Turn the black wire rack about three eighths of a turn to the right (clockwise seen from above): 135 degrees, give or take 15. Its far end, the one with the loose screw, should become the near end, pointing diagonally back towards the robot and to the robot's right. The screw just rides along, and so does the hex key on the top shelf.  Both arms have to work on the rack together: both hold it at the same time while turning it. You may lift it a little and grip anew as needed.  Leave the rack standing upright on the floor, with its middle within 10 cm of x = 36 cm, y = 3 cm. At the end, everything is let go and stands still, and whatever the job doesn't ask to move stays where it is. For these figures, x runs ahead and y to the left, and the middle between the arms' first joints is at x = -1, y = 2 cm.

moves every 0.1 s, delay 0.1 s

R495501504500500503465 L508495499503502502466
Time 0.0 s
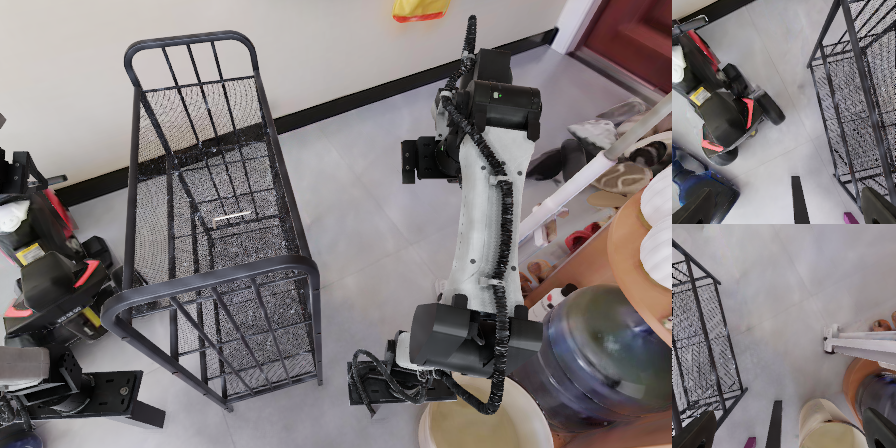C555 R549617361499588547600500502094 L370619354499590544600499505094

R490502508500500506465 L515490498505505504466
R482504514500499511483 L527483496509509507483
R473504519501498516500 L533475493514511509500
R473502518502498515500 L527476492514508508500
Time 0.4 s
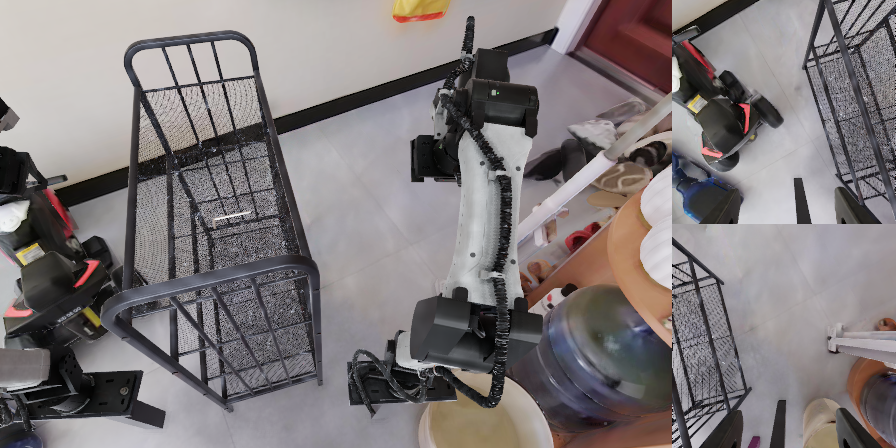C555 R547618364494589546600506502059 L379617354500587548600503494060

R470502519502498517500 L525475492515507508500
R468502520501499519500 L526476494515508509500
R472503517501499517500 L521481497512507507500
R470503519500499518500 L521478496514507507500
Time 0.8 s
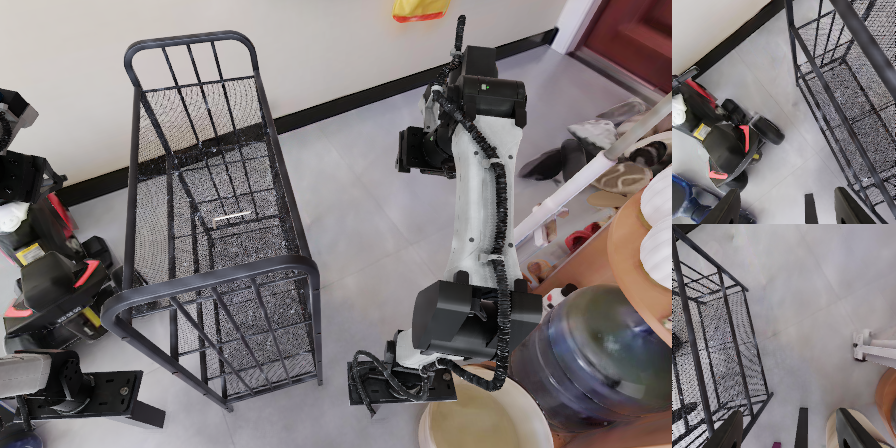C555 R540619369482587547598519503059 L390610351502581559597512480060

R467502520500498520500 L522476495516507507500
R471501517501498517500 L520479495514506506500
R469501518500498518500 L520476495516507506500
R466500519500498520500 L521474495518507506500
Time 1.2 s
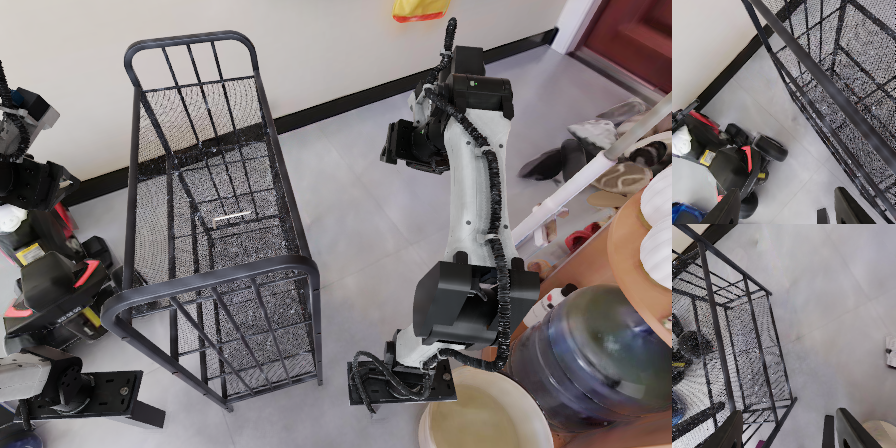C555 R534621374470583546595532503059 L398606349504574567593521471060

R471499516500498517500 L517478497515506505500
R469500518500498518500 L518474496517506504500
R467500519500497520500 L519471496518506504500
R471499516500497517500 L518475496516506503500
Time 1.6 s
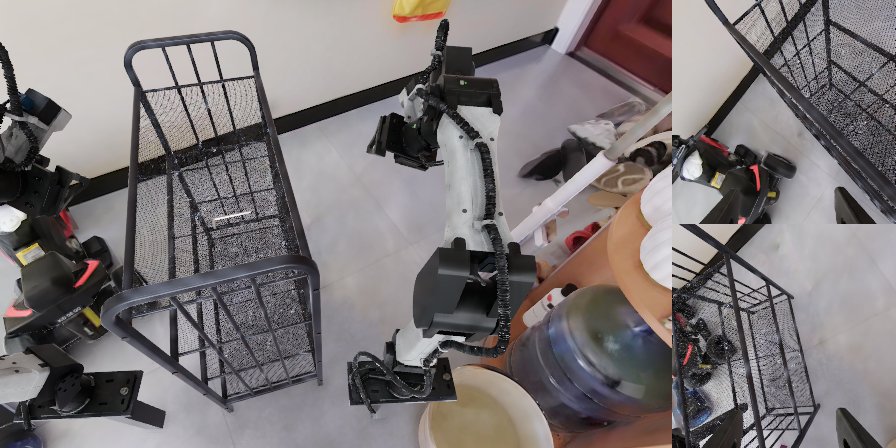C555 R527622379458578546589546504059 L408601346510565575587531461060

R470500517499497518500 L518473495517506502500
R468499518499497519500 L518470494518506503500
R471498515499497517500 L518473494516506502500
R470499516499496518500 L519471493517506502500
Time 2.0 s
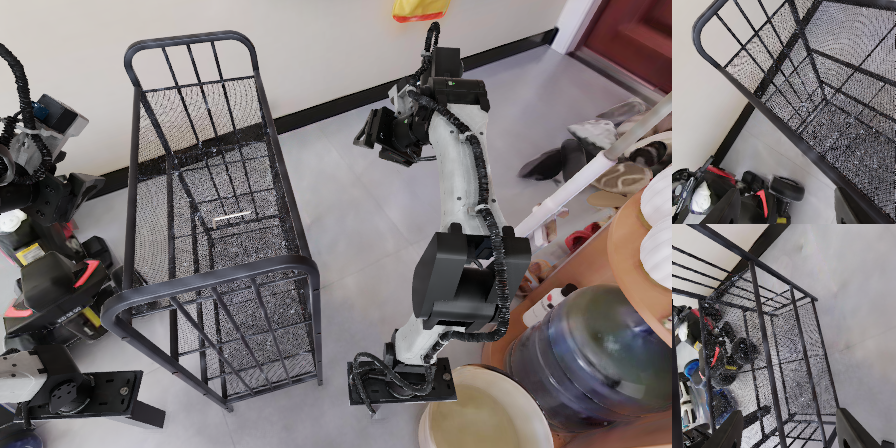C555 R520623385447572545582558504059 L418596343519557580579539454060

R469498517499496519500 L519468493519506503500
R471498515499496517500 L518470493517506503500
R470498516498496518500 L519468492518506503500
R469497516498495519500 L520467491519506504500
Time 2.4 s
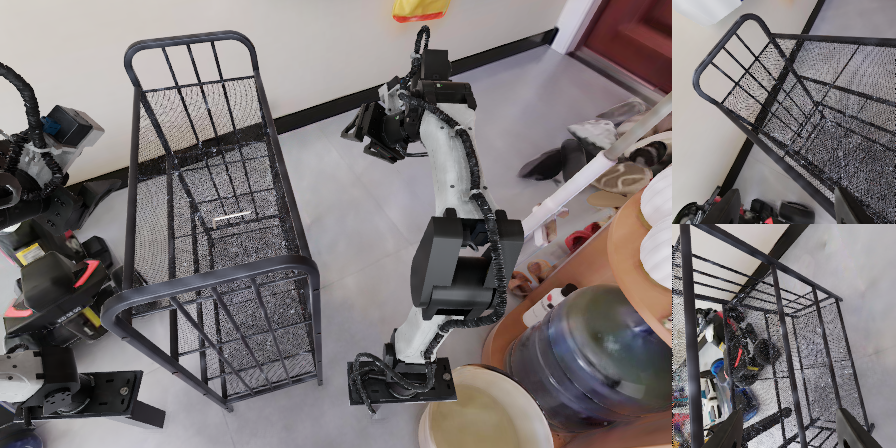C555 R514623390438565544573568504059 L425590339525547585573548452060

R471496515499495518500 L521469490517506503500
R471497515498495518500 L523469489517505503500
R471496515498495518500 L523468487518505503500
R472496514498495517500 L523467486518505503500
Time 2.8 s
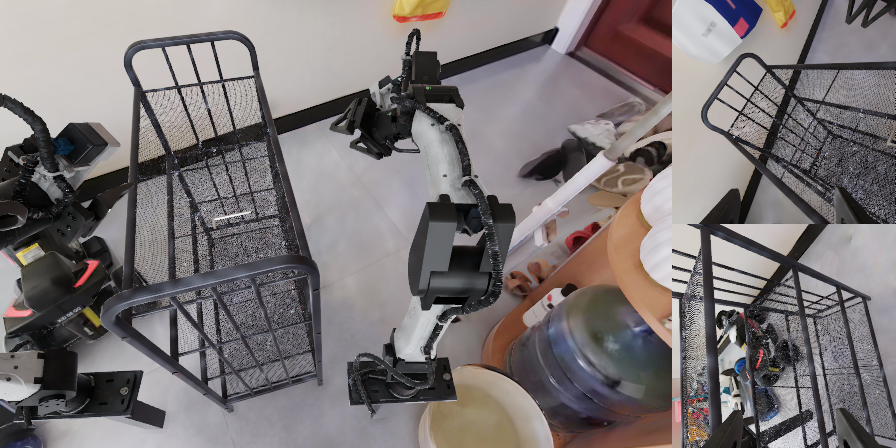C555 R508624395428556542563577504059 L436586334534537587563560450060

R472496514498494517500 L522466484518504502500
R472496514498494518500 L522467483517503502500
R472495514498494518500 L523468480517504503500
R472496513498493518500 L523469479517503503500
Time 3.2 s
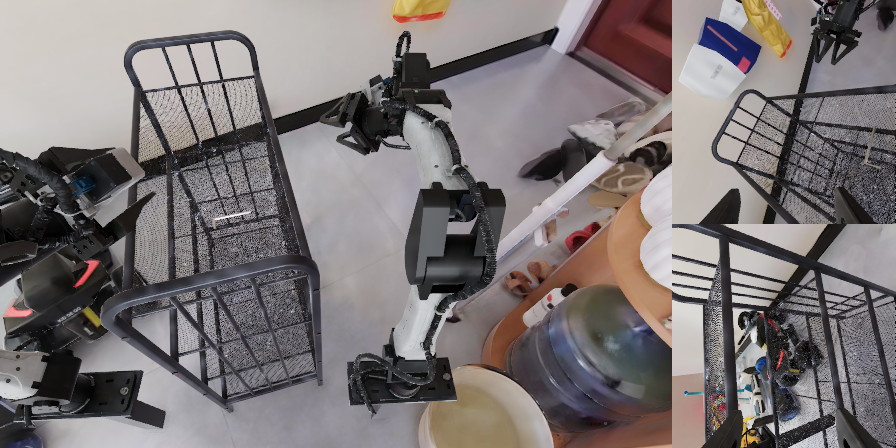C555 R502624400421547539552585504059 L447581326541527587553571453060

R473495513498493517500 L522470477517502503500
R473494513498492517500 L523472476516502503500
R478495508498493513500 L514477484512500501500
R479495508498493513500 L514480484511499502500
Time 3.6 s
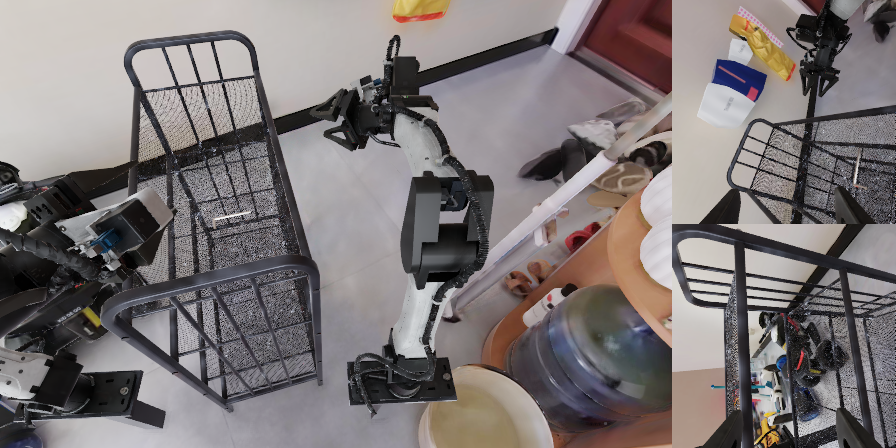C555 R496625405414537535540591503059 L457577317547517586544580460060

R478493509499493514500 L516482480512500502500
R476493511499492515500 L524486473513501505500
R479496507498492512500 L517489480510500503500
R480497507498492512500 L518496482510499506500
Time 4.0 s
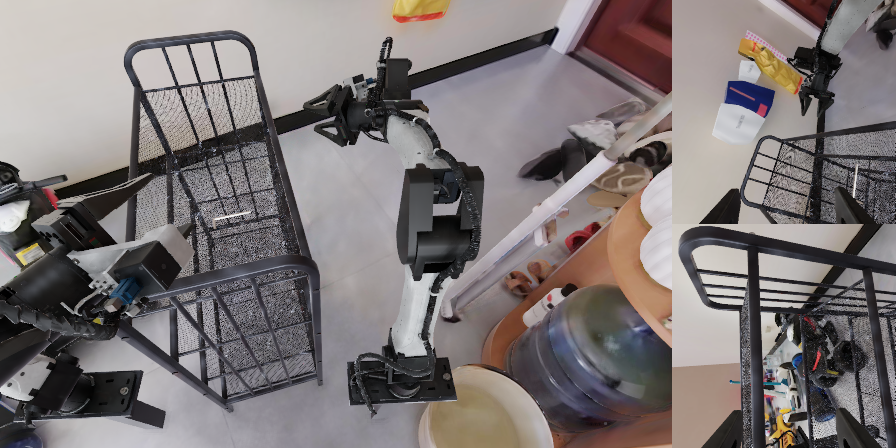C555 R492624409410528532531595503059 L465574309551510586539586467060

R480495507498491512500 L520501480510499507500
R478493509498491513500 L526504474512500509500
R481494506499492510500 L520504480509499507500
R481491506500492510500 L519509484509498508500
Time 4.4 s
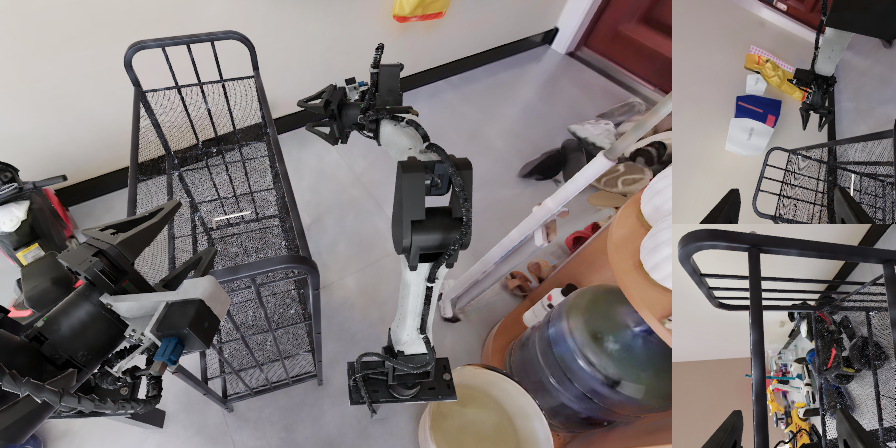C555 R487626412406521528522598500059 L473577302552506585529592476060

R481486507501491511500 L518512486509497508500
R480487509501490511500 L520517484510498510500
R479489509500490511500 L522526486510498512500
R479488507500490510500 L520529491510497513500
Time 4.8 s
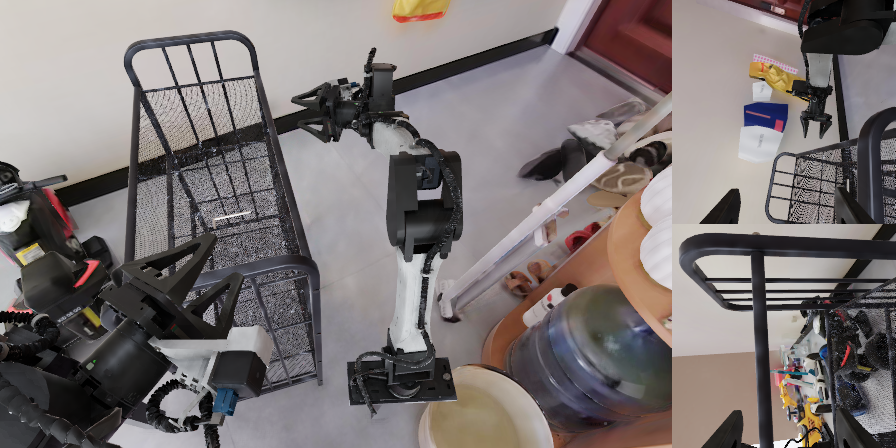C555 R484626416404513523513599498059 L480583297551503586519597485060

R481487505501490509500 L516527496509496511500
R484486503502492507500 L511519498507497508500
R487488502502493506500 L507515502505497506500
R488489501502493505500 L503512504504497504500
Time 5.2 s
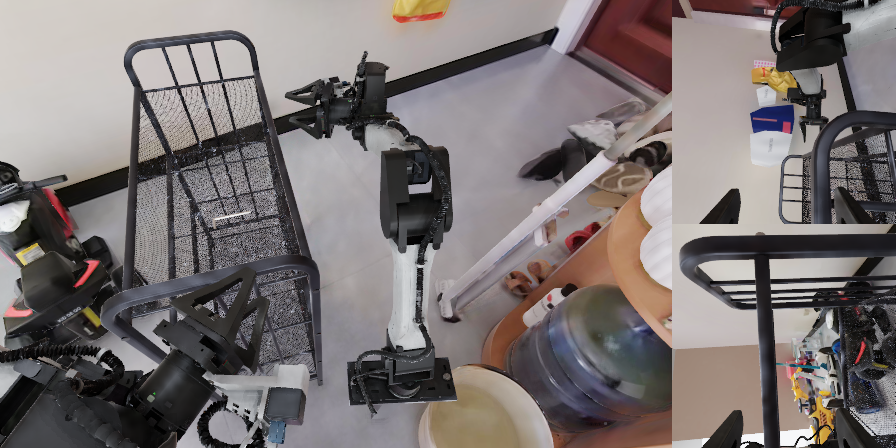C555 R480625418402507519506600497059 L485593296550502587507600494060

R489491501502493504500 L502513505503497504500
R489493500501494504500 L503514506503496504500
R490495499501494503500 L503512506503496504500
R491495499501495502500 L501509505502497503500
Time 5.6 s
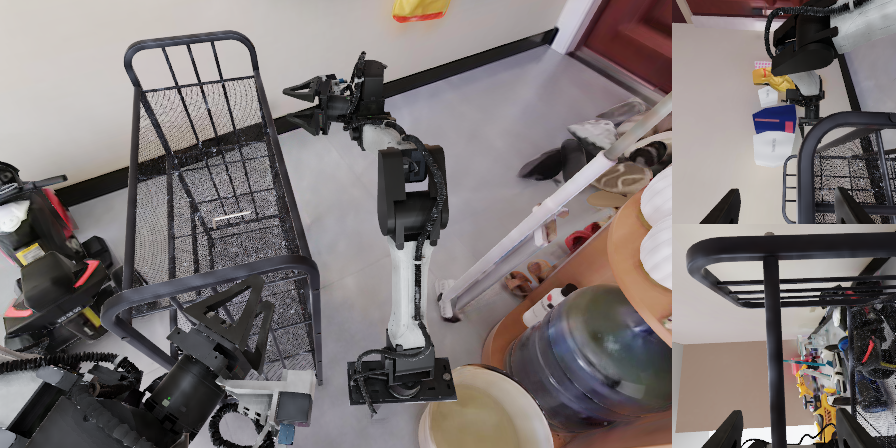C555 R479624419401504516503600497059 L486597296549501587504600497060

R491496499501495502500 L500508505502497503500
R491496499502495502500 L500507506502497503500
R491496499502495502500 L500510507502497503500
R491497500501495502500 L500511506502497503500
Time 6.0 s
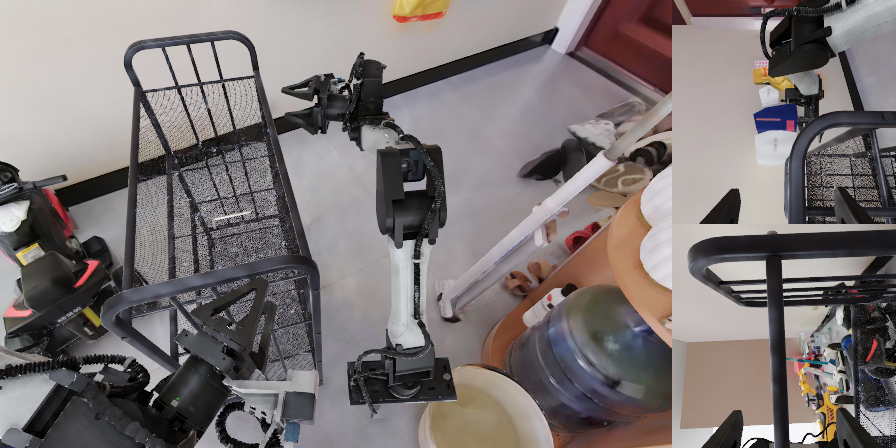C555 R478624420401502515502600497059 L486598297548501588502600498060

R492497499501496502500 L500508505501497503500
R493497498502496501500 L500505504501498502500
R493497498502496501500 L500503504
R493498498501496501500 L500502504
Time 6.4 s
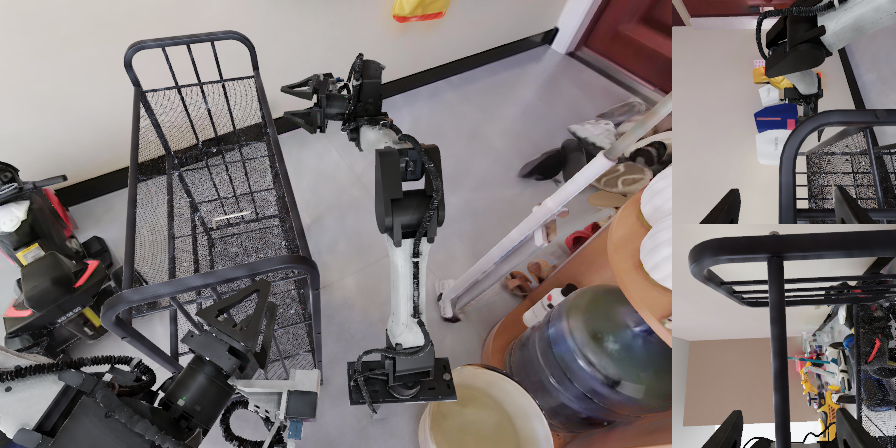C555 R478624420401501515501600497059 L486600297548501588500600499060

R493498498501496501500 L500502503
R493498498502496500500 L500502503
R493498498502496500500 L500502503
R493499498502497500500 L500502503
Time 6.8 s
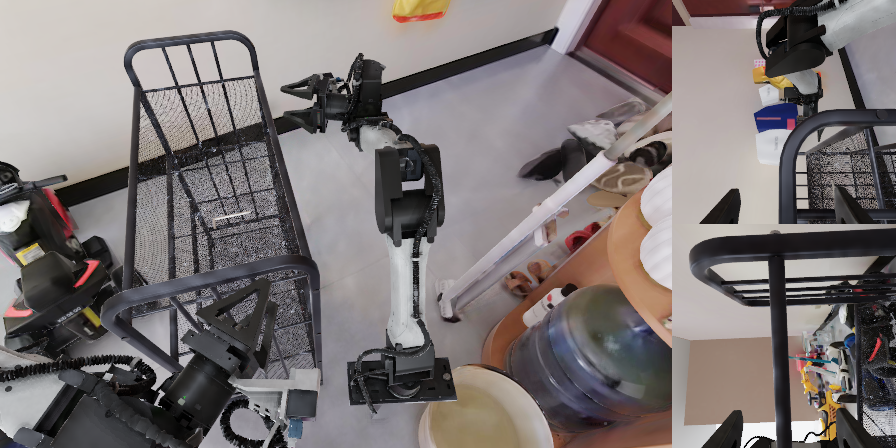C555 R478623420401501514501600497059 L486600297548501588500600499060

R493501498501497500500 L500502503
R493501498501497500500 L500502502
R494501498501497500500 L499502502
R494501498501497500500
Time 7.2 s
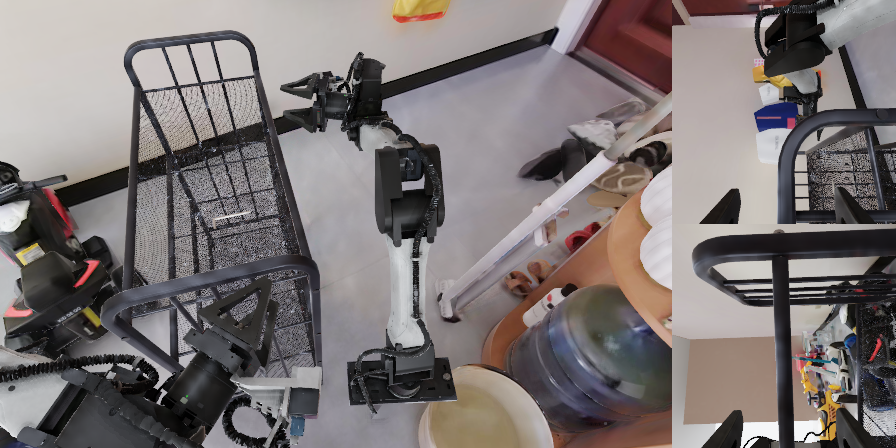C555 R478623420401501514501600497059 L486600298547501588499600499060

R494501498501497500500
R494501498501497500500
R494501498501497500500
R494501498501497500500
R496501499
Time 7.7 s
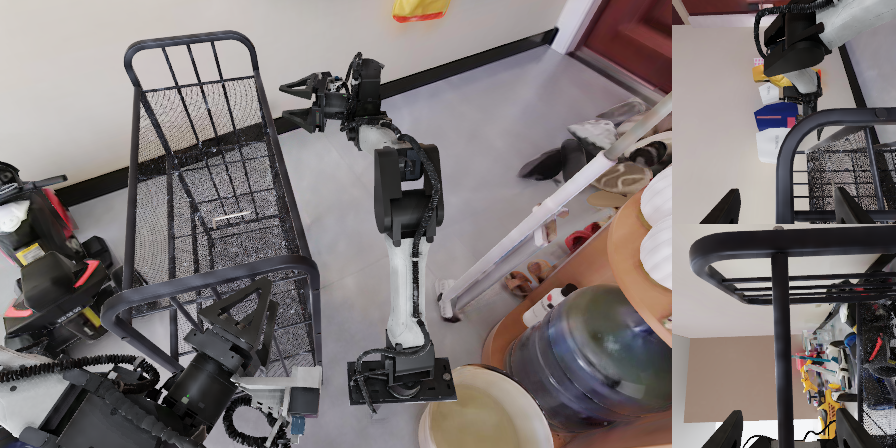C555 R476623420401501512501600497059 L486601298547501588499600500060

hold
hold
hold
hold
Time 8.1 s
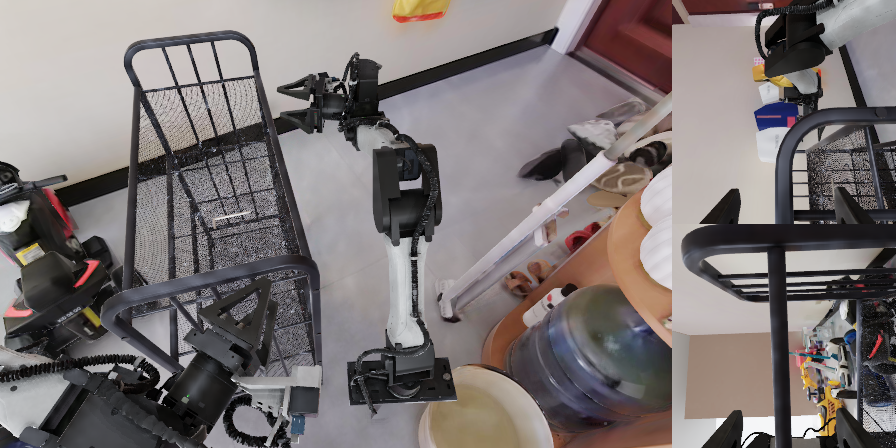C555 R476623419401501511501600497059 L486601298546501589499600500060

hold
hold
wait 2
R494500500 L502499506500498500500
R488499499500499500500 L503499513500496500500
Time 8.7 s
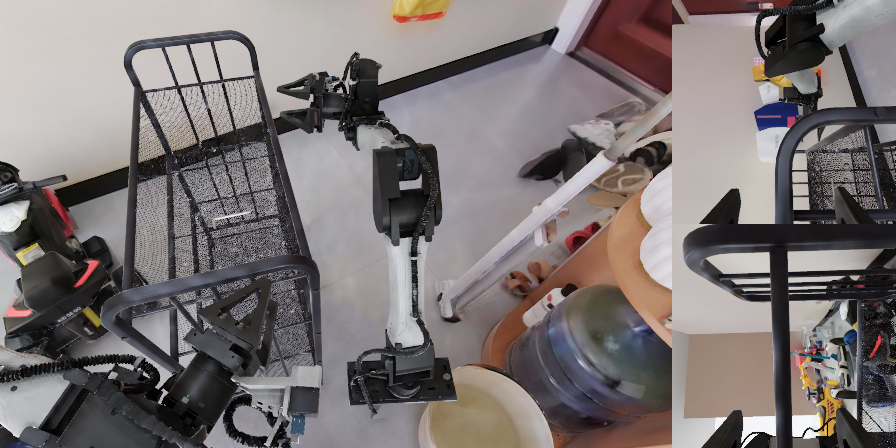C555 R476623420401501511501600498059 L486601299546501589499600500060

R481499498 L505498519500493500500
R477500498499498500500 L508497520500493499500
R482501500 L508495513500495499500
R486501502 L506491510499496497500
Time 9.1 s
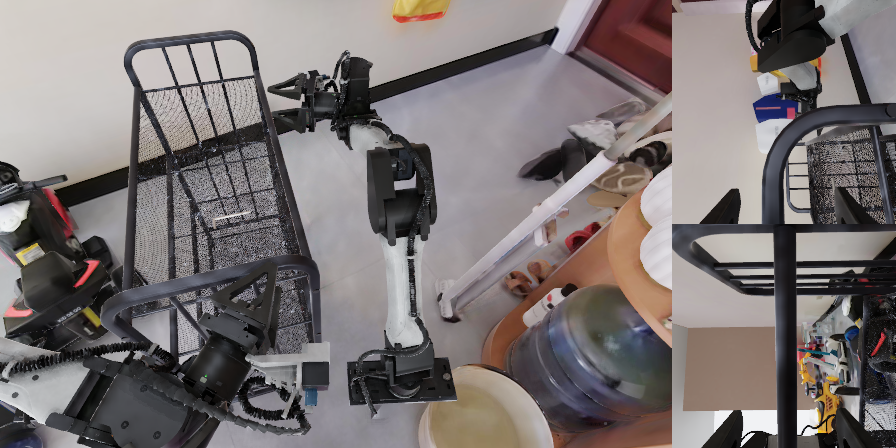C555 R469622418400500506500600500059 L487603306539501592496600500060

R490502503 L505488508499497496500
R491502504497502499500 L505488509499497496500
R490502504497502499500 L505492509499497497500
R491503505497502499500 L505493506499498498500
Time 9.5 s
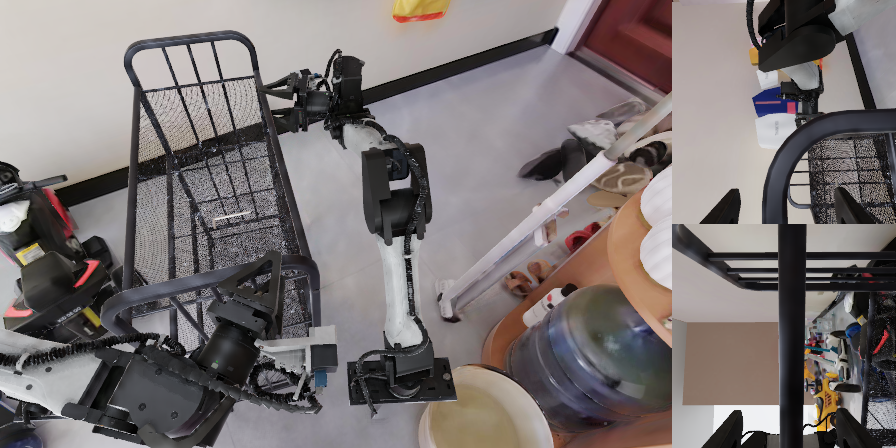C555 R466622417400500504500600501059 L488602309535501593497600500060

R492505505497503499500 L506493506499498498500
R492505505497503500500 L506493506499498498500
R492504505497503500500 L506494507500498498500
R494503506497504500500 L505495504
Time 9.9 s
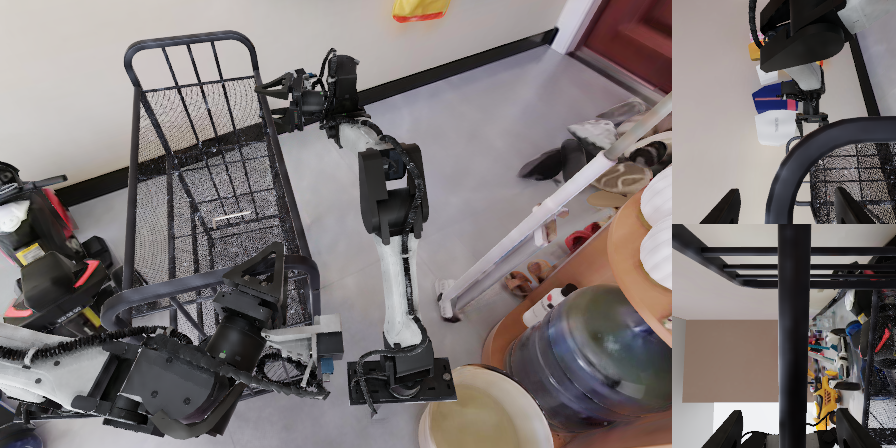C555 R464622417400500502500600501059 L489601311533501594497600500060

R496501506497504500500 L504495501
R498500506497504500500 L503494499
R499499506497504500500 L503494499
R499500506497504500500 L503495499
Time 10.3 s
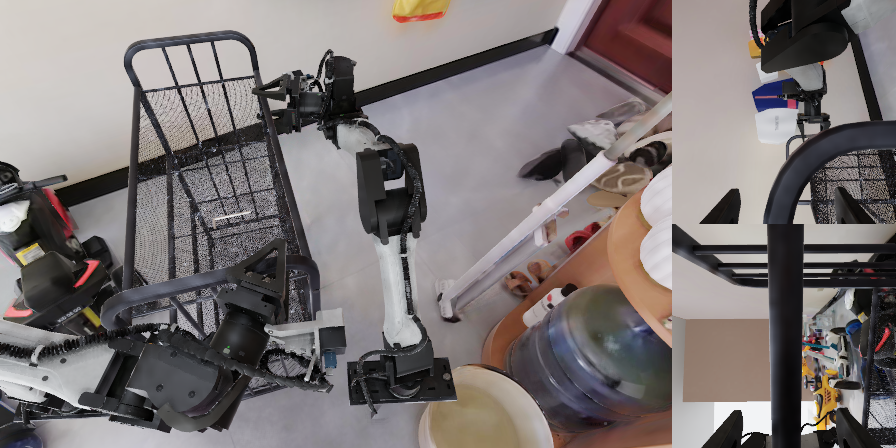C555 R463622417400500502500600501059 L489601312532501595498600500060

R499501506497504500500 L503495499
R499501506497504500500 L503495499
R499501506497504500500 L503495499
R499501506497504500500 L503495499
R499501506497504500500 L503495499
R499501505497504500500 L503495499
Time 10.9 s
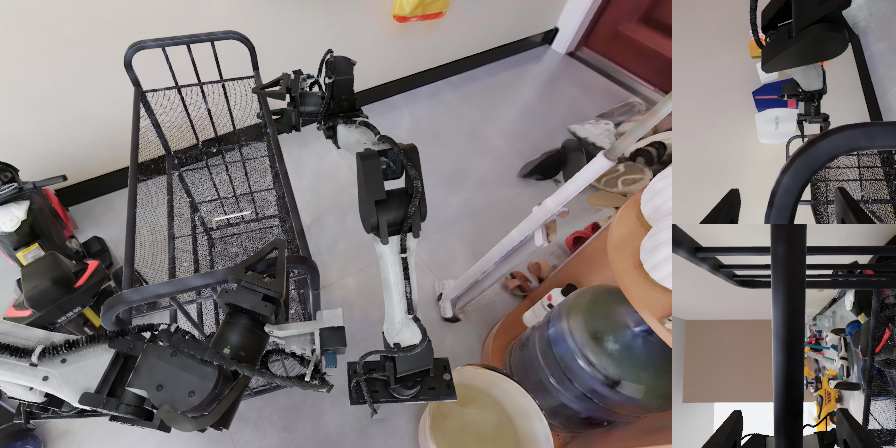C555 R463622417400500504500600500059 L489601312532501595498600500060

R499501504498503500500 L502497499
R499501502 L501498499
hold
hold
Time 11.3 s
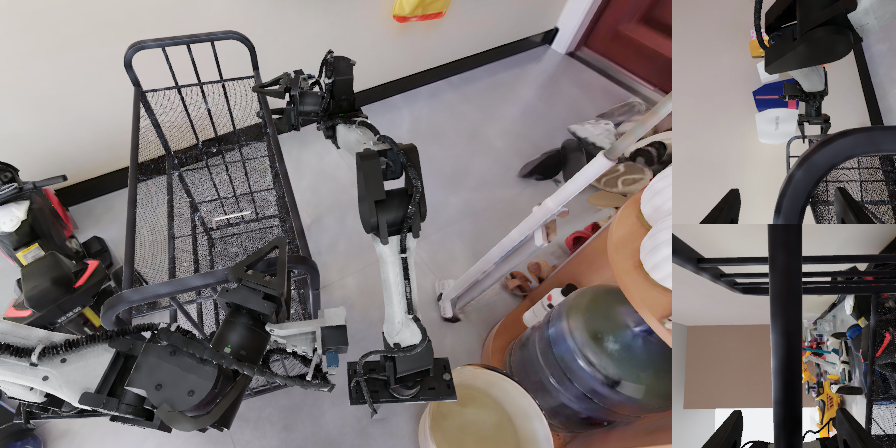C555 R463622418400500506500600499059 L489600312532500595499600500060

hold
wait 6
R500501499499500499494 L501500499500500500494
R500501499499500499494 L501500499500500500494
R500501499499500499488 L501500500500500500488
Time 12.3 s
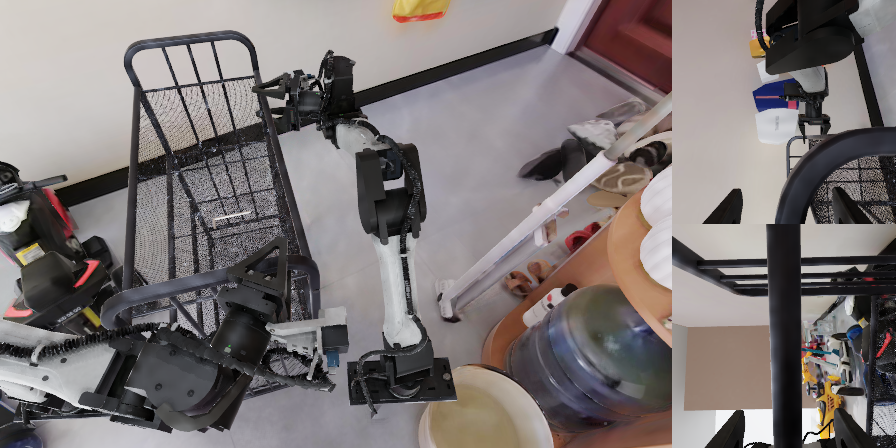C555 R463623418400501506500600498054 L490600312532500595499600500055

R501500499500500500488 L500501500500500500488
R501500499501500500488 L499500500500500500488
R501499499501500500488 L500500500500500500488
R501499499501500500488 L500500500500500500488
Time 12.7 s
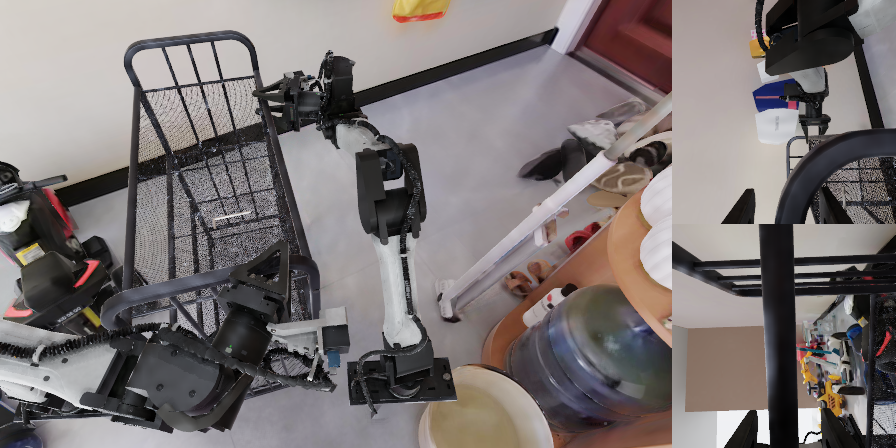C555 R463623418400501506501600497035 L490600312532500595499600500036

R501499499501500500488 L499500500499500500488
R501499499501500500488 L499498500499500499488
R501499499501500500488 L498496500499501498488
R501499499501500500488 L498495500499501496488
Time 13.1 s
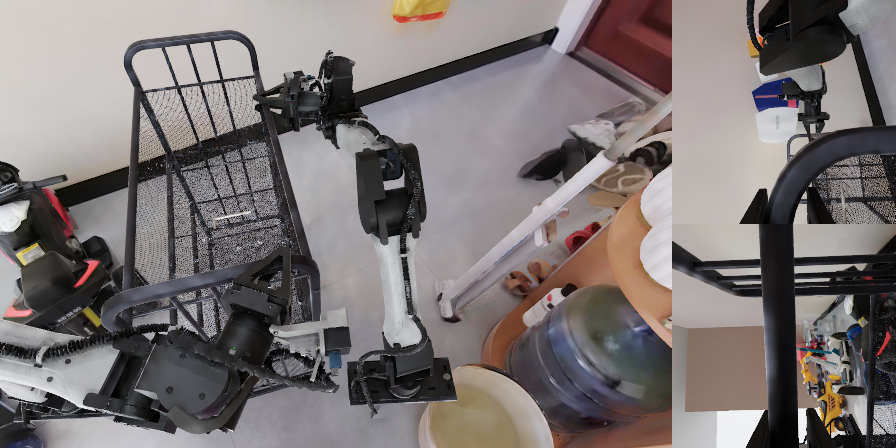C555 R463623418400501506501600498017 L490602312531501595496600500025

R501500499501500500490 L498495500499501496494
R501502499499500499492 L499495499499501496494
R500502499499500499495 L498495500499501496494
R500502499499500499495 L498495500499501496504
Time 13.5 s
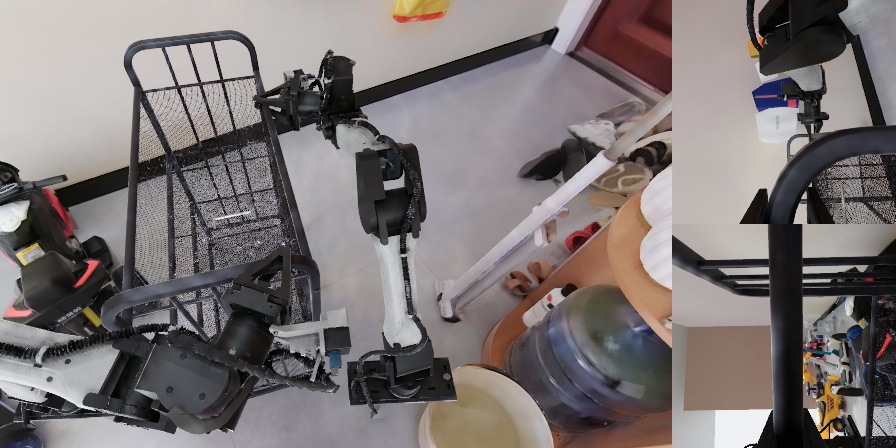C555 R463622419400500506500600499013 L490602312531501595496600500025

R504502500499501499504 L496495499499502496500
R508502501499503499500 L494495499499504496500
R515502503499506499500 L489495499499507496500
R522502504499509499500 L484495499499510496500
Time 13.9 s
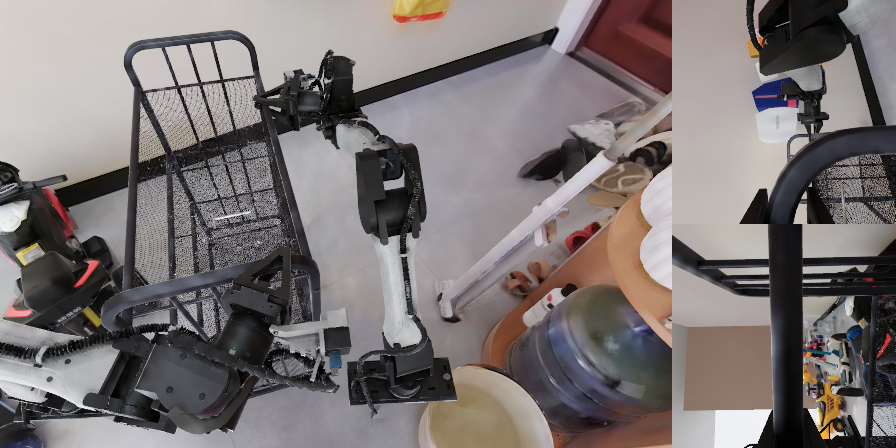C555 R463622418400500507500600499013 L490601312532501595496600500025

R529502504499512499500 L478495499499513496500
R538502507498514499500 L472495500499514496500
R545502510498517499500 L468496502498514496500
R550501512498518500500 L466496506498514496500
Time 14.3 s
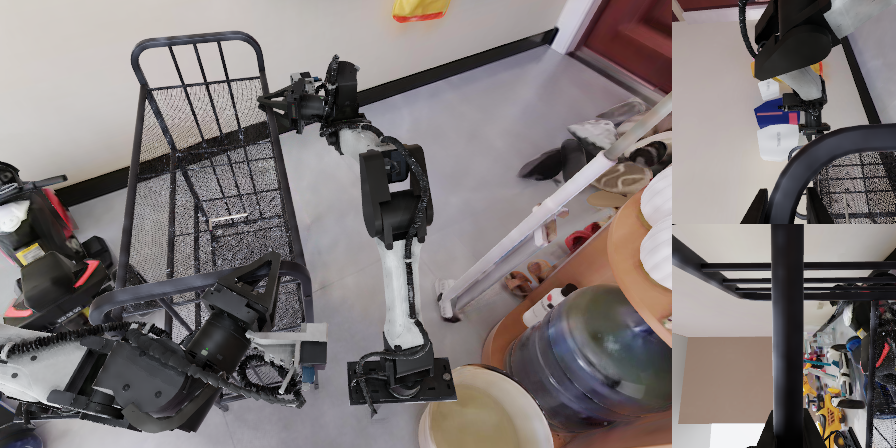C555 R467622418402500518500600500013 L485601310547501588495600501025

R551501511498519500500 L466496508498515496500
R550501509497518500500 L466496511498514496500
R548502508497518499500 L465495513498514496500
R547502506497518499500 L465495515498514496500
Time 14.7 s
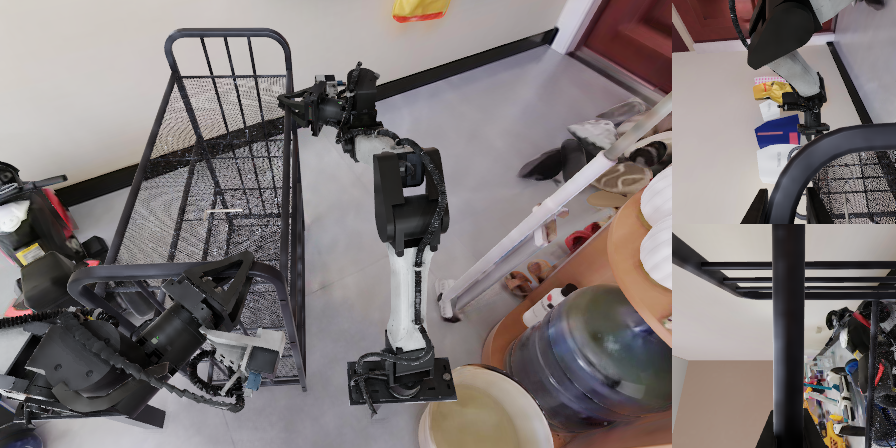C555 R478622420406500534500600501013 L477601310562502578495600501024

R545501503497518500500 L464495516497514496500
R544502501497518500500 L464495517497514495500
R541502499497517500500 L465496518497513495500
R539501497497516500500 L465495518498513495500
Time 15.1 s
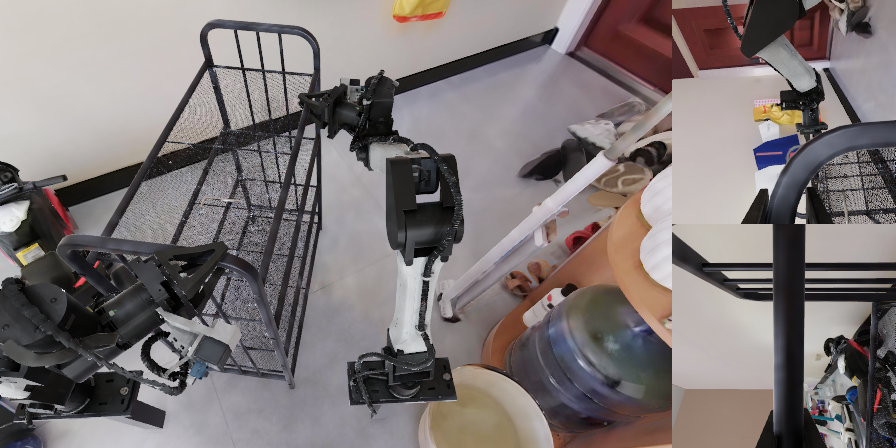C555 R489622422414499552500600501013 L468601314575504566494600501024

R536501495496516500500 L465495519498513495500
R535501493496515500500 L465495520498513495500
R533502491496515500500 L465496521498513495504
R531501489496514500500 L466495521498513494500
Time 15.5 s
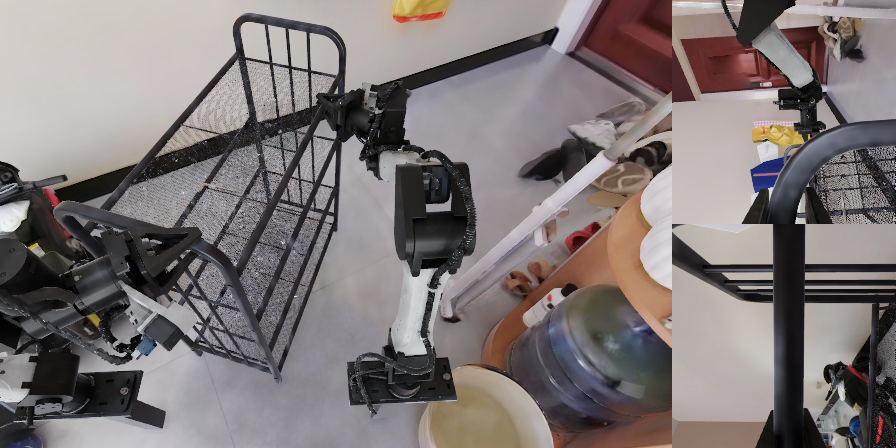C555 R499622422426499567500600501013 L459601320585505553493600501023

R528501487496513500500 L468496521498513494500
R526501486496513500500 L470495521497513494500
R524501484497513500500 L472495521497514494500
R524502484497513500500 L473494520499515494504
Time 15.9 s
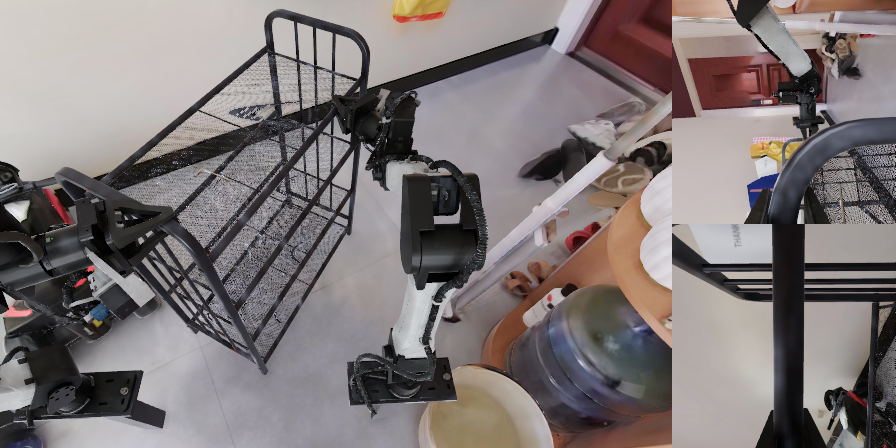C555 R507622421438499579500600501013 L448601328591505541495600499020

R522501484497512500500 L478493518500516495500
R519501486497510500500 L483493516501515495500
R516501487497508500500 L487493513501514496504
R510501489497505500500 L493493506500510497500
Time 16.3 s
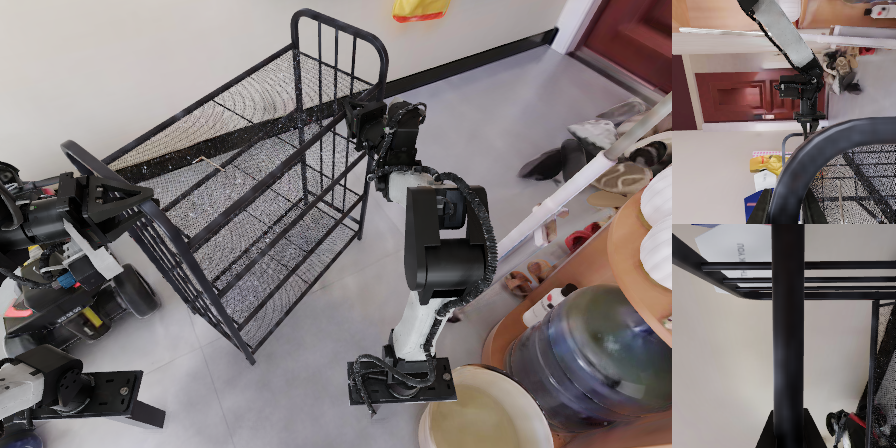C555 R513622418449499586500600501013 L441601336595503530497600499019

R508501489497504500500 L494493503500508497500
R506501489497503500500 L495493502500507498500
R508501490497504500500 L494493503500507498500
R507501491497503500500 L494493503500507498500
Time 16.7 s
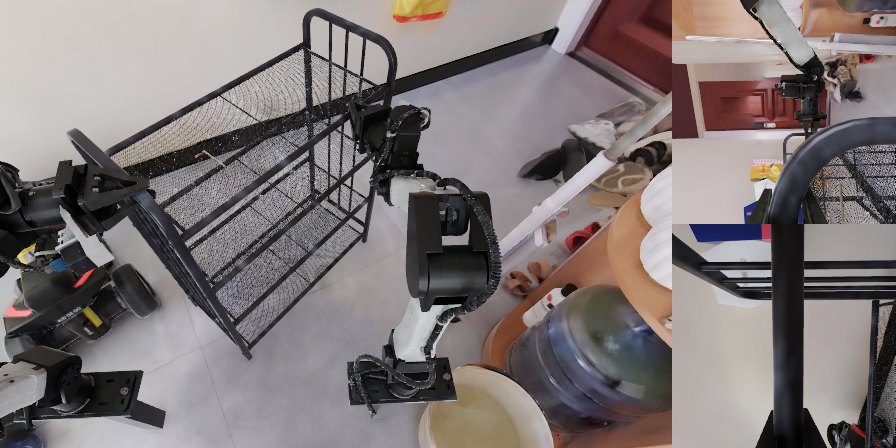C555 R515622417454500589500600500013 L439601339597502525498600499019

R506501491497503500500 L495493501500506498500
R505501491497502500500 L496493500500506498500
R505501490498502500500 L496493500500506498500
R504501490498502500500 L495493501500506498500
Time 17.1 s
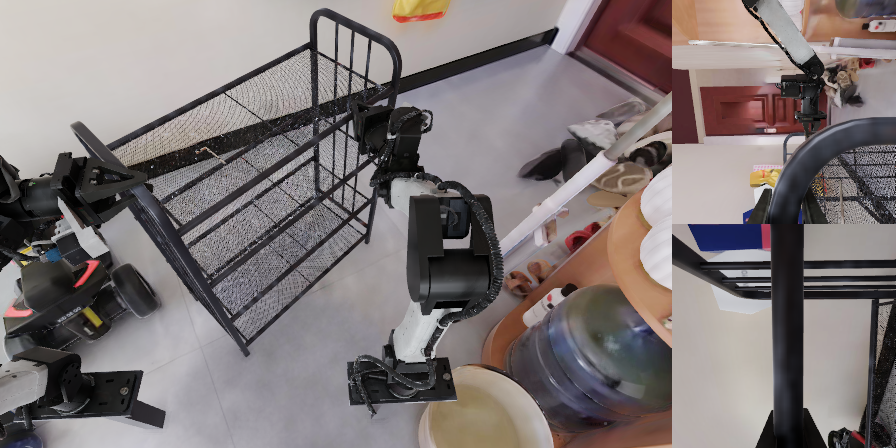C555 R516622417457500590500600500013 L437601341598502521498600499019

R503501491 L497493498500505499500
R502501492 L498493496500504499500
R500501492 L500496495499503499500
R500501492 L500496495
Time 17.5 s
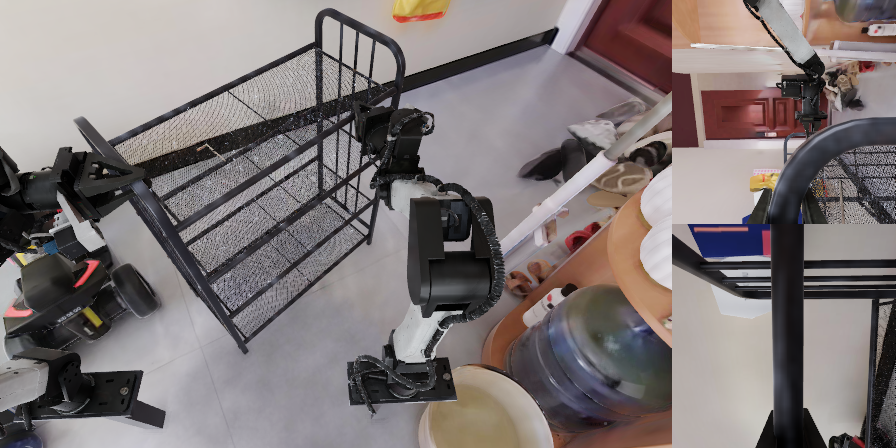C555 R517622417459500591500600500013 L436601343598502519499600499019

R500501492 L500496495
R499501492 L500495495
R499501492 L500496495
R499501492 L500496495
R499501492 L500496495
R499501492 L500496495
R499501493 L500495495
R499501494 L500495495
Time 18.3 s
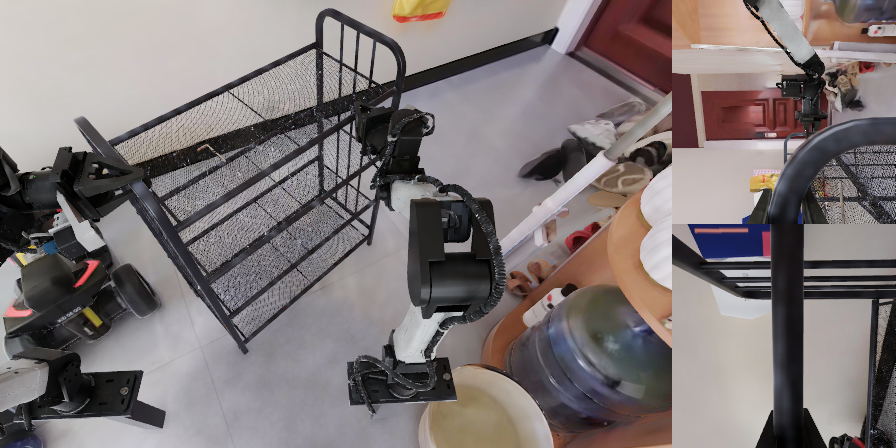C555 R518622416460500592500600500013 L436601343598501518499600499019

R499501494 L500496495
R499501495 L501496495
R498501496 L501496495
R498501496 L500496496
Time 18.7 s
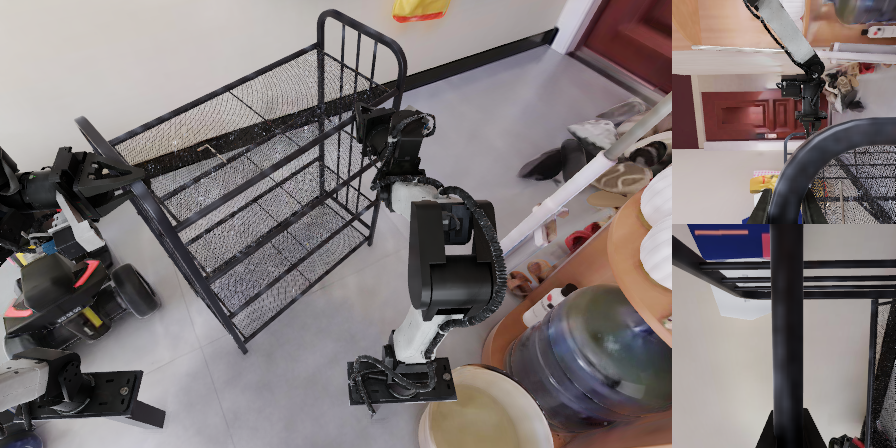C555 R518622416460500592500600500013 L436601343598501518499600499019

R498501496 L500496496
R499500499499499500540 L500498498499500499540
R499499501500500500540 L500500500500500500540
R499495498502497500532 L496502500499498500526
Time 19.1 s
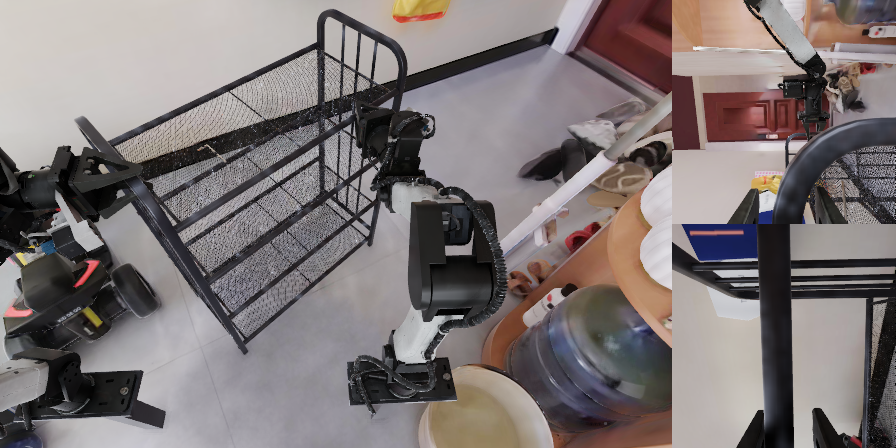C555 R518625415460504592500600495052 L436600342599501517499600501058

R500487494505495500510 L492504500498496500500
R500486482505487500505 L480503497499492500500
R499484470506480501500 L468503495499488500500
R501479462507475501500 L462505490496485500500
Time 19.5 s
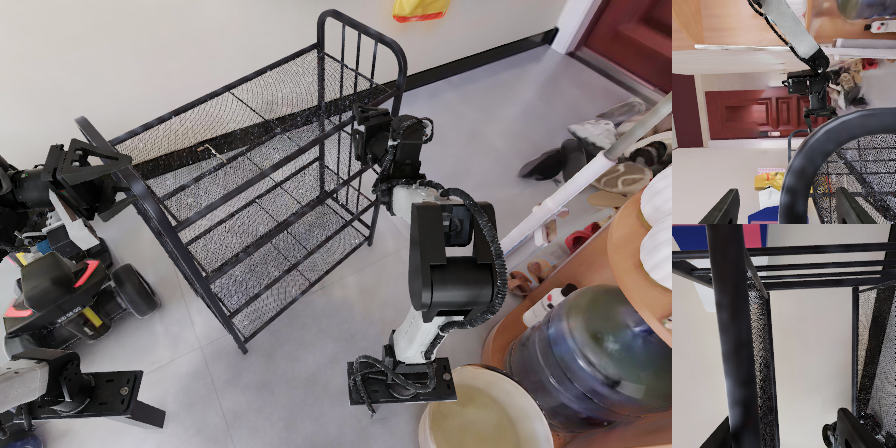C555 R518628411453507588500600492061 L431598343597500525499600505061

R498477459508472501500 L465511487492485500500
R494479457507469501500 L476507483486485500500
R492482455506468500500 L485502482482485499500
R491483466517475489500 L498489483481487499500
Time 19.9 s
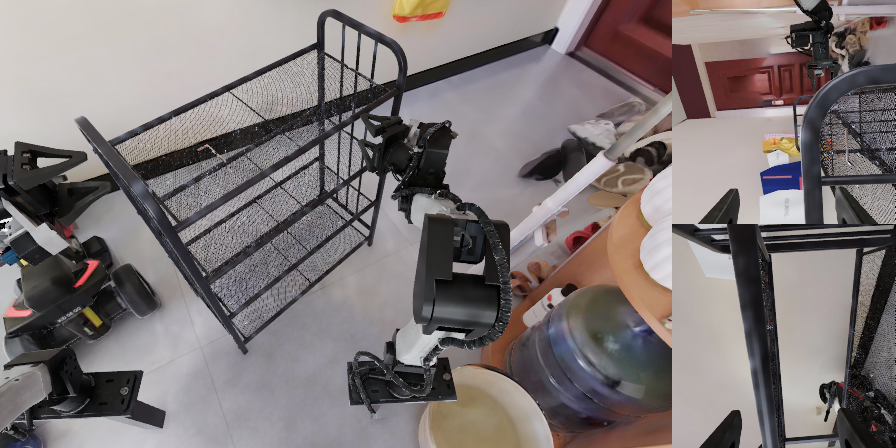C555 R520626400433504574499600494061 L421595339591501540498600502061

R491484477528483478500 L505478486483487500500
R493486487538489471500 L508477490482488500500
R497486492545493465500 L513481496483489500500
R499486495551496461500 L514486505482488499500
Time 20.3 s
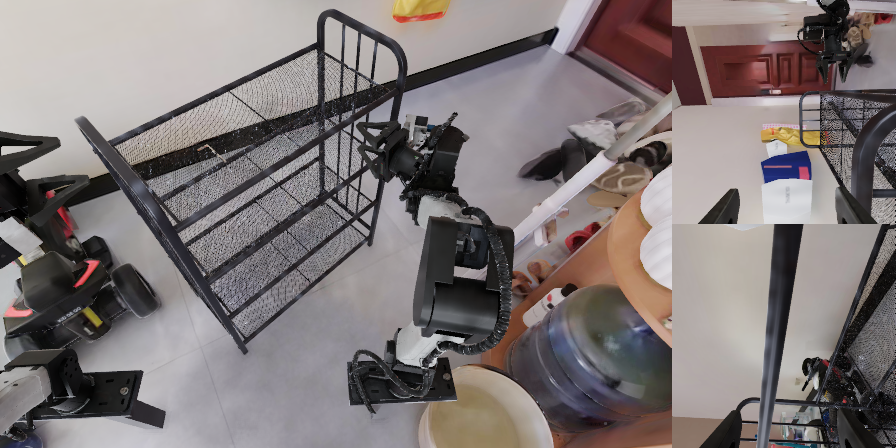C555 R518626395424503565519597517061 L425579332588502547498600500061

R501486497548497464500 L511494511482488499500
R502486498553498460500 L512495519485485499500
R502485498559498455500 L515493523488483499500
R502485498564498450500 L522493525491483499500
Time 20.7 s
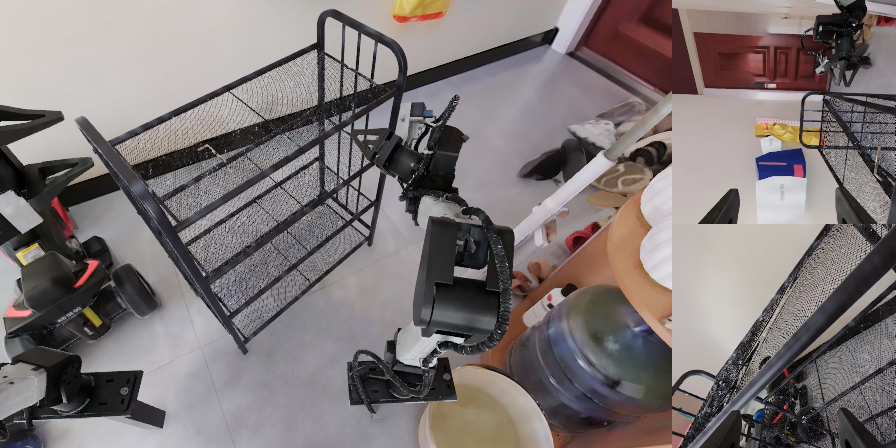C555 R518626395424503564549569554061 L433572334586505550500600490061

R502485498568499448500 L522494530494480499500
R502485499569499447500 L523499532495477499500
R502485499569499446500 L524499531498476498500
R502484499553499460500 L511495524501480497500
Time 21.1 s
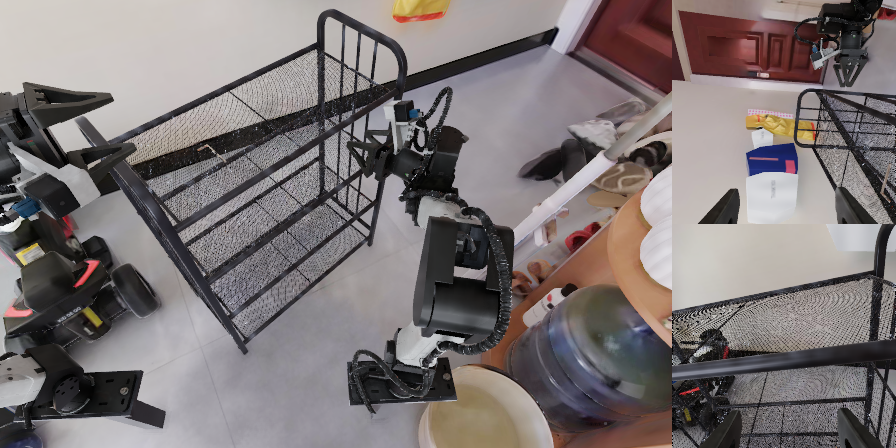C555 R518626395424504565565501576061 L447573340581511558499599484061

R502484499552499461500 L511496522502479495500
R502484499554499460500 L514493516504479494500
R502484499547499466500 L517495510504484494500
R502484499547499465500 L519506512502482495500
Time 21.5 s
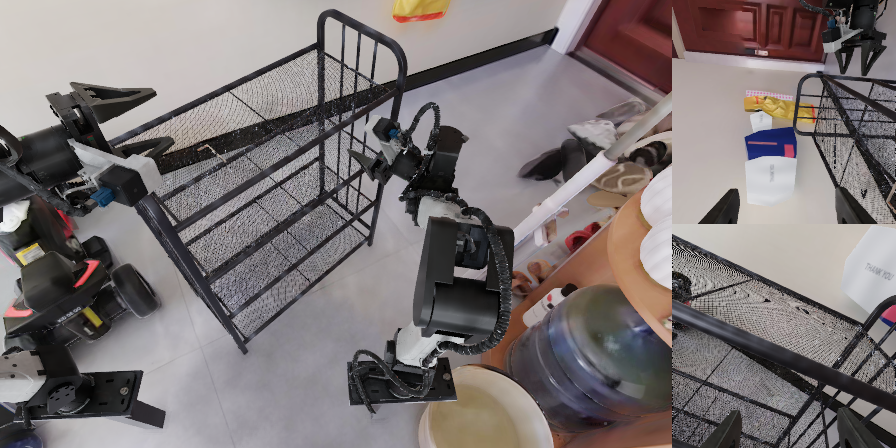C555 R518626396424503565554447566061 L456573343573509567501599485061

R502484499549499463500 L518513512502480496500
R502485499547499465500 L520515508501481496500
R502485499546499466500 L520523506501481497500
R502485499545499466500 L515528507501479497500
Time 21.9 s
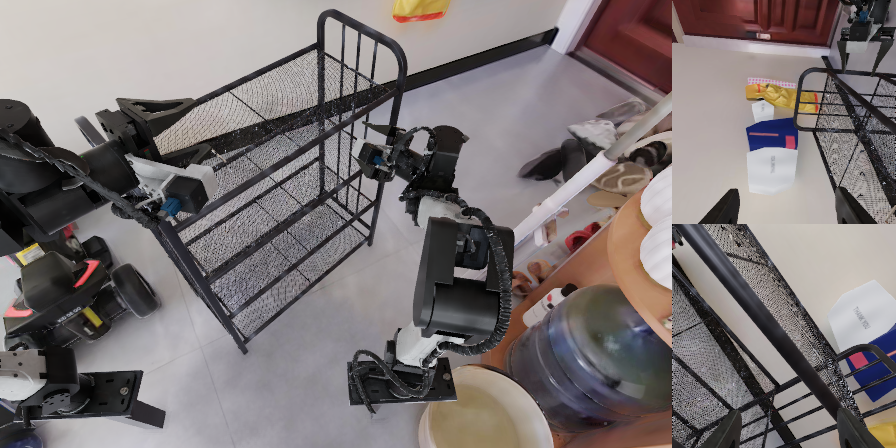C555 R518626396424503565530413539061 L465578345563508577502599487061

R502485499546499466500 L515531504501479497500
R502485499536499474500 L507521504501483496500
R497486500526495484500 L503524504501483496500
R491486500517492491500 L500528503502482496500
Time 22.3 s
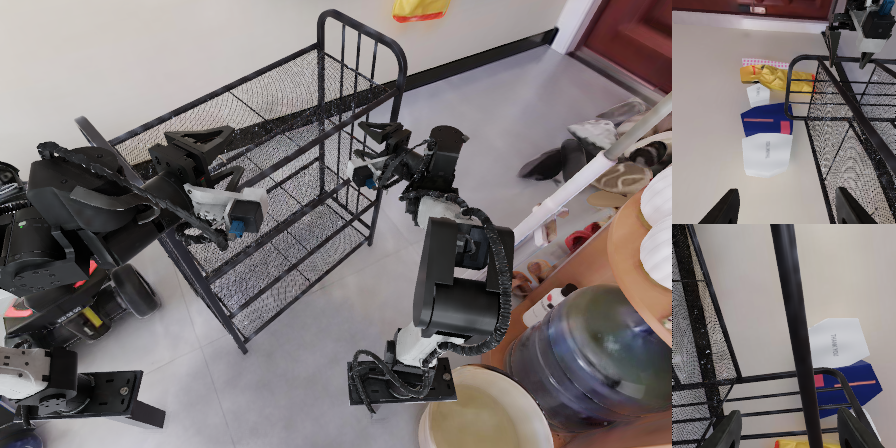C555 R518625396423503564505401511061 L472588345552509585502599489062

R486485501512489495500 L504537500502481497500
R489486503509490497500 L504533500501485498500
R485487505508488498500 L498534502501484499500
R483491505506487499500 L492533503502482498500
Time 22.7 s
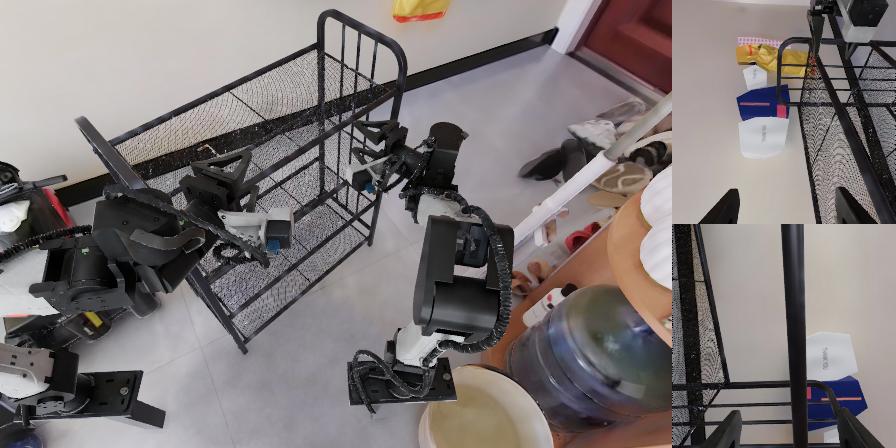C555 R516623395419502559501400505061 L475599345540508591501600490062

R480492505505486499500 L492541503503481498500
R485491504505488499500 L494536502502485499500
R483490504505487500500 L489536504503483500500
R481492505504485500500 L484533505504480500500
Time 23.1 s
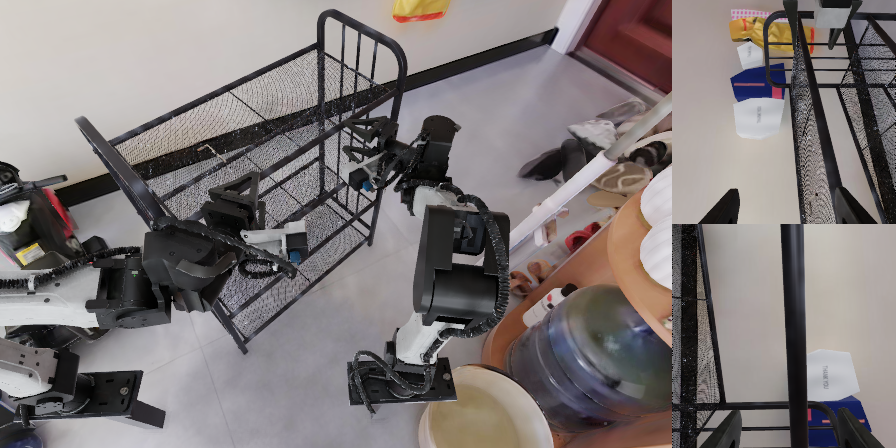C555 R511623395413501550501400504061 L476610346527507596501600493062

R480494505504485500500 L483533505504481501500
R477494504504483500500 L481532509504479503500
R475494503503482500500 L478526512504476504500
R476494504503482500500 L475515518504478502500
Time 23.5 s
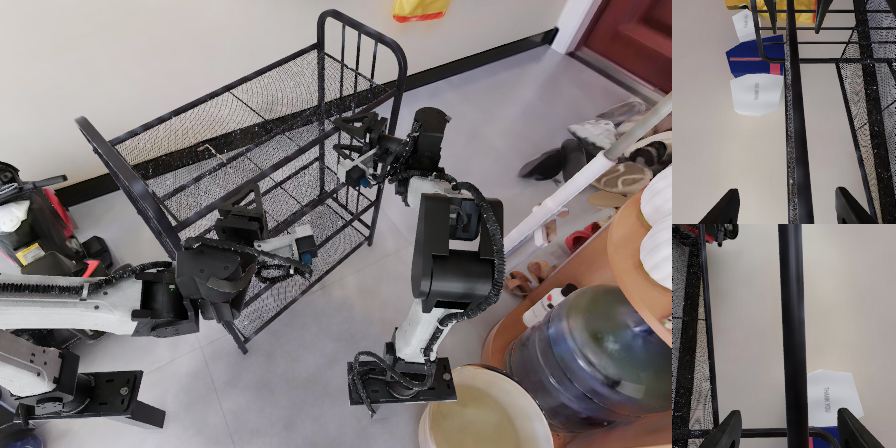C555 R504622396407501537500400503061 L474619349509503600501600497062

R481496503503485500500 L474509521502482502500
R488498502502489500500 L475502518501486501500
R493500503501493500500 L479500515501489501500
R496499504501495500500 L485502512500492502500
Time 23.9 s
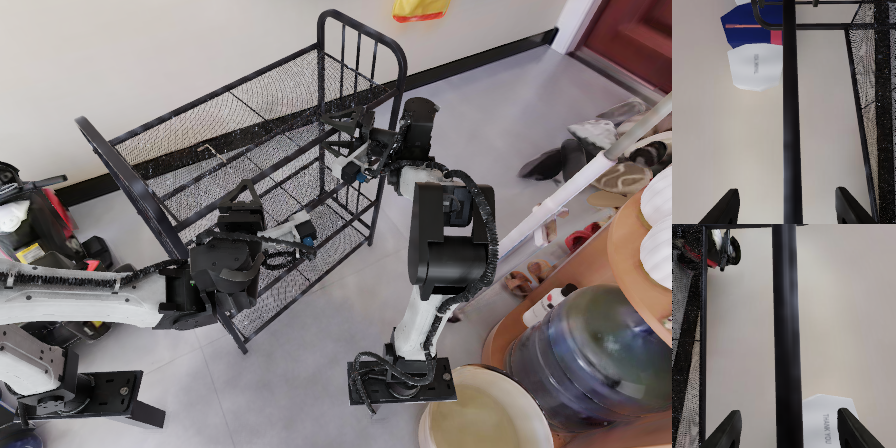C555 R500622396404500527500400502061 L468621355495501600501600499062

R497499505501496500500 L488503512500493502500
R497500505501497500500 L489503511500493502500
R498500505 L491502509500494502500
R498500506 L491501508500495502500
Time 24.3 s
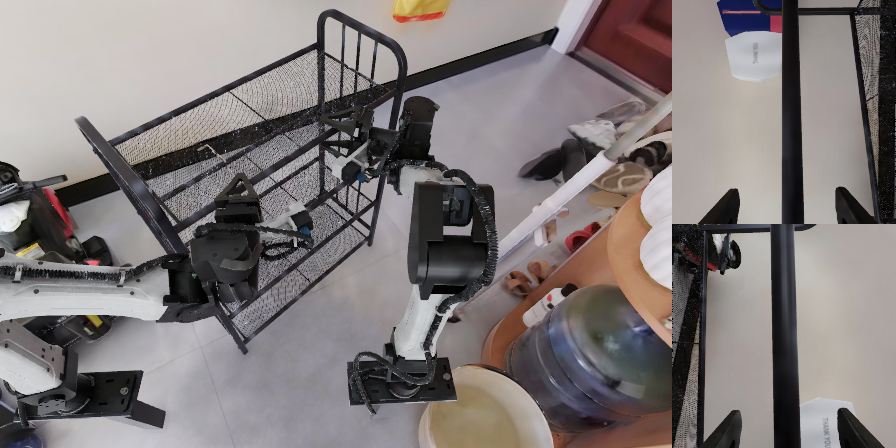C555 R500621396403500526500400502061 L466622358490501599501600499062

R498500506 L491500509500495501500
R498500505 L490500509500495501500
R498500505 L492501508499495501500
R498500505 L494502505499496502500
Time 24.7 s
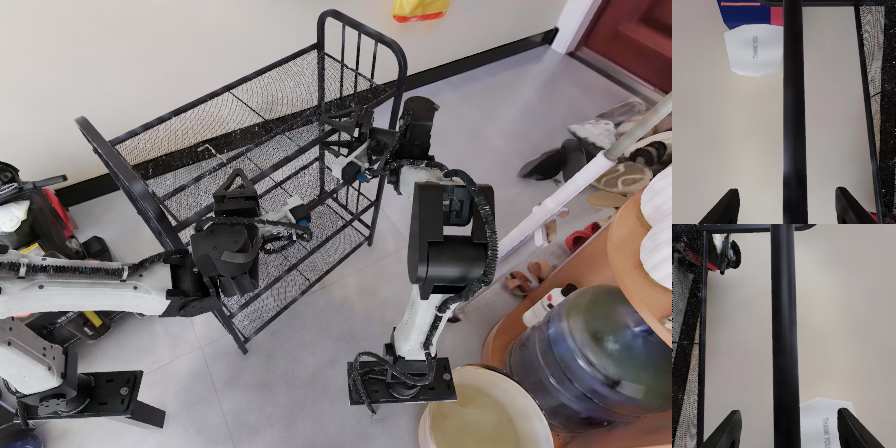C555 R500621396403500526500400502061 L464621360487500599501600500062

R498500506 L495503503499497502500
R498500506 L495505501499497503500
R498500505 L495506501499497503500
R498500503 L495506501499497503500
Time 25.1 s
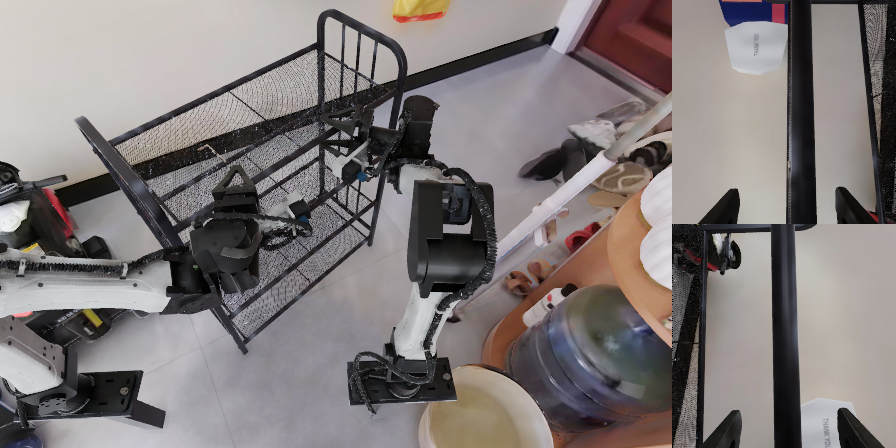C555 R499622396403500526500400502061 L464620361486500599502600500062

R498500503 L495506501499498503500
R499500503 L495505501499498503500
R499500502 L495505501499498503500
R499500503 L495505501499498503500
R499500503 L495505501499498503500
R499500503 L495505501499498503500
R499500502 L495505501499498503500
R499499502 L496505501499498503500
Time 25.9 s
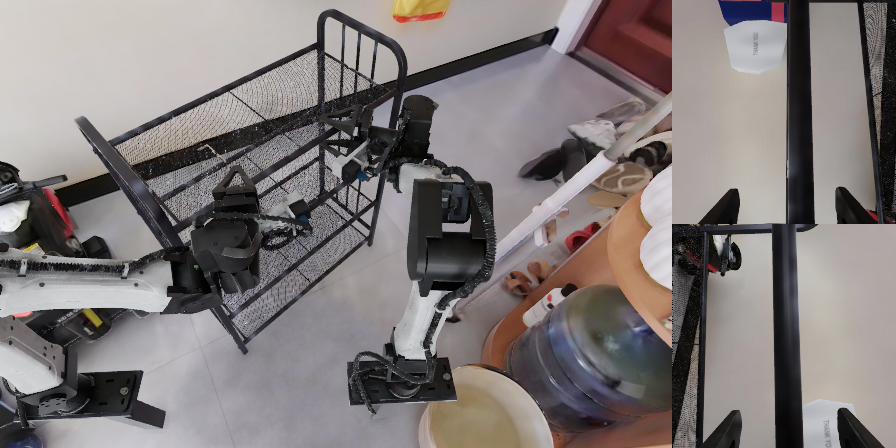C555 R499622397403500525500400502061 L464620361486500599502600500062

L497505500499499503500
L498505499
L499504499
L499505499
L499505499
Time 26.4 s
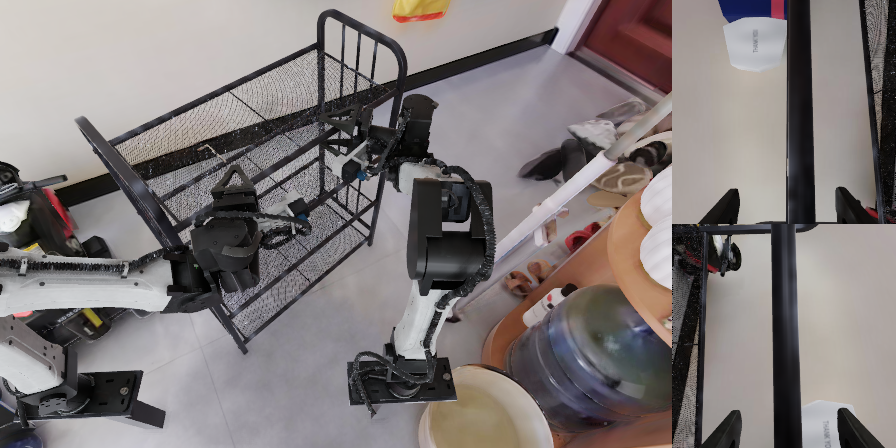C555 R499621397403500524500400501061 L464620361485500599502600500062

L499505499
L499505499
L499505499
L499504499
L499504500
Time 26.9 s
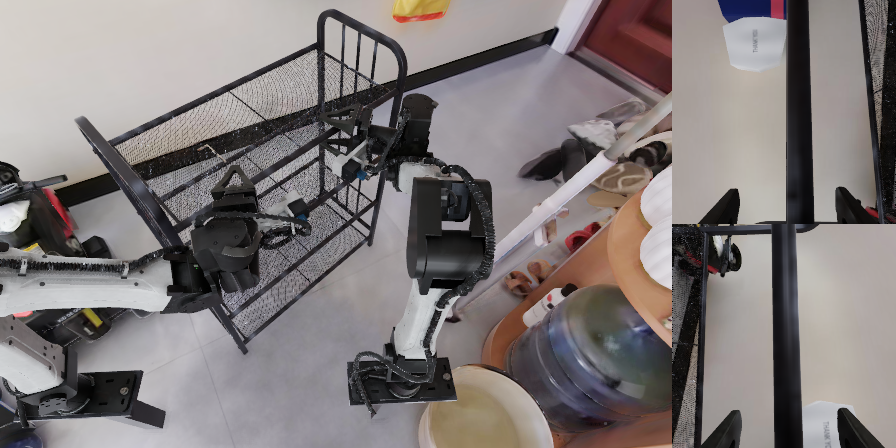C555 R499622397403500524500400501061 L463621361485500599501600500062

L500503500
L500502500
L500502500
R500500500500500500494 L500502500499500501494
R500500500500500500494 L500502500499500501494
R500500500500500500488 L500502500500500501488
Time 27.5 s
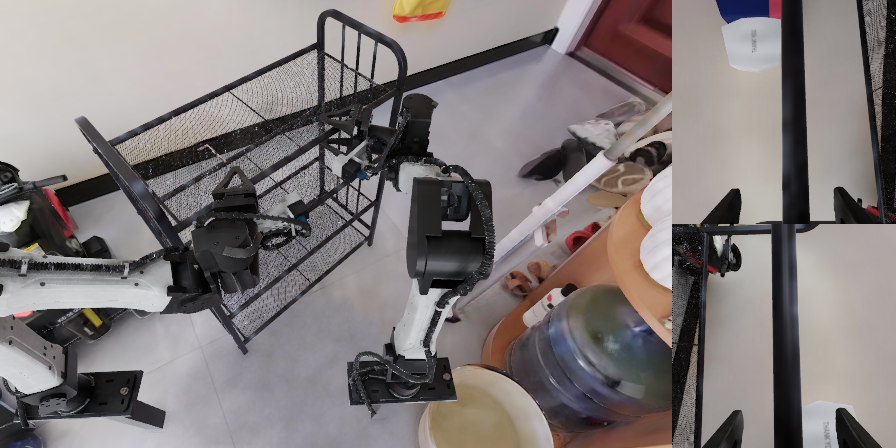C555 R499621397403500524500400501056 L463621361485501599499600499056

R500500500500500500488 L500500500500500499488
R500500500500500500488 L500500500500500499488
R500500500500500500488 L500500500500500498488
R500500500500500500488 L500500500500500498488
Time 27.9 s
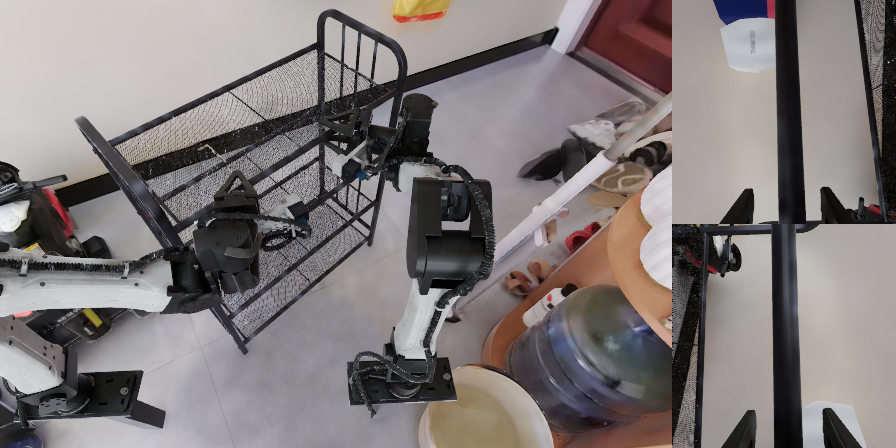C555 R499622397403500524500400501037 L463622361485501599498600499038

R500500500500500500488 L500499500500500498488
R500500500500500500488 L500499500501500498488
R500500500500500500488 L500499500501500497488
R500500500500500500488 L500499500501500497488
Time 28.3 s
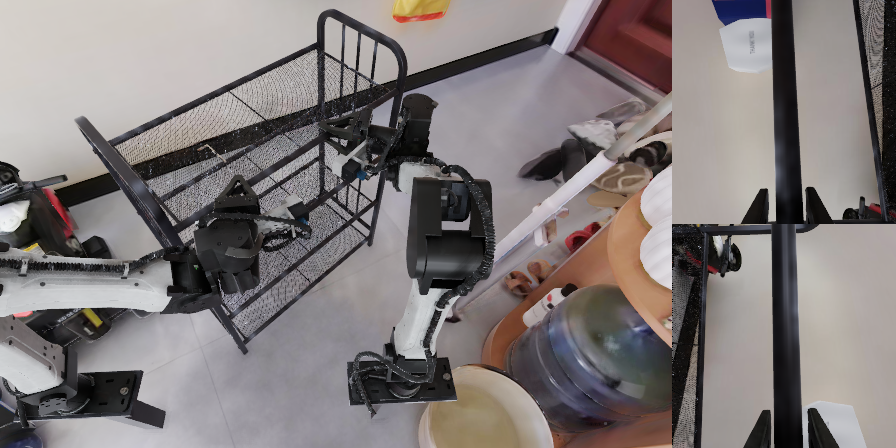C555 R499622397403500524500400501019 L463622361485501599498600499020

R500500500500500500489 L500499500501500498489
R500498500501500500491 L500497500501500497491
R500498500501500500492 L500497500501500497492
R500498500501500500495 L500496500501500497495
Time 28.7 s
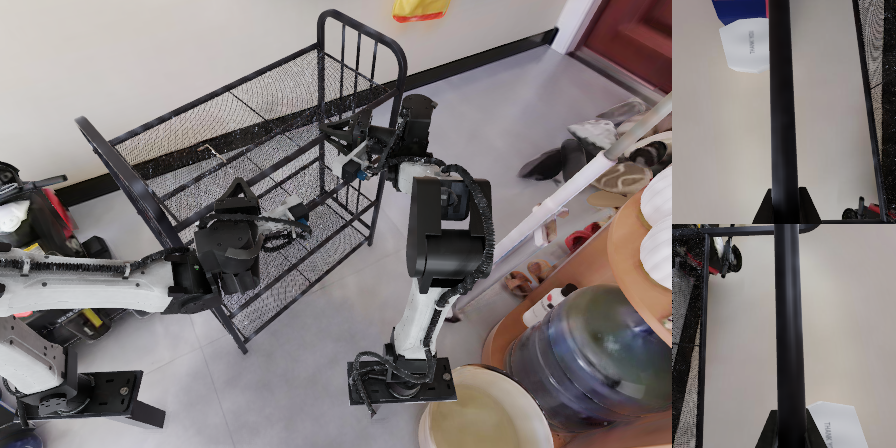C555 R499622397403500524500400502013 L463622361485501599497600498014

R500498500501500500495 L500497500501500498495
R499498498501502500504 L497496500501502498504
R499498496501504500500 L493497500501504497500
R497498492501508500500 L487497501501507497500
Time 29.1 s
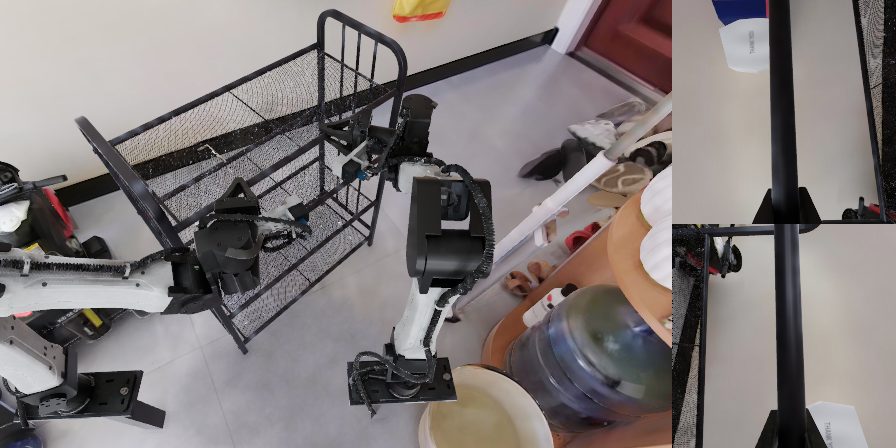C555 R499622397403500524500400502013 L463622361485501599498600499014

R495498487501511500500 L481497502500510498500
R493498482500516500500 L474497504500513499500
R492498480500520500500 L470496508500516499500
R493498478500522500500 L468497511500518499500
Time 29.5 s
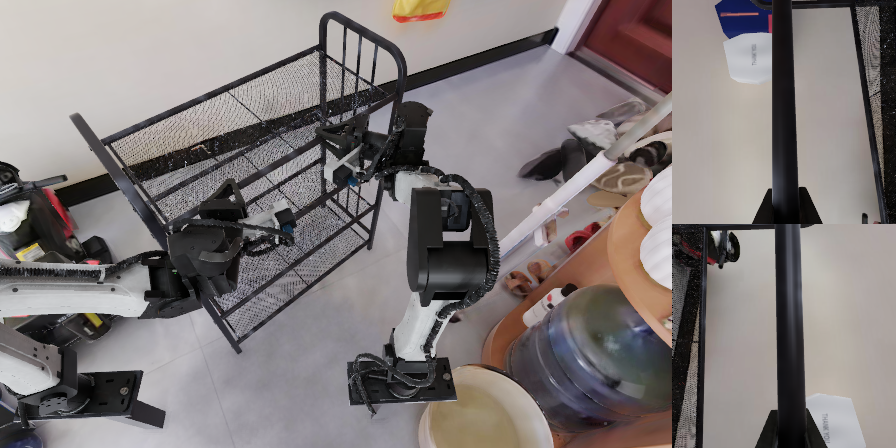C555 R496622394406500535500400501013 L458622361499501600499600499014

R493499477500522500500 L469496513500519499500
R493499476500521500500 L470496514500519499500
R492498475499520500500 L471496515500519499500
R490499474499519500500 L472496514500518499500
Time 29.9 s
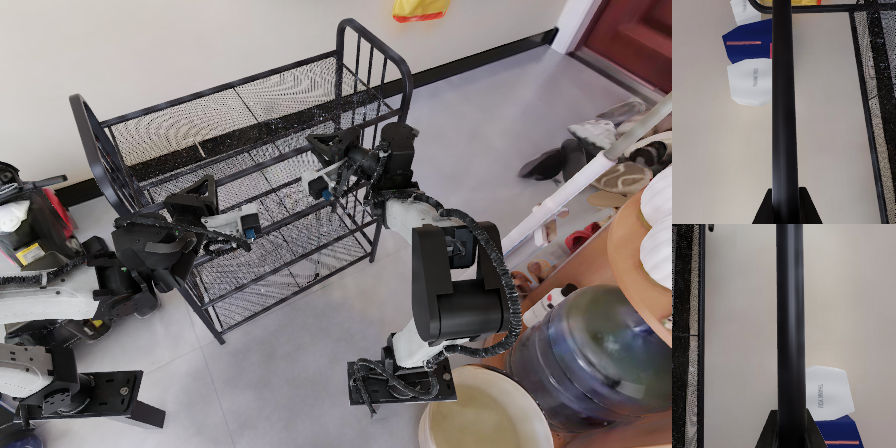C555 R492622388417500556500400500013 L448622364519501598499600499014

R489499472499518500500 L472496514500518499500
R488499471499518501500 L474496513500519499500
R487499470500517501500 L475496513500519499500
R486499470500517501500 L477496513500519499500
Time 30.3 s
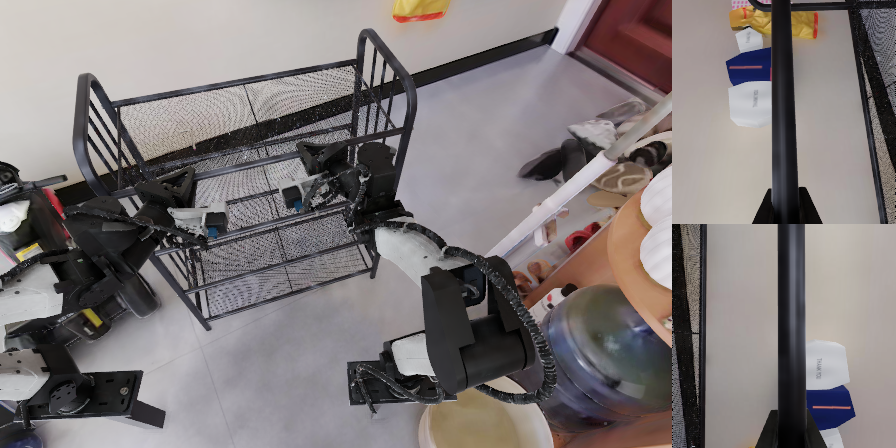C555 R488622383431501573499400501014 L439622368538502592498600498014

R485499470500516501500 L478497513500519499500
R484499471500516501500 L479496512500519498500
R483499471500516501500 L481496512500519498500
R483499471501516501500 L483496512500520498500
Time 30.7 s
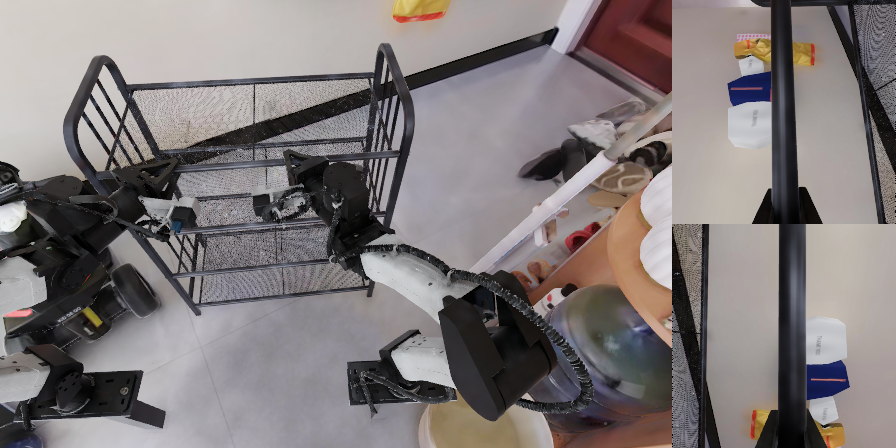C555 R482622377447502585498400501014 L431622373555502584498600498014

R484498472501516501500 L486496514500520498500
R483498474501516501500 L488494515500520498500
R482498477501517501500 L487492517500519499500
R479498479501516501500 L487493517500519499500
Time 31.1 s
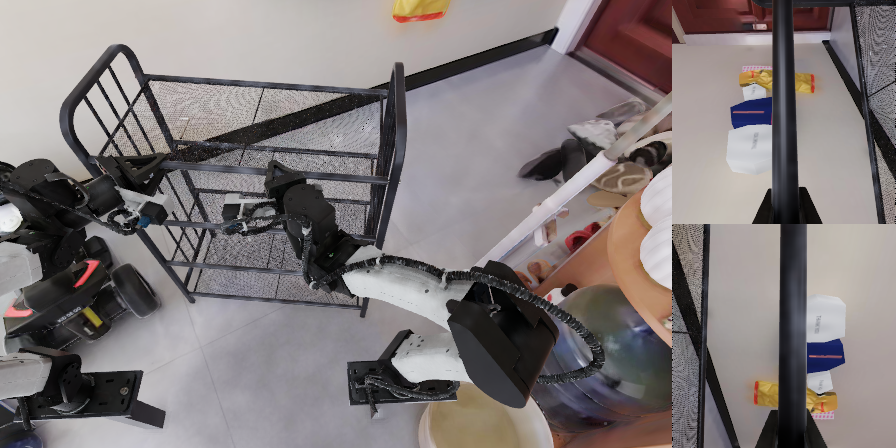C555 R476622371465502594498400501014 L426622377571502570499600499014

R478498479501516501500 L487496517500518499500
R477498480501516501500 L489495517500518499500
R477498480501516501500 L490495517500518499500
R484498484501510500500 L495496512499512499500
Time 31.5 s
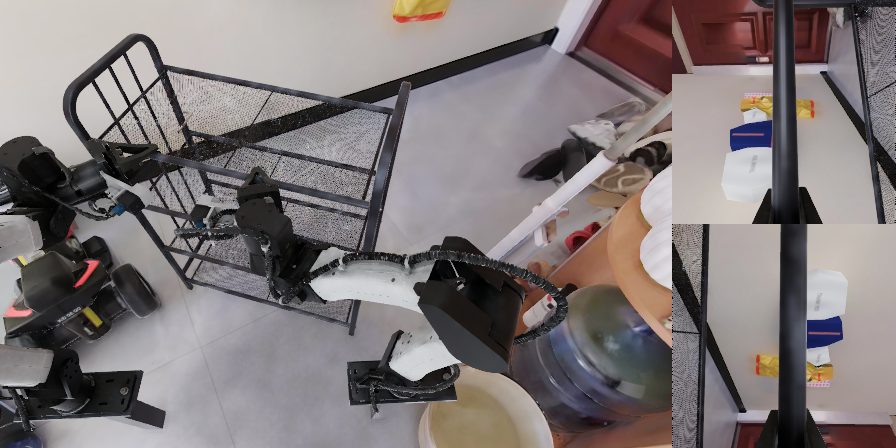C555 R469622367484501599498400501014 L421622382583502555499600499014

R486497484501509500500 L498496510499511499500
R486498484501508500500 L498496510499510499500
R484497485501509500500 L498495512499511499500
R488497487501506501500 L500495509499508499500
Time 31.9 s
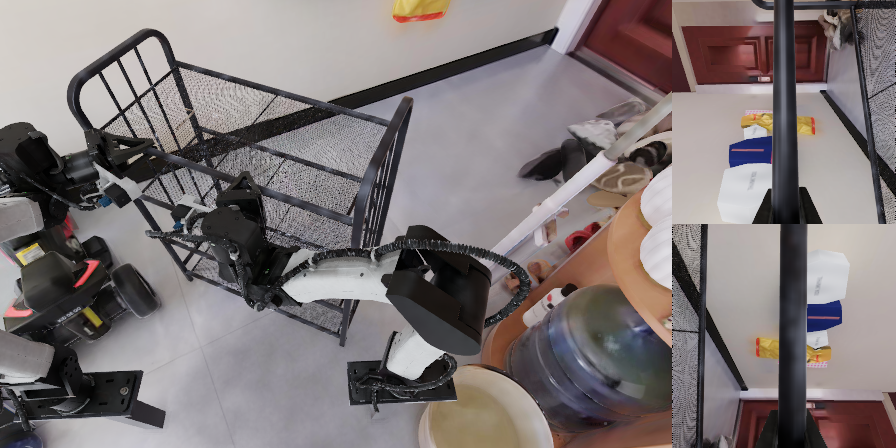C555 R465622364496501600498400501014 L419622385589501545499600499014

R489497487501504501500 L500496508499507499500
R490497487501504500500 L500496508499506499500
R488497487501505500500 L500496509499506499500
R489497488500504501500 L501496509499506500500
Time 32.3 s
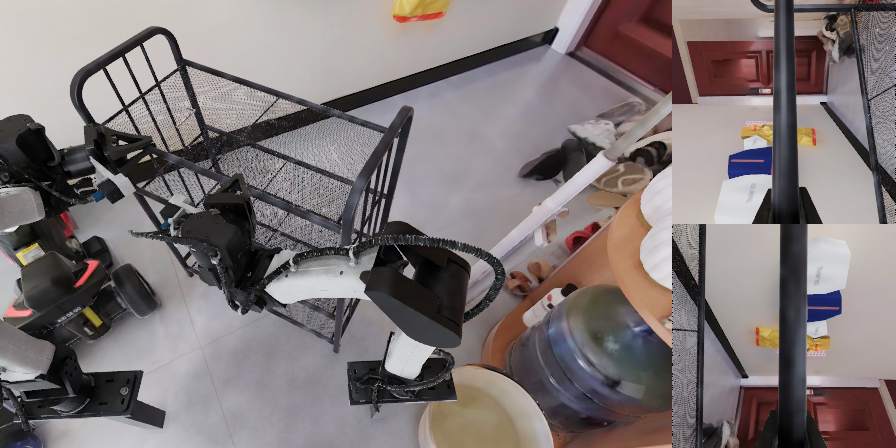C555 R463622363502500600498400500014 L418622386592501539500600499014

R489497488500504501500 L500496509499505500500
R489497488500504500500 L501496509499505500500
R491497488 L502496508499504500500
R493497489 L503496506
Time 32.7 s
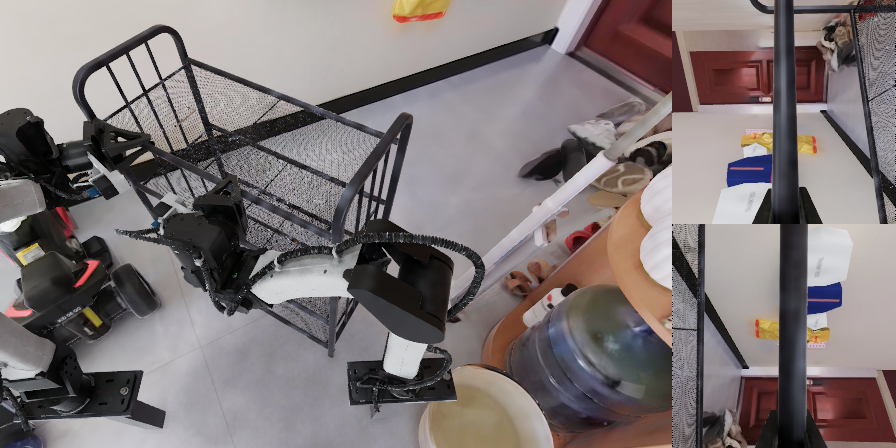C555 R461622362508500600498400500014 L417622387594501534499600499014

R495497490 L503496505
R495497490 L503496505
R495497490 L503496505
R495497490 L503496505
R495497490 L503496505
R495497490 L503496505
R497498495500499500540 L502498502499500500540
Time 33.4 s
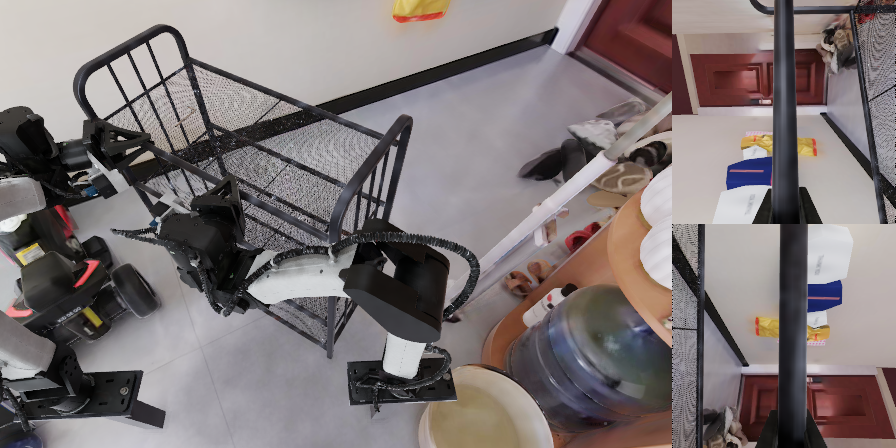C555 R461622362508500600498400500014 L417622387594501533499600499014

R500499500500500500540 L500501500500500500540
R501500499500500500531 L498500497500499500531
R502500497500500500509 L495501494500498500509
R498500486500496500505 L488500487500495500500
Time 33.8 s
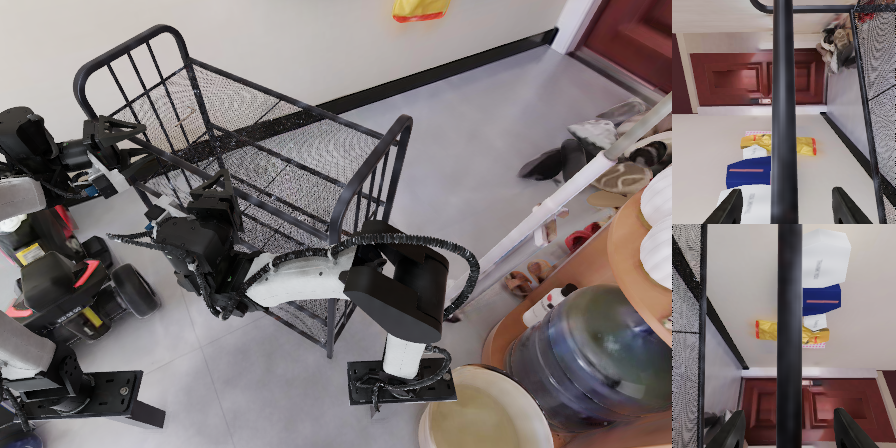C555 R459622360506500600499400500060 L417624387594501534499600498061

R495501477500492500500 L480496481501492500500
R495501471500490500500 L477489477504491501500
R499499473500491500500 L479484478505492501500
R503494478500493502500 L484486481505493501500
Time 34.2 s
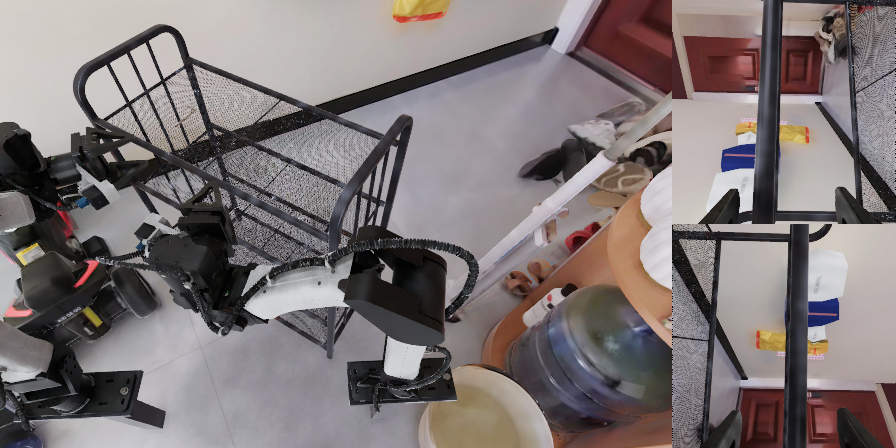C555 R454624352496501600496400501061 L409625382590502543500600496061

R505491482501495503500 L488491484503495500500
R507494486500496502500 L491493487502496500500
R507496488500496502500 L493492489502497500500
R508494490500497502500 L494490489502497500500
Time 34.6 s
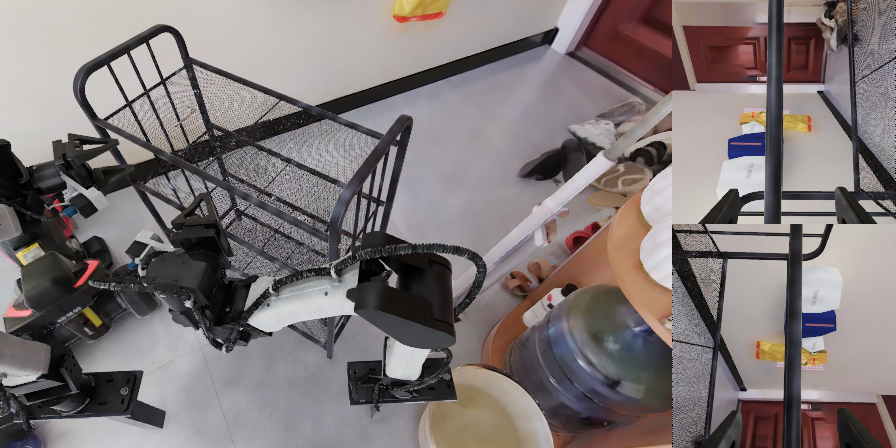C555 R452623347490501600496400500061 L405625379588502548500600497061

R508494491500497502500 L494490489502497500500
R508495491500497502500 L494491489502497500500
R508497491500497502500 L494492490502497500500
R509497493 L496492491
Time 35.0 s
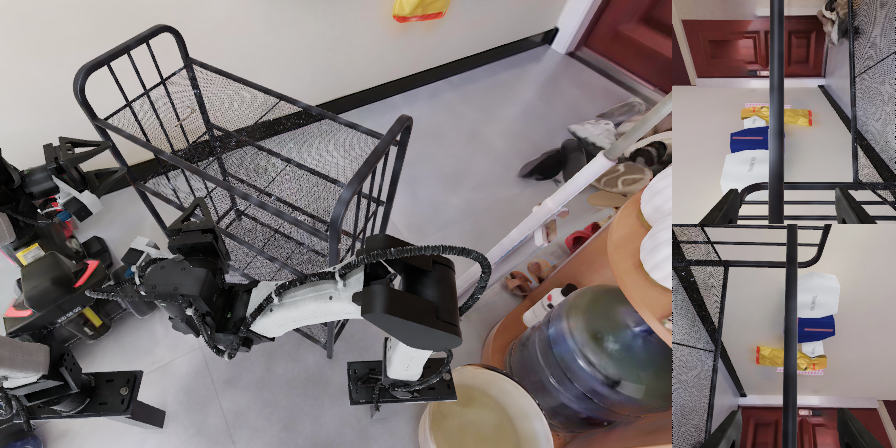C555 R452623344487501599497400500061 L403625377586501551500600498061

R509496496 L499492493
R510495499 L501491494
R511495500 L502491494
R511495500 L502492494
R511495499 L502492495
R511495500 L502492495
R511495500 L502492495
R511495500 L502492495
R511495499 L502492495
R511495500 L502492495
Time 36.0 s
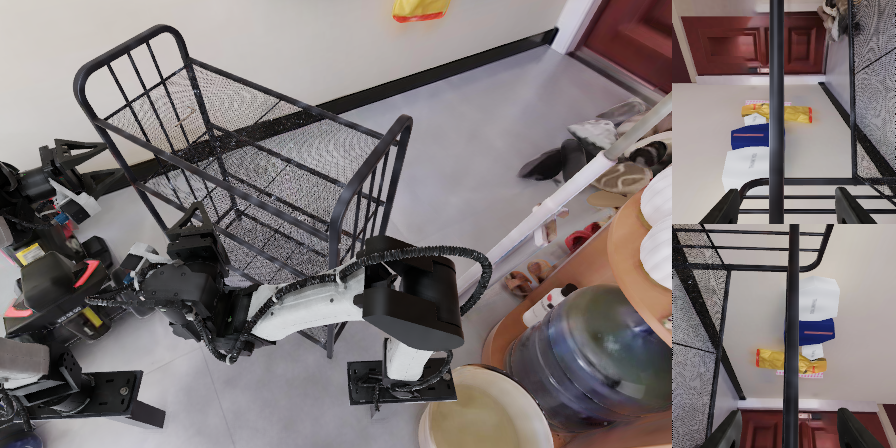C555 R452623343486501599496400500061 L402624376586501552500600498061

R508494500 L501493496
R506496500 L501495497
R506497500
R506497500
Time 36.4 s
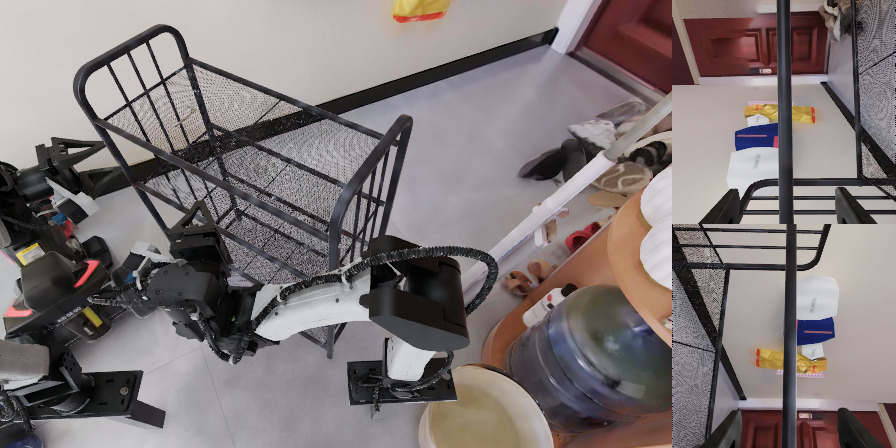C555 R452623343486501599497400500061 L402622376586501552500600500061

R506497500
R506497500
R506497500
R505498500
R504499500
hold
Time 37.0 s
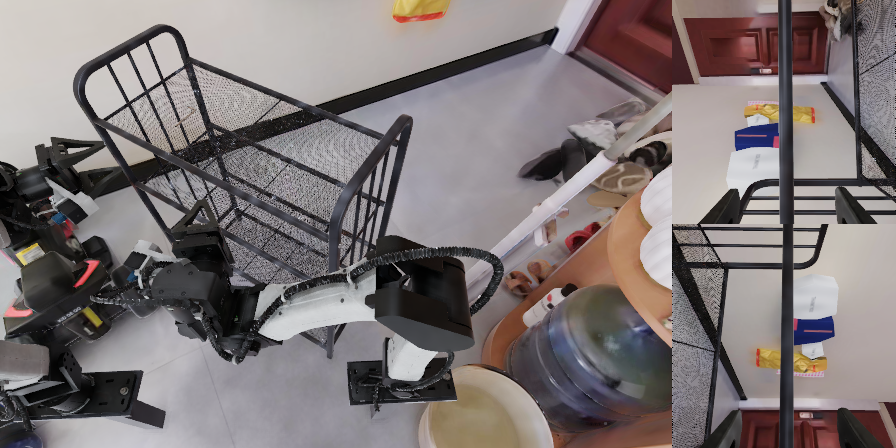C555 R454622343486500599498400500061 L402622375586501552500600499061

hold
hold
hold
hold
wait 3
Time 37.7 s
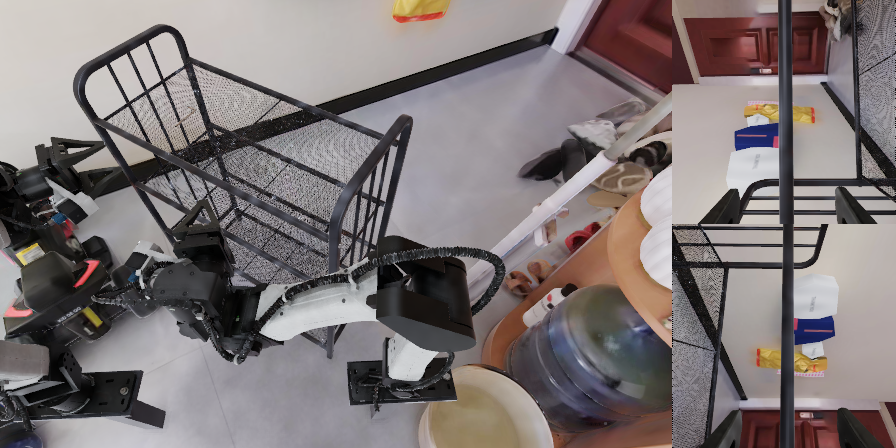C555 R454622343486500599498400500061 L402622375586501552500600499061

hold
hold
hold
hold
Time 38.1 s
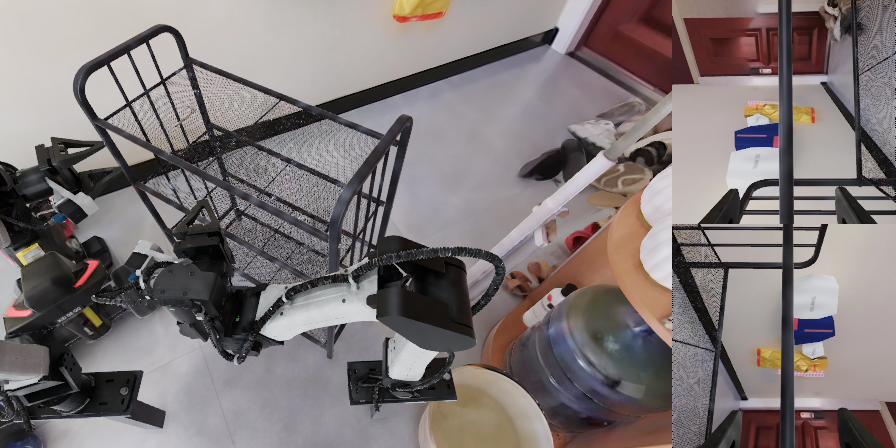C555 R454622343486500599498400500061 L402622375586501552500600499061

hold
hold
hold
hold
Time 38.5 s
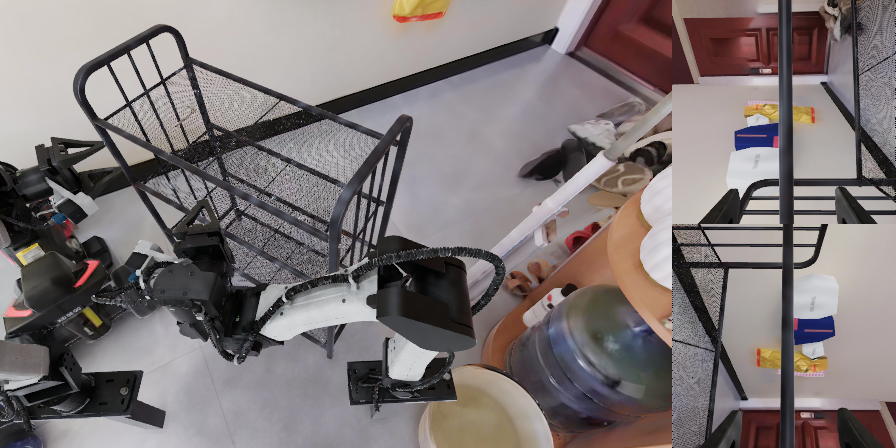C555 R454622343486500599498400500061 L402622375586501552500600499061

done
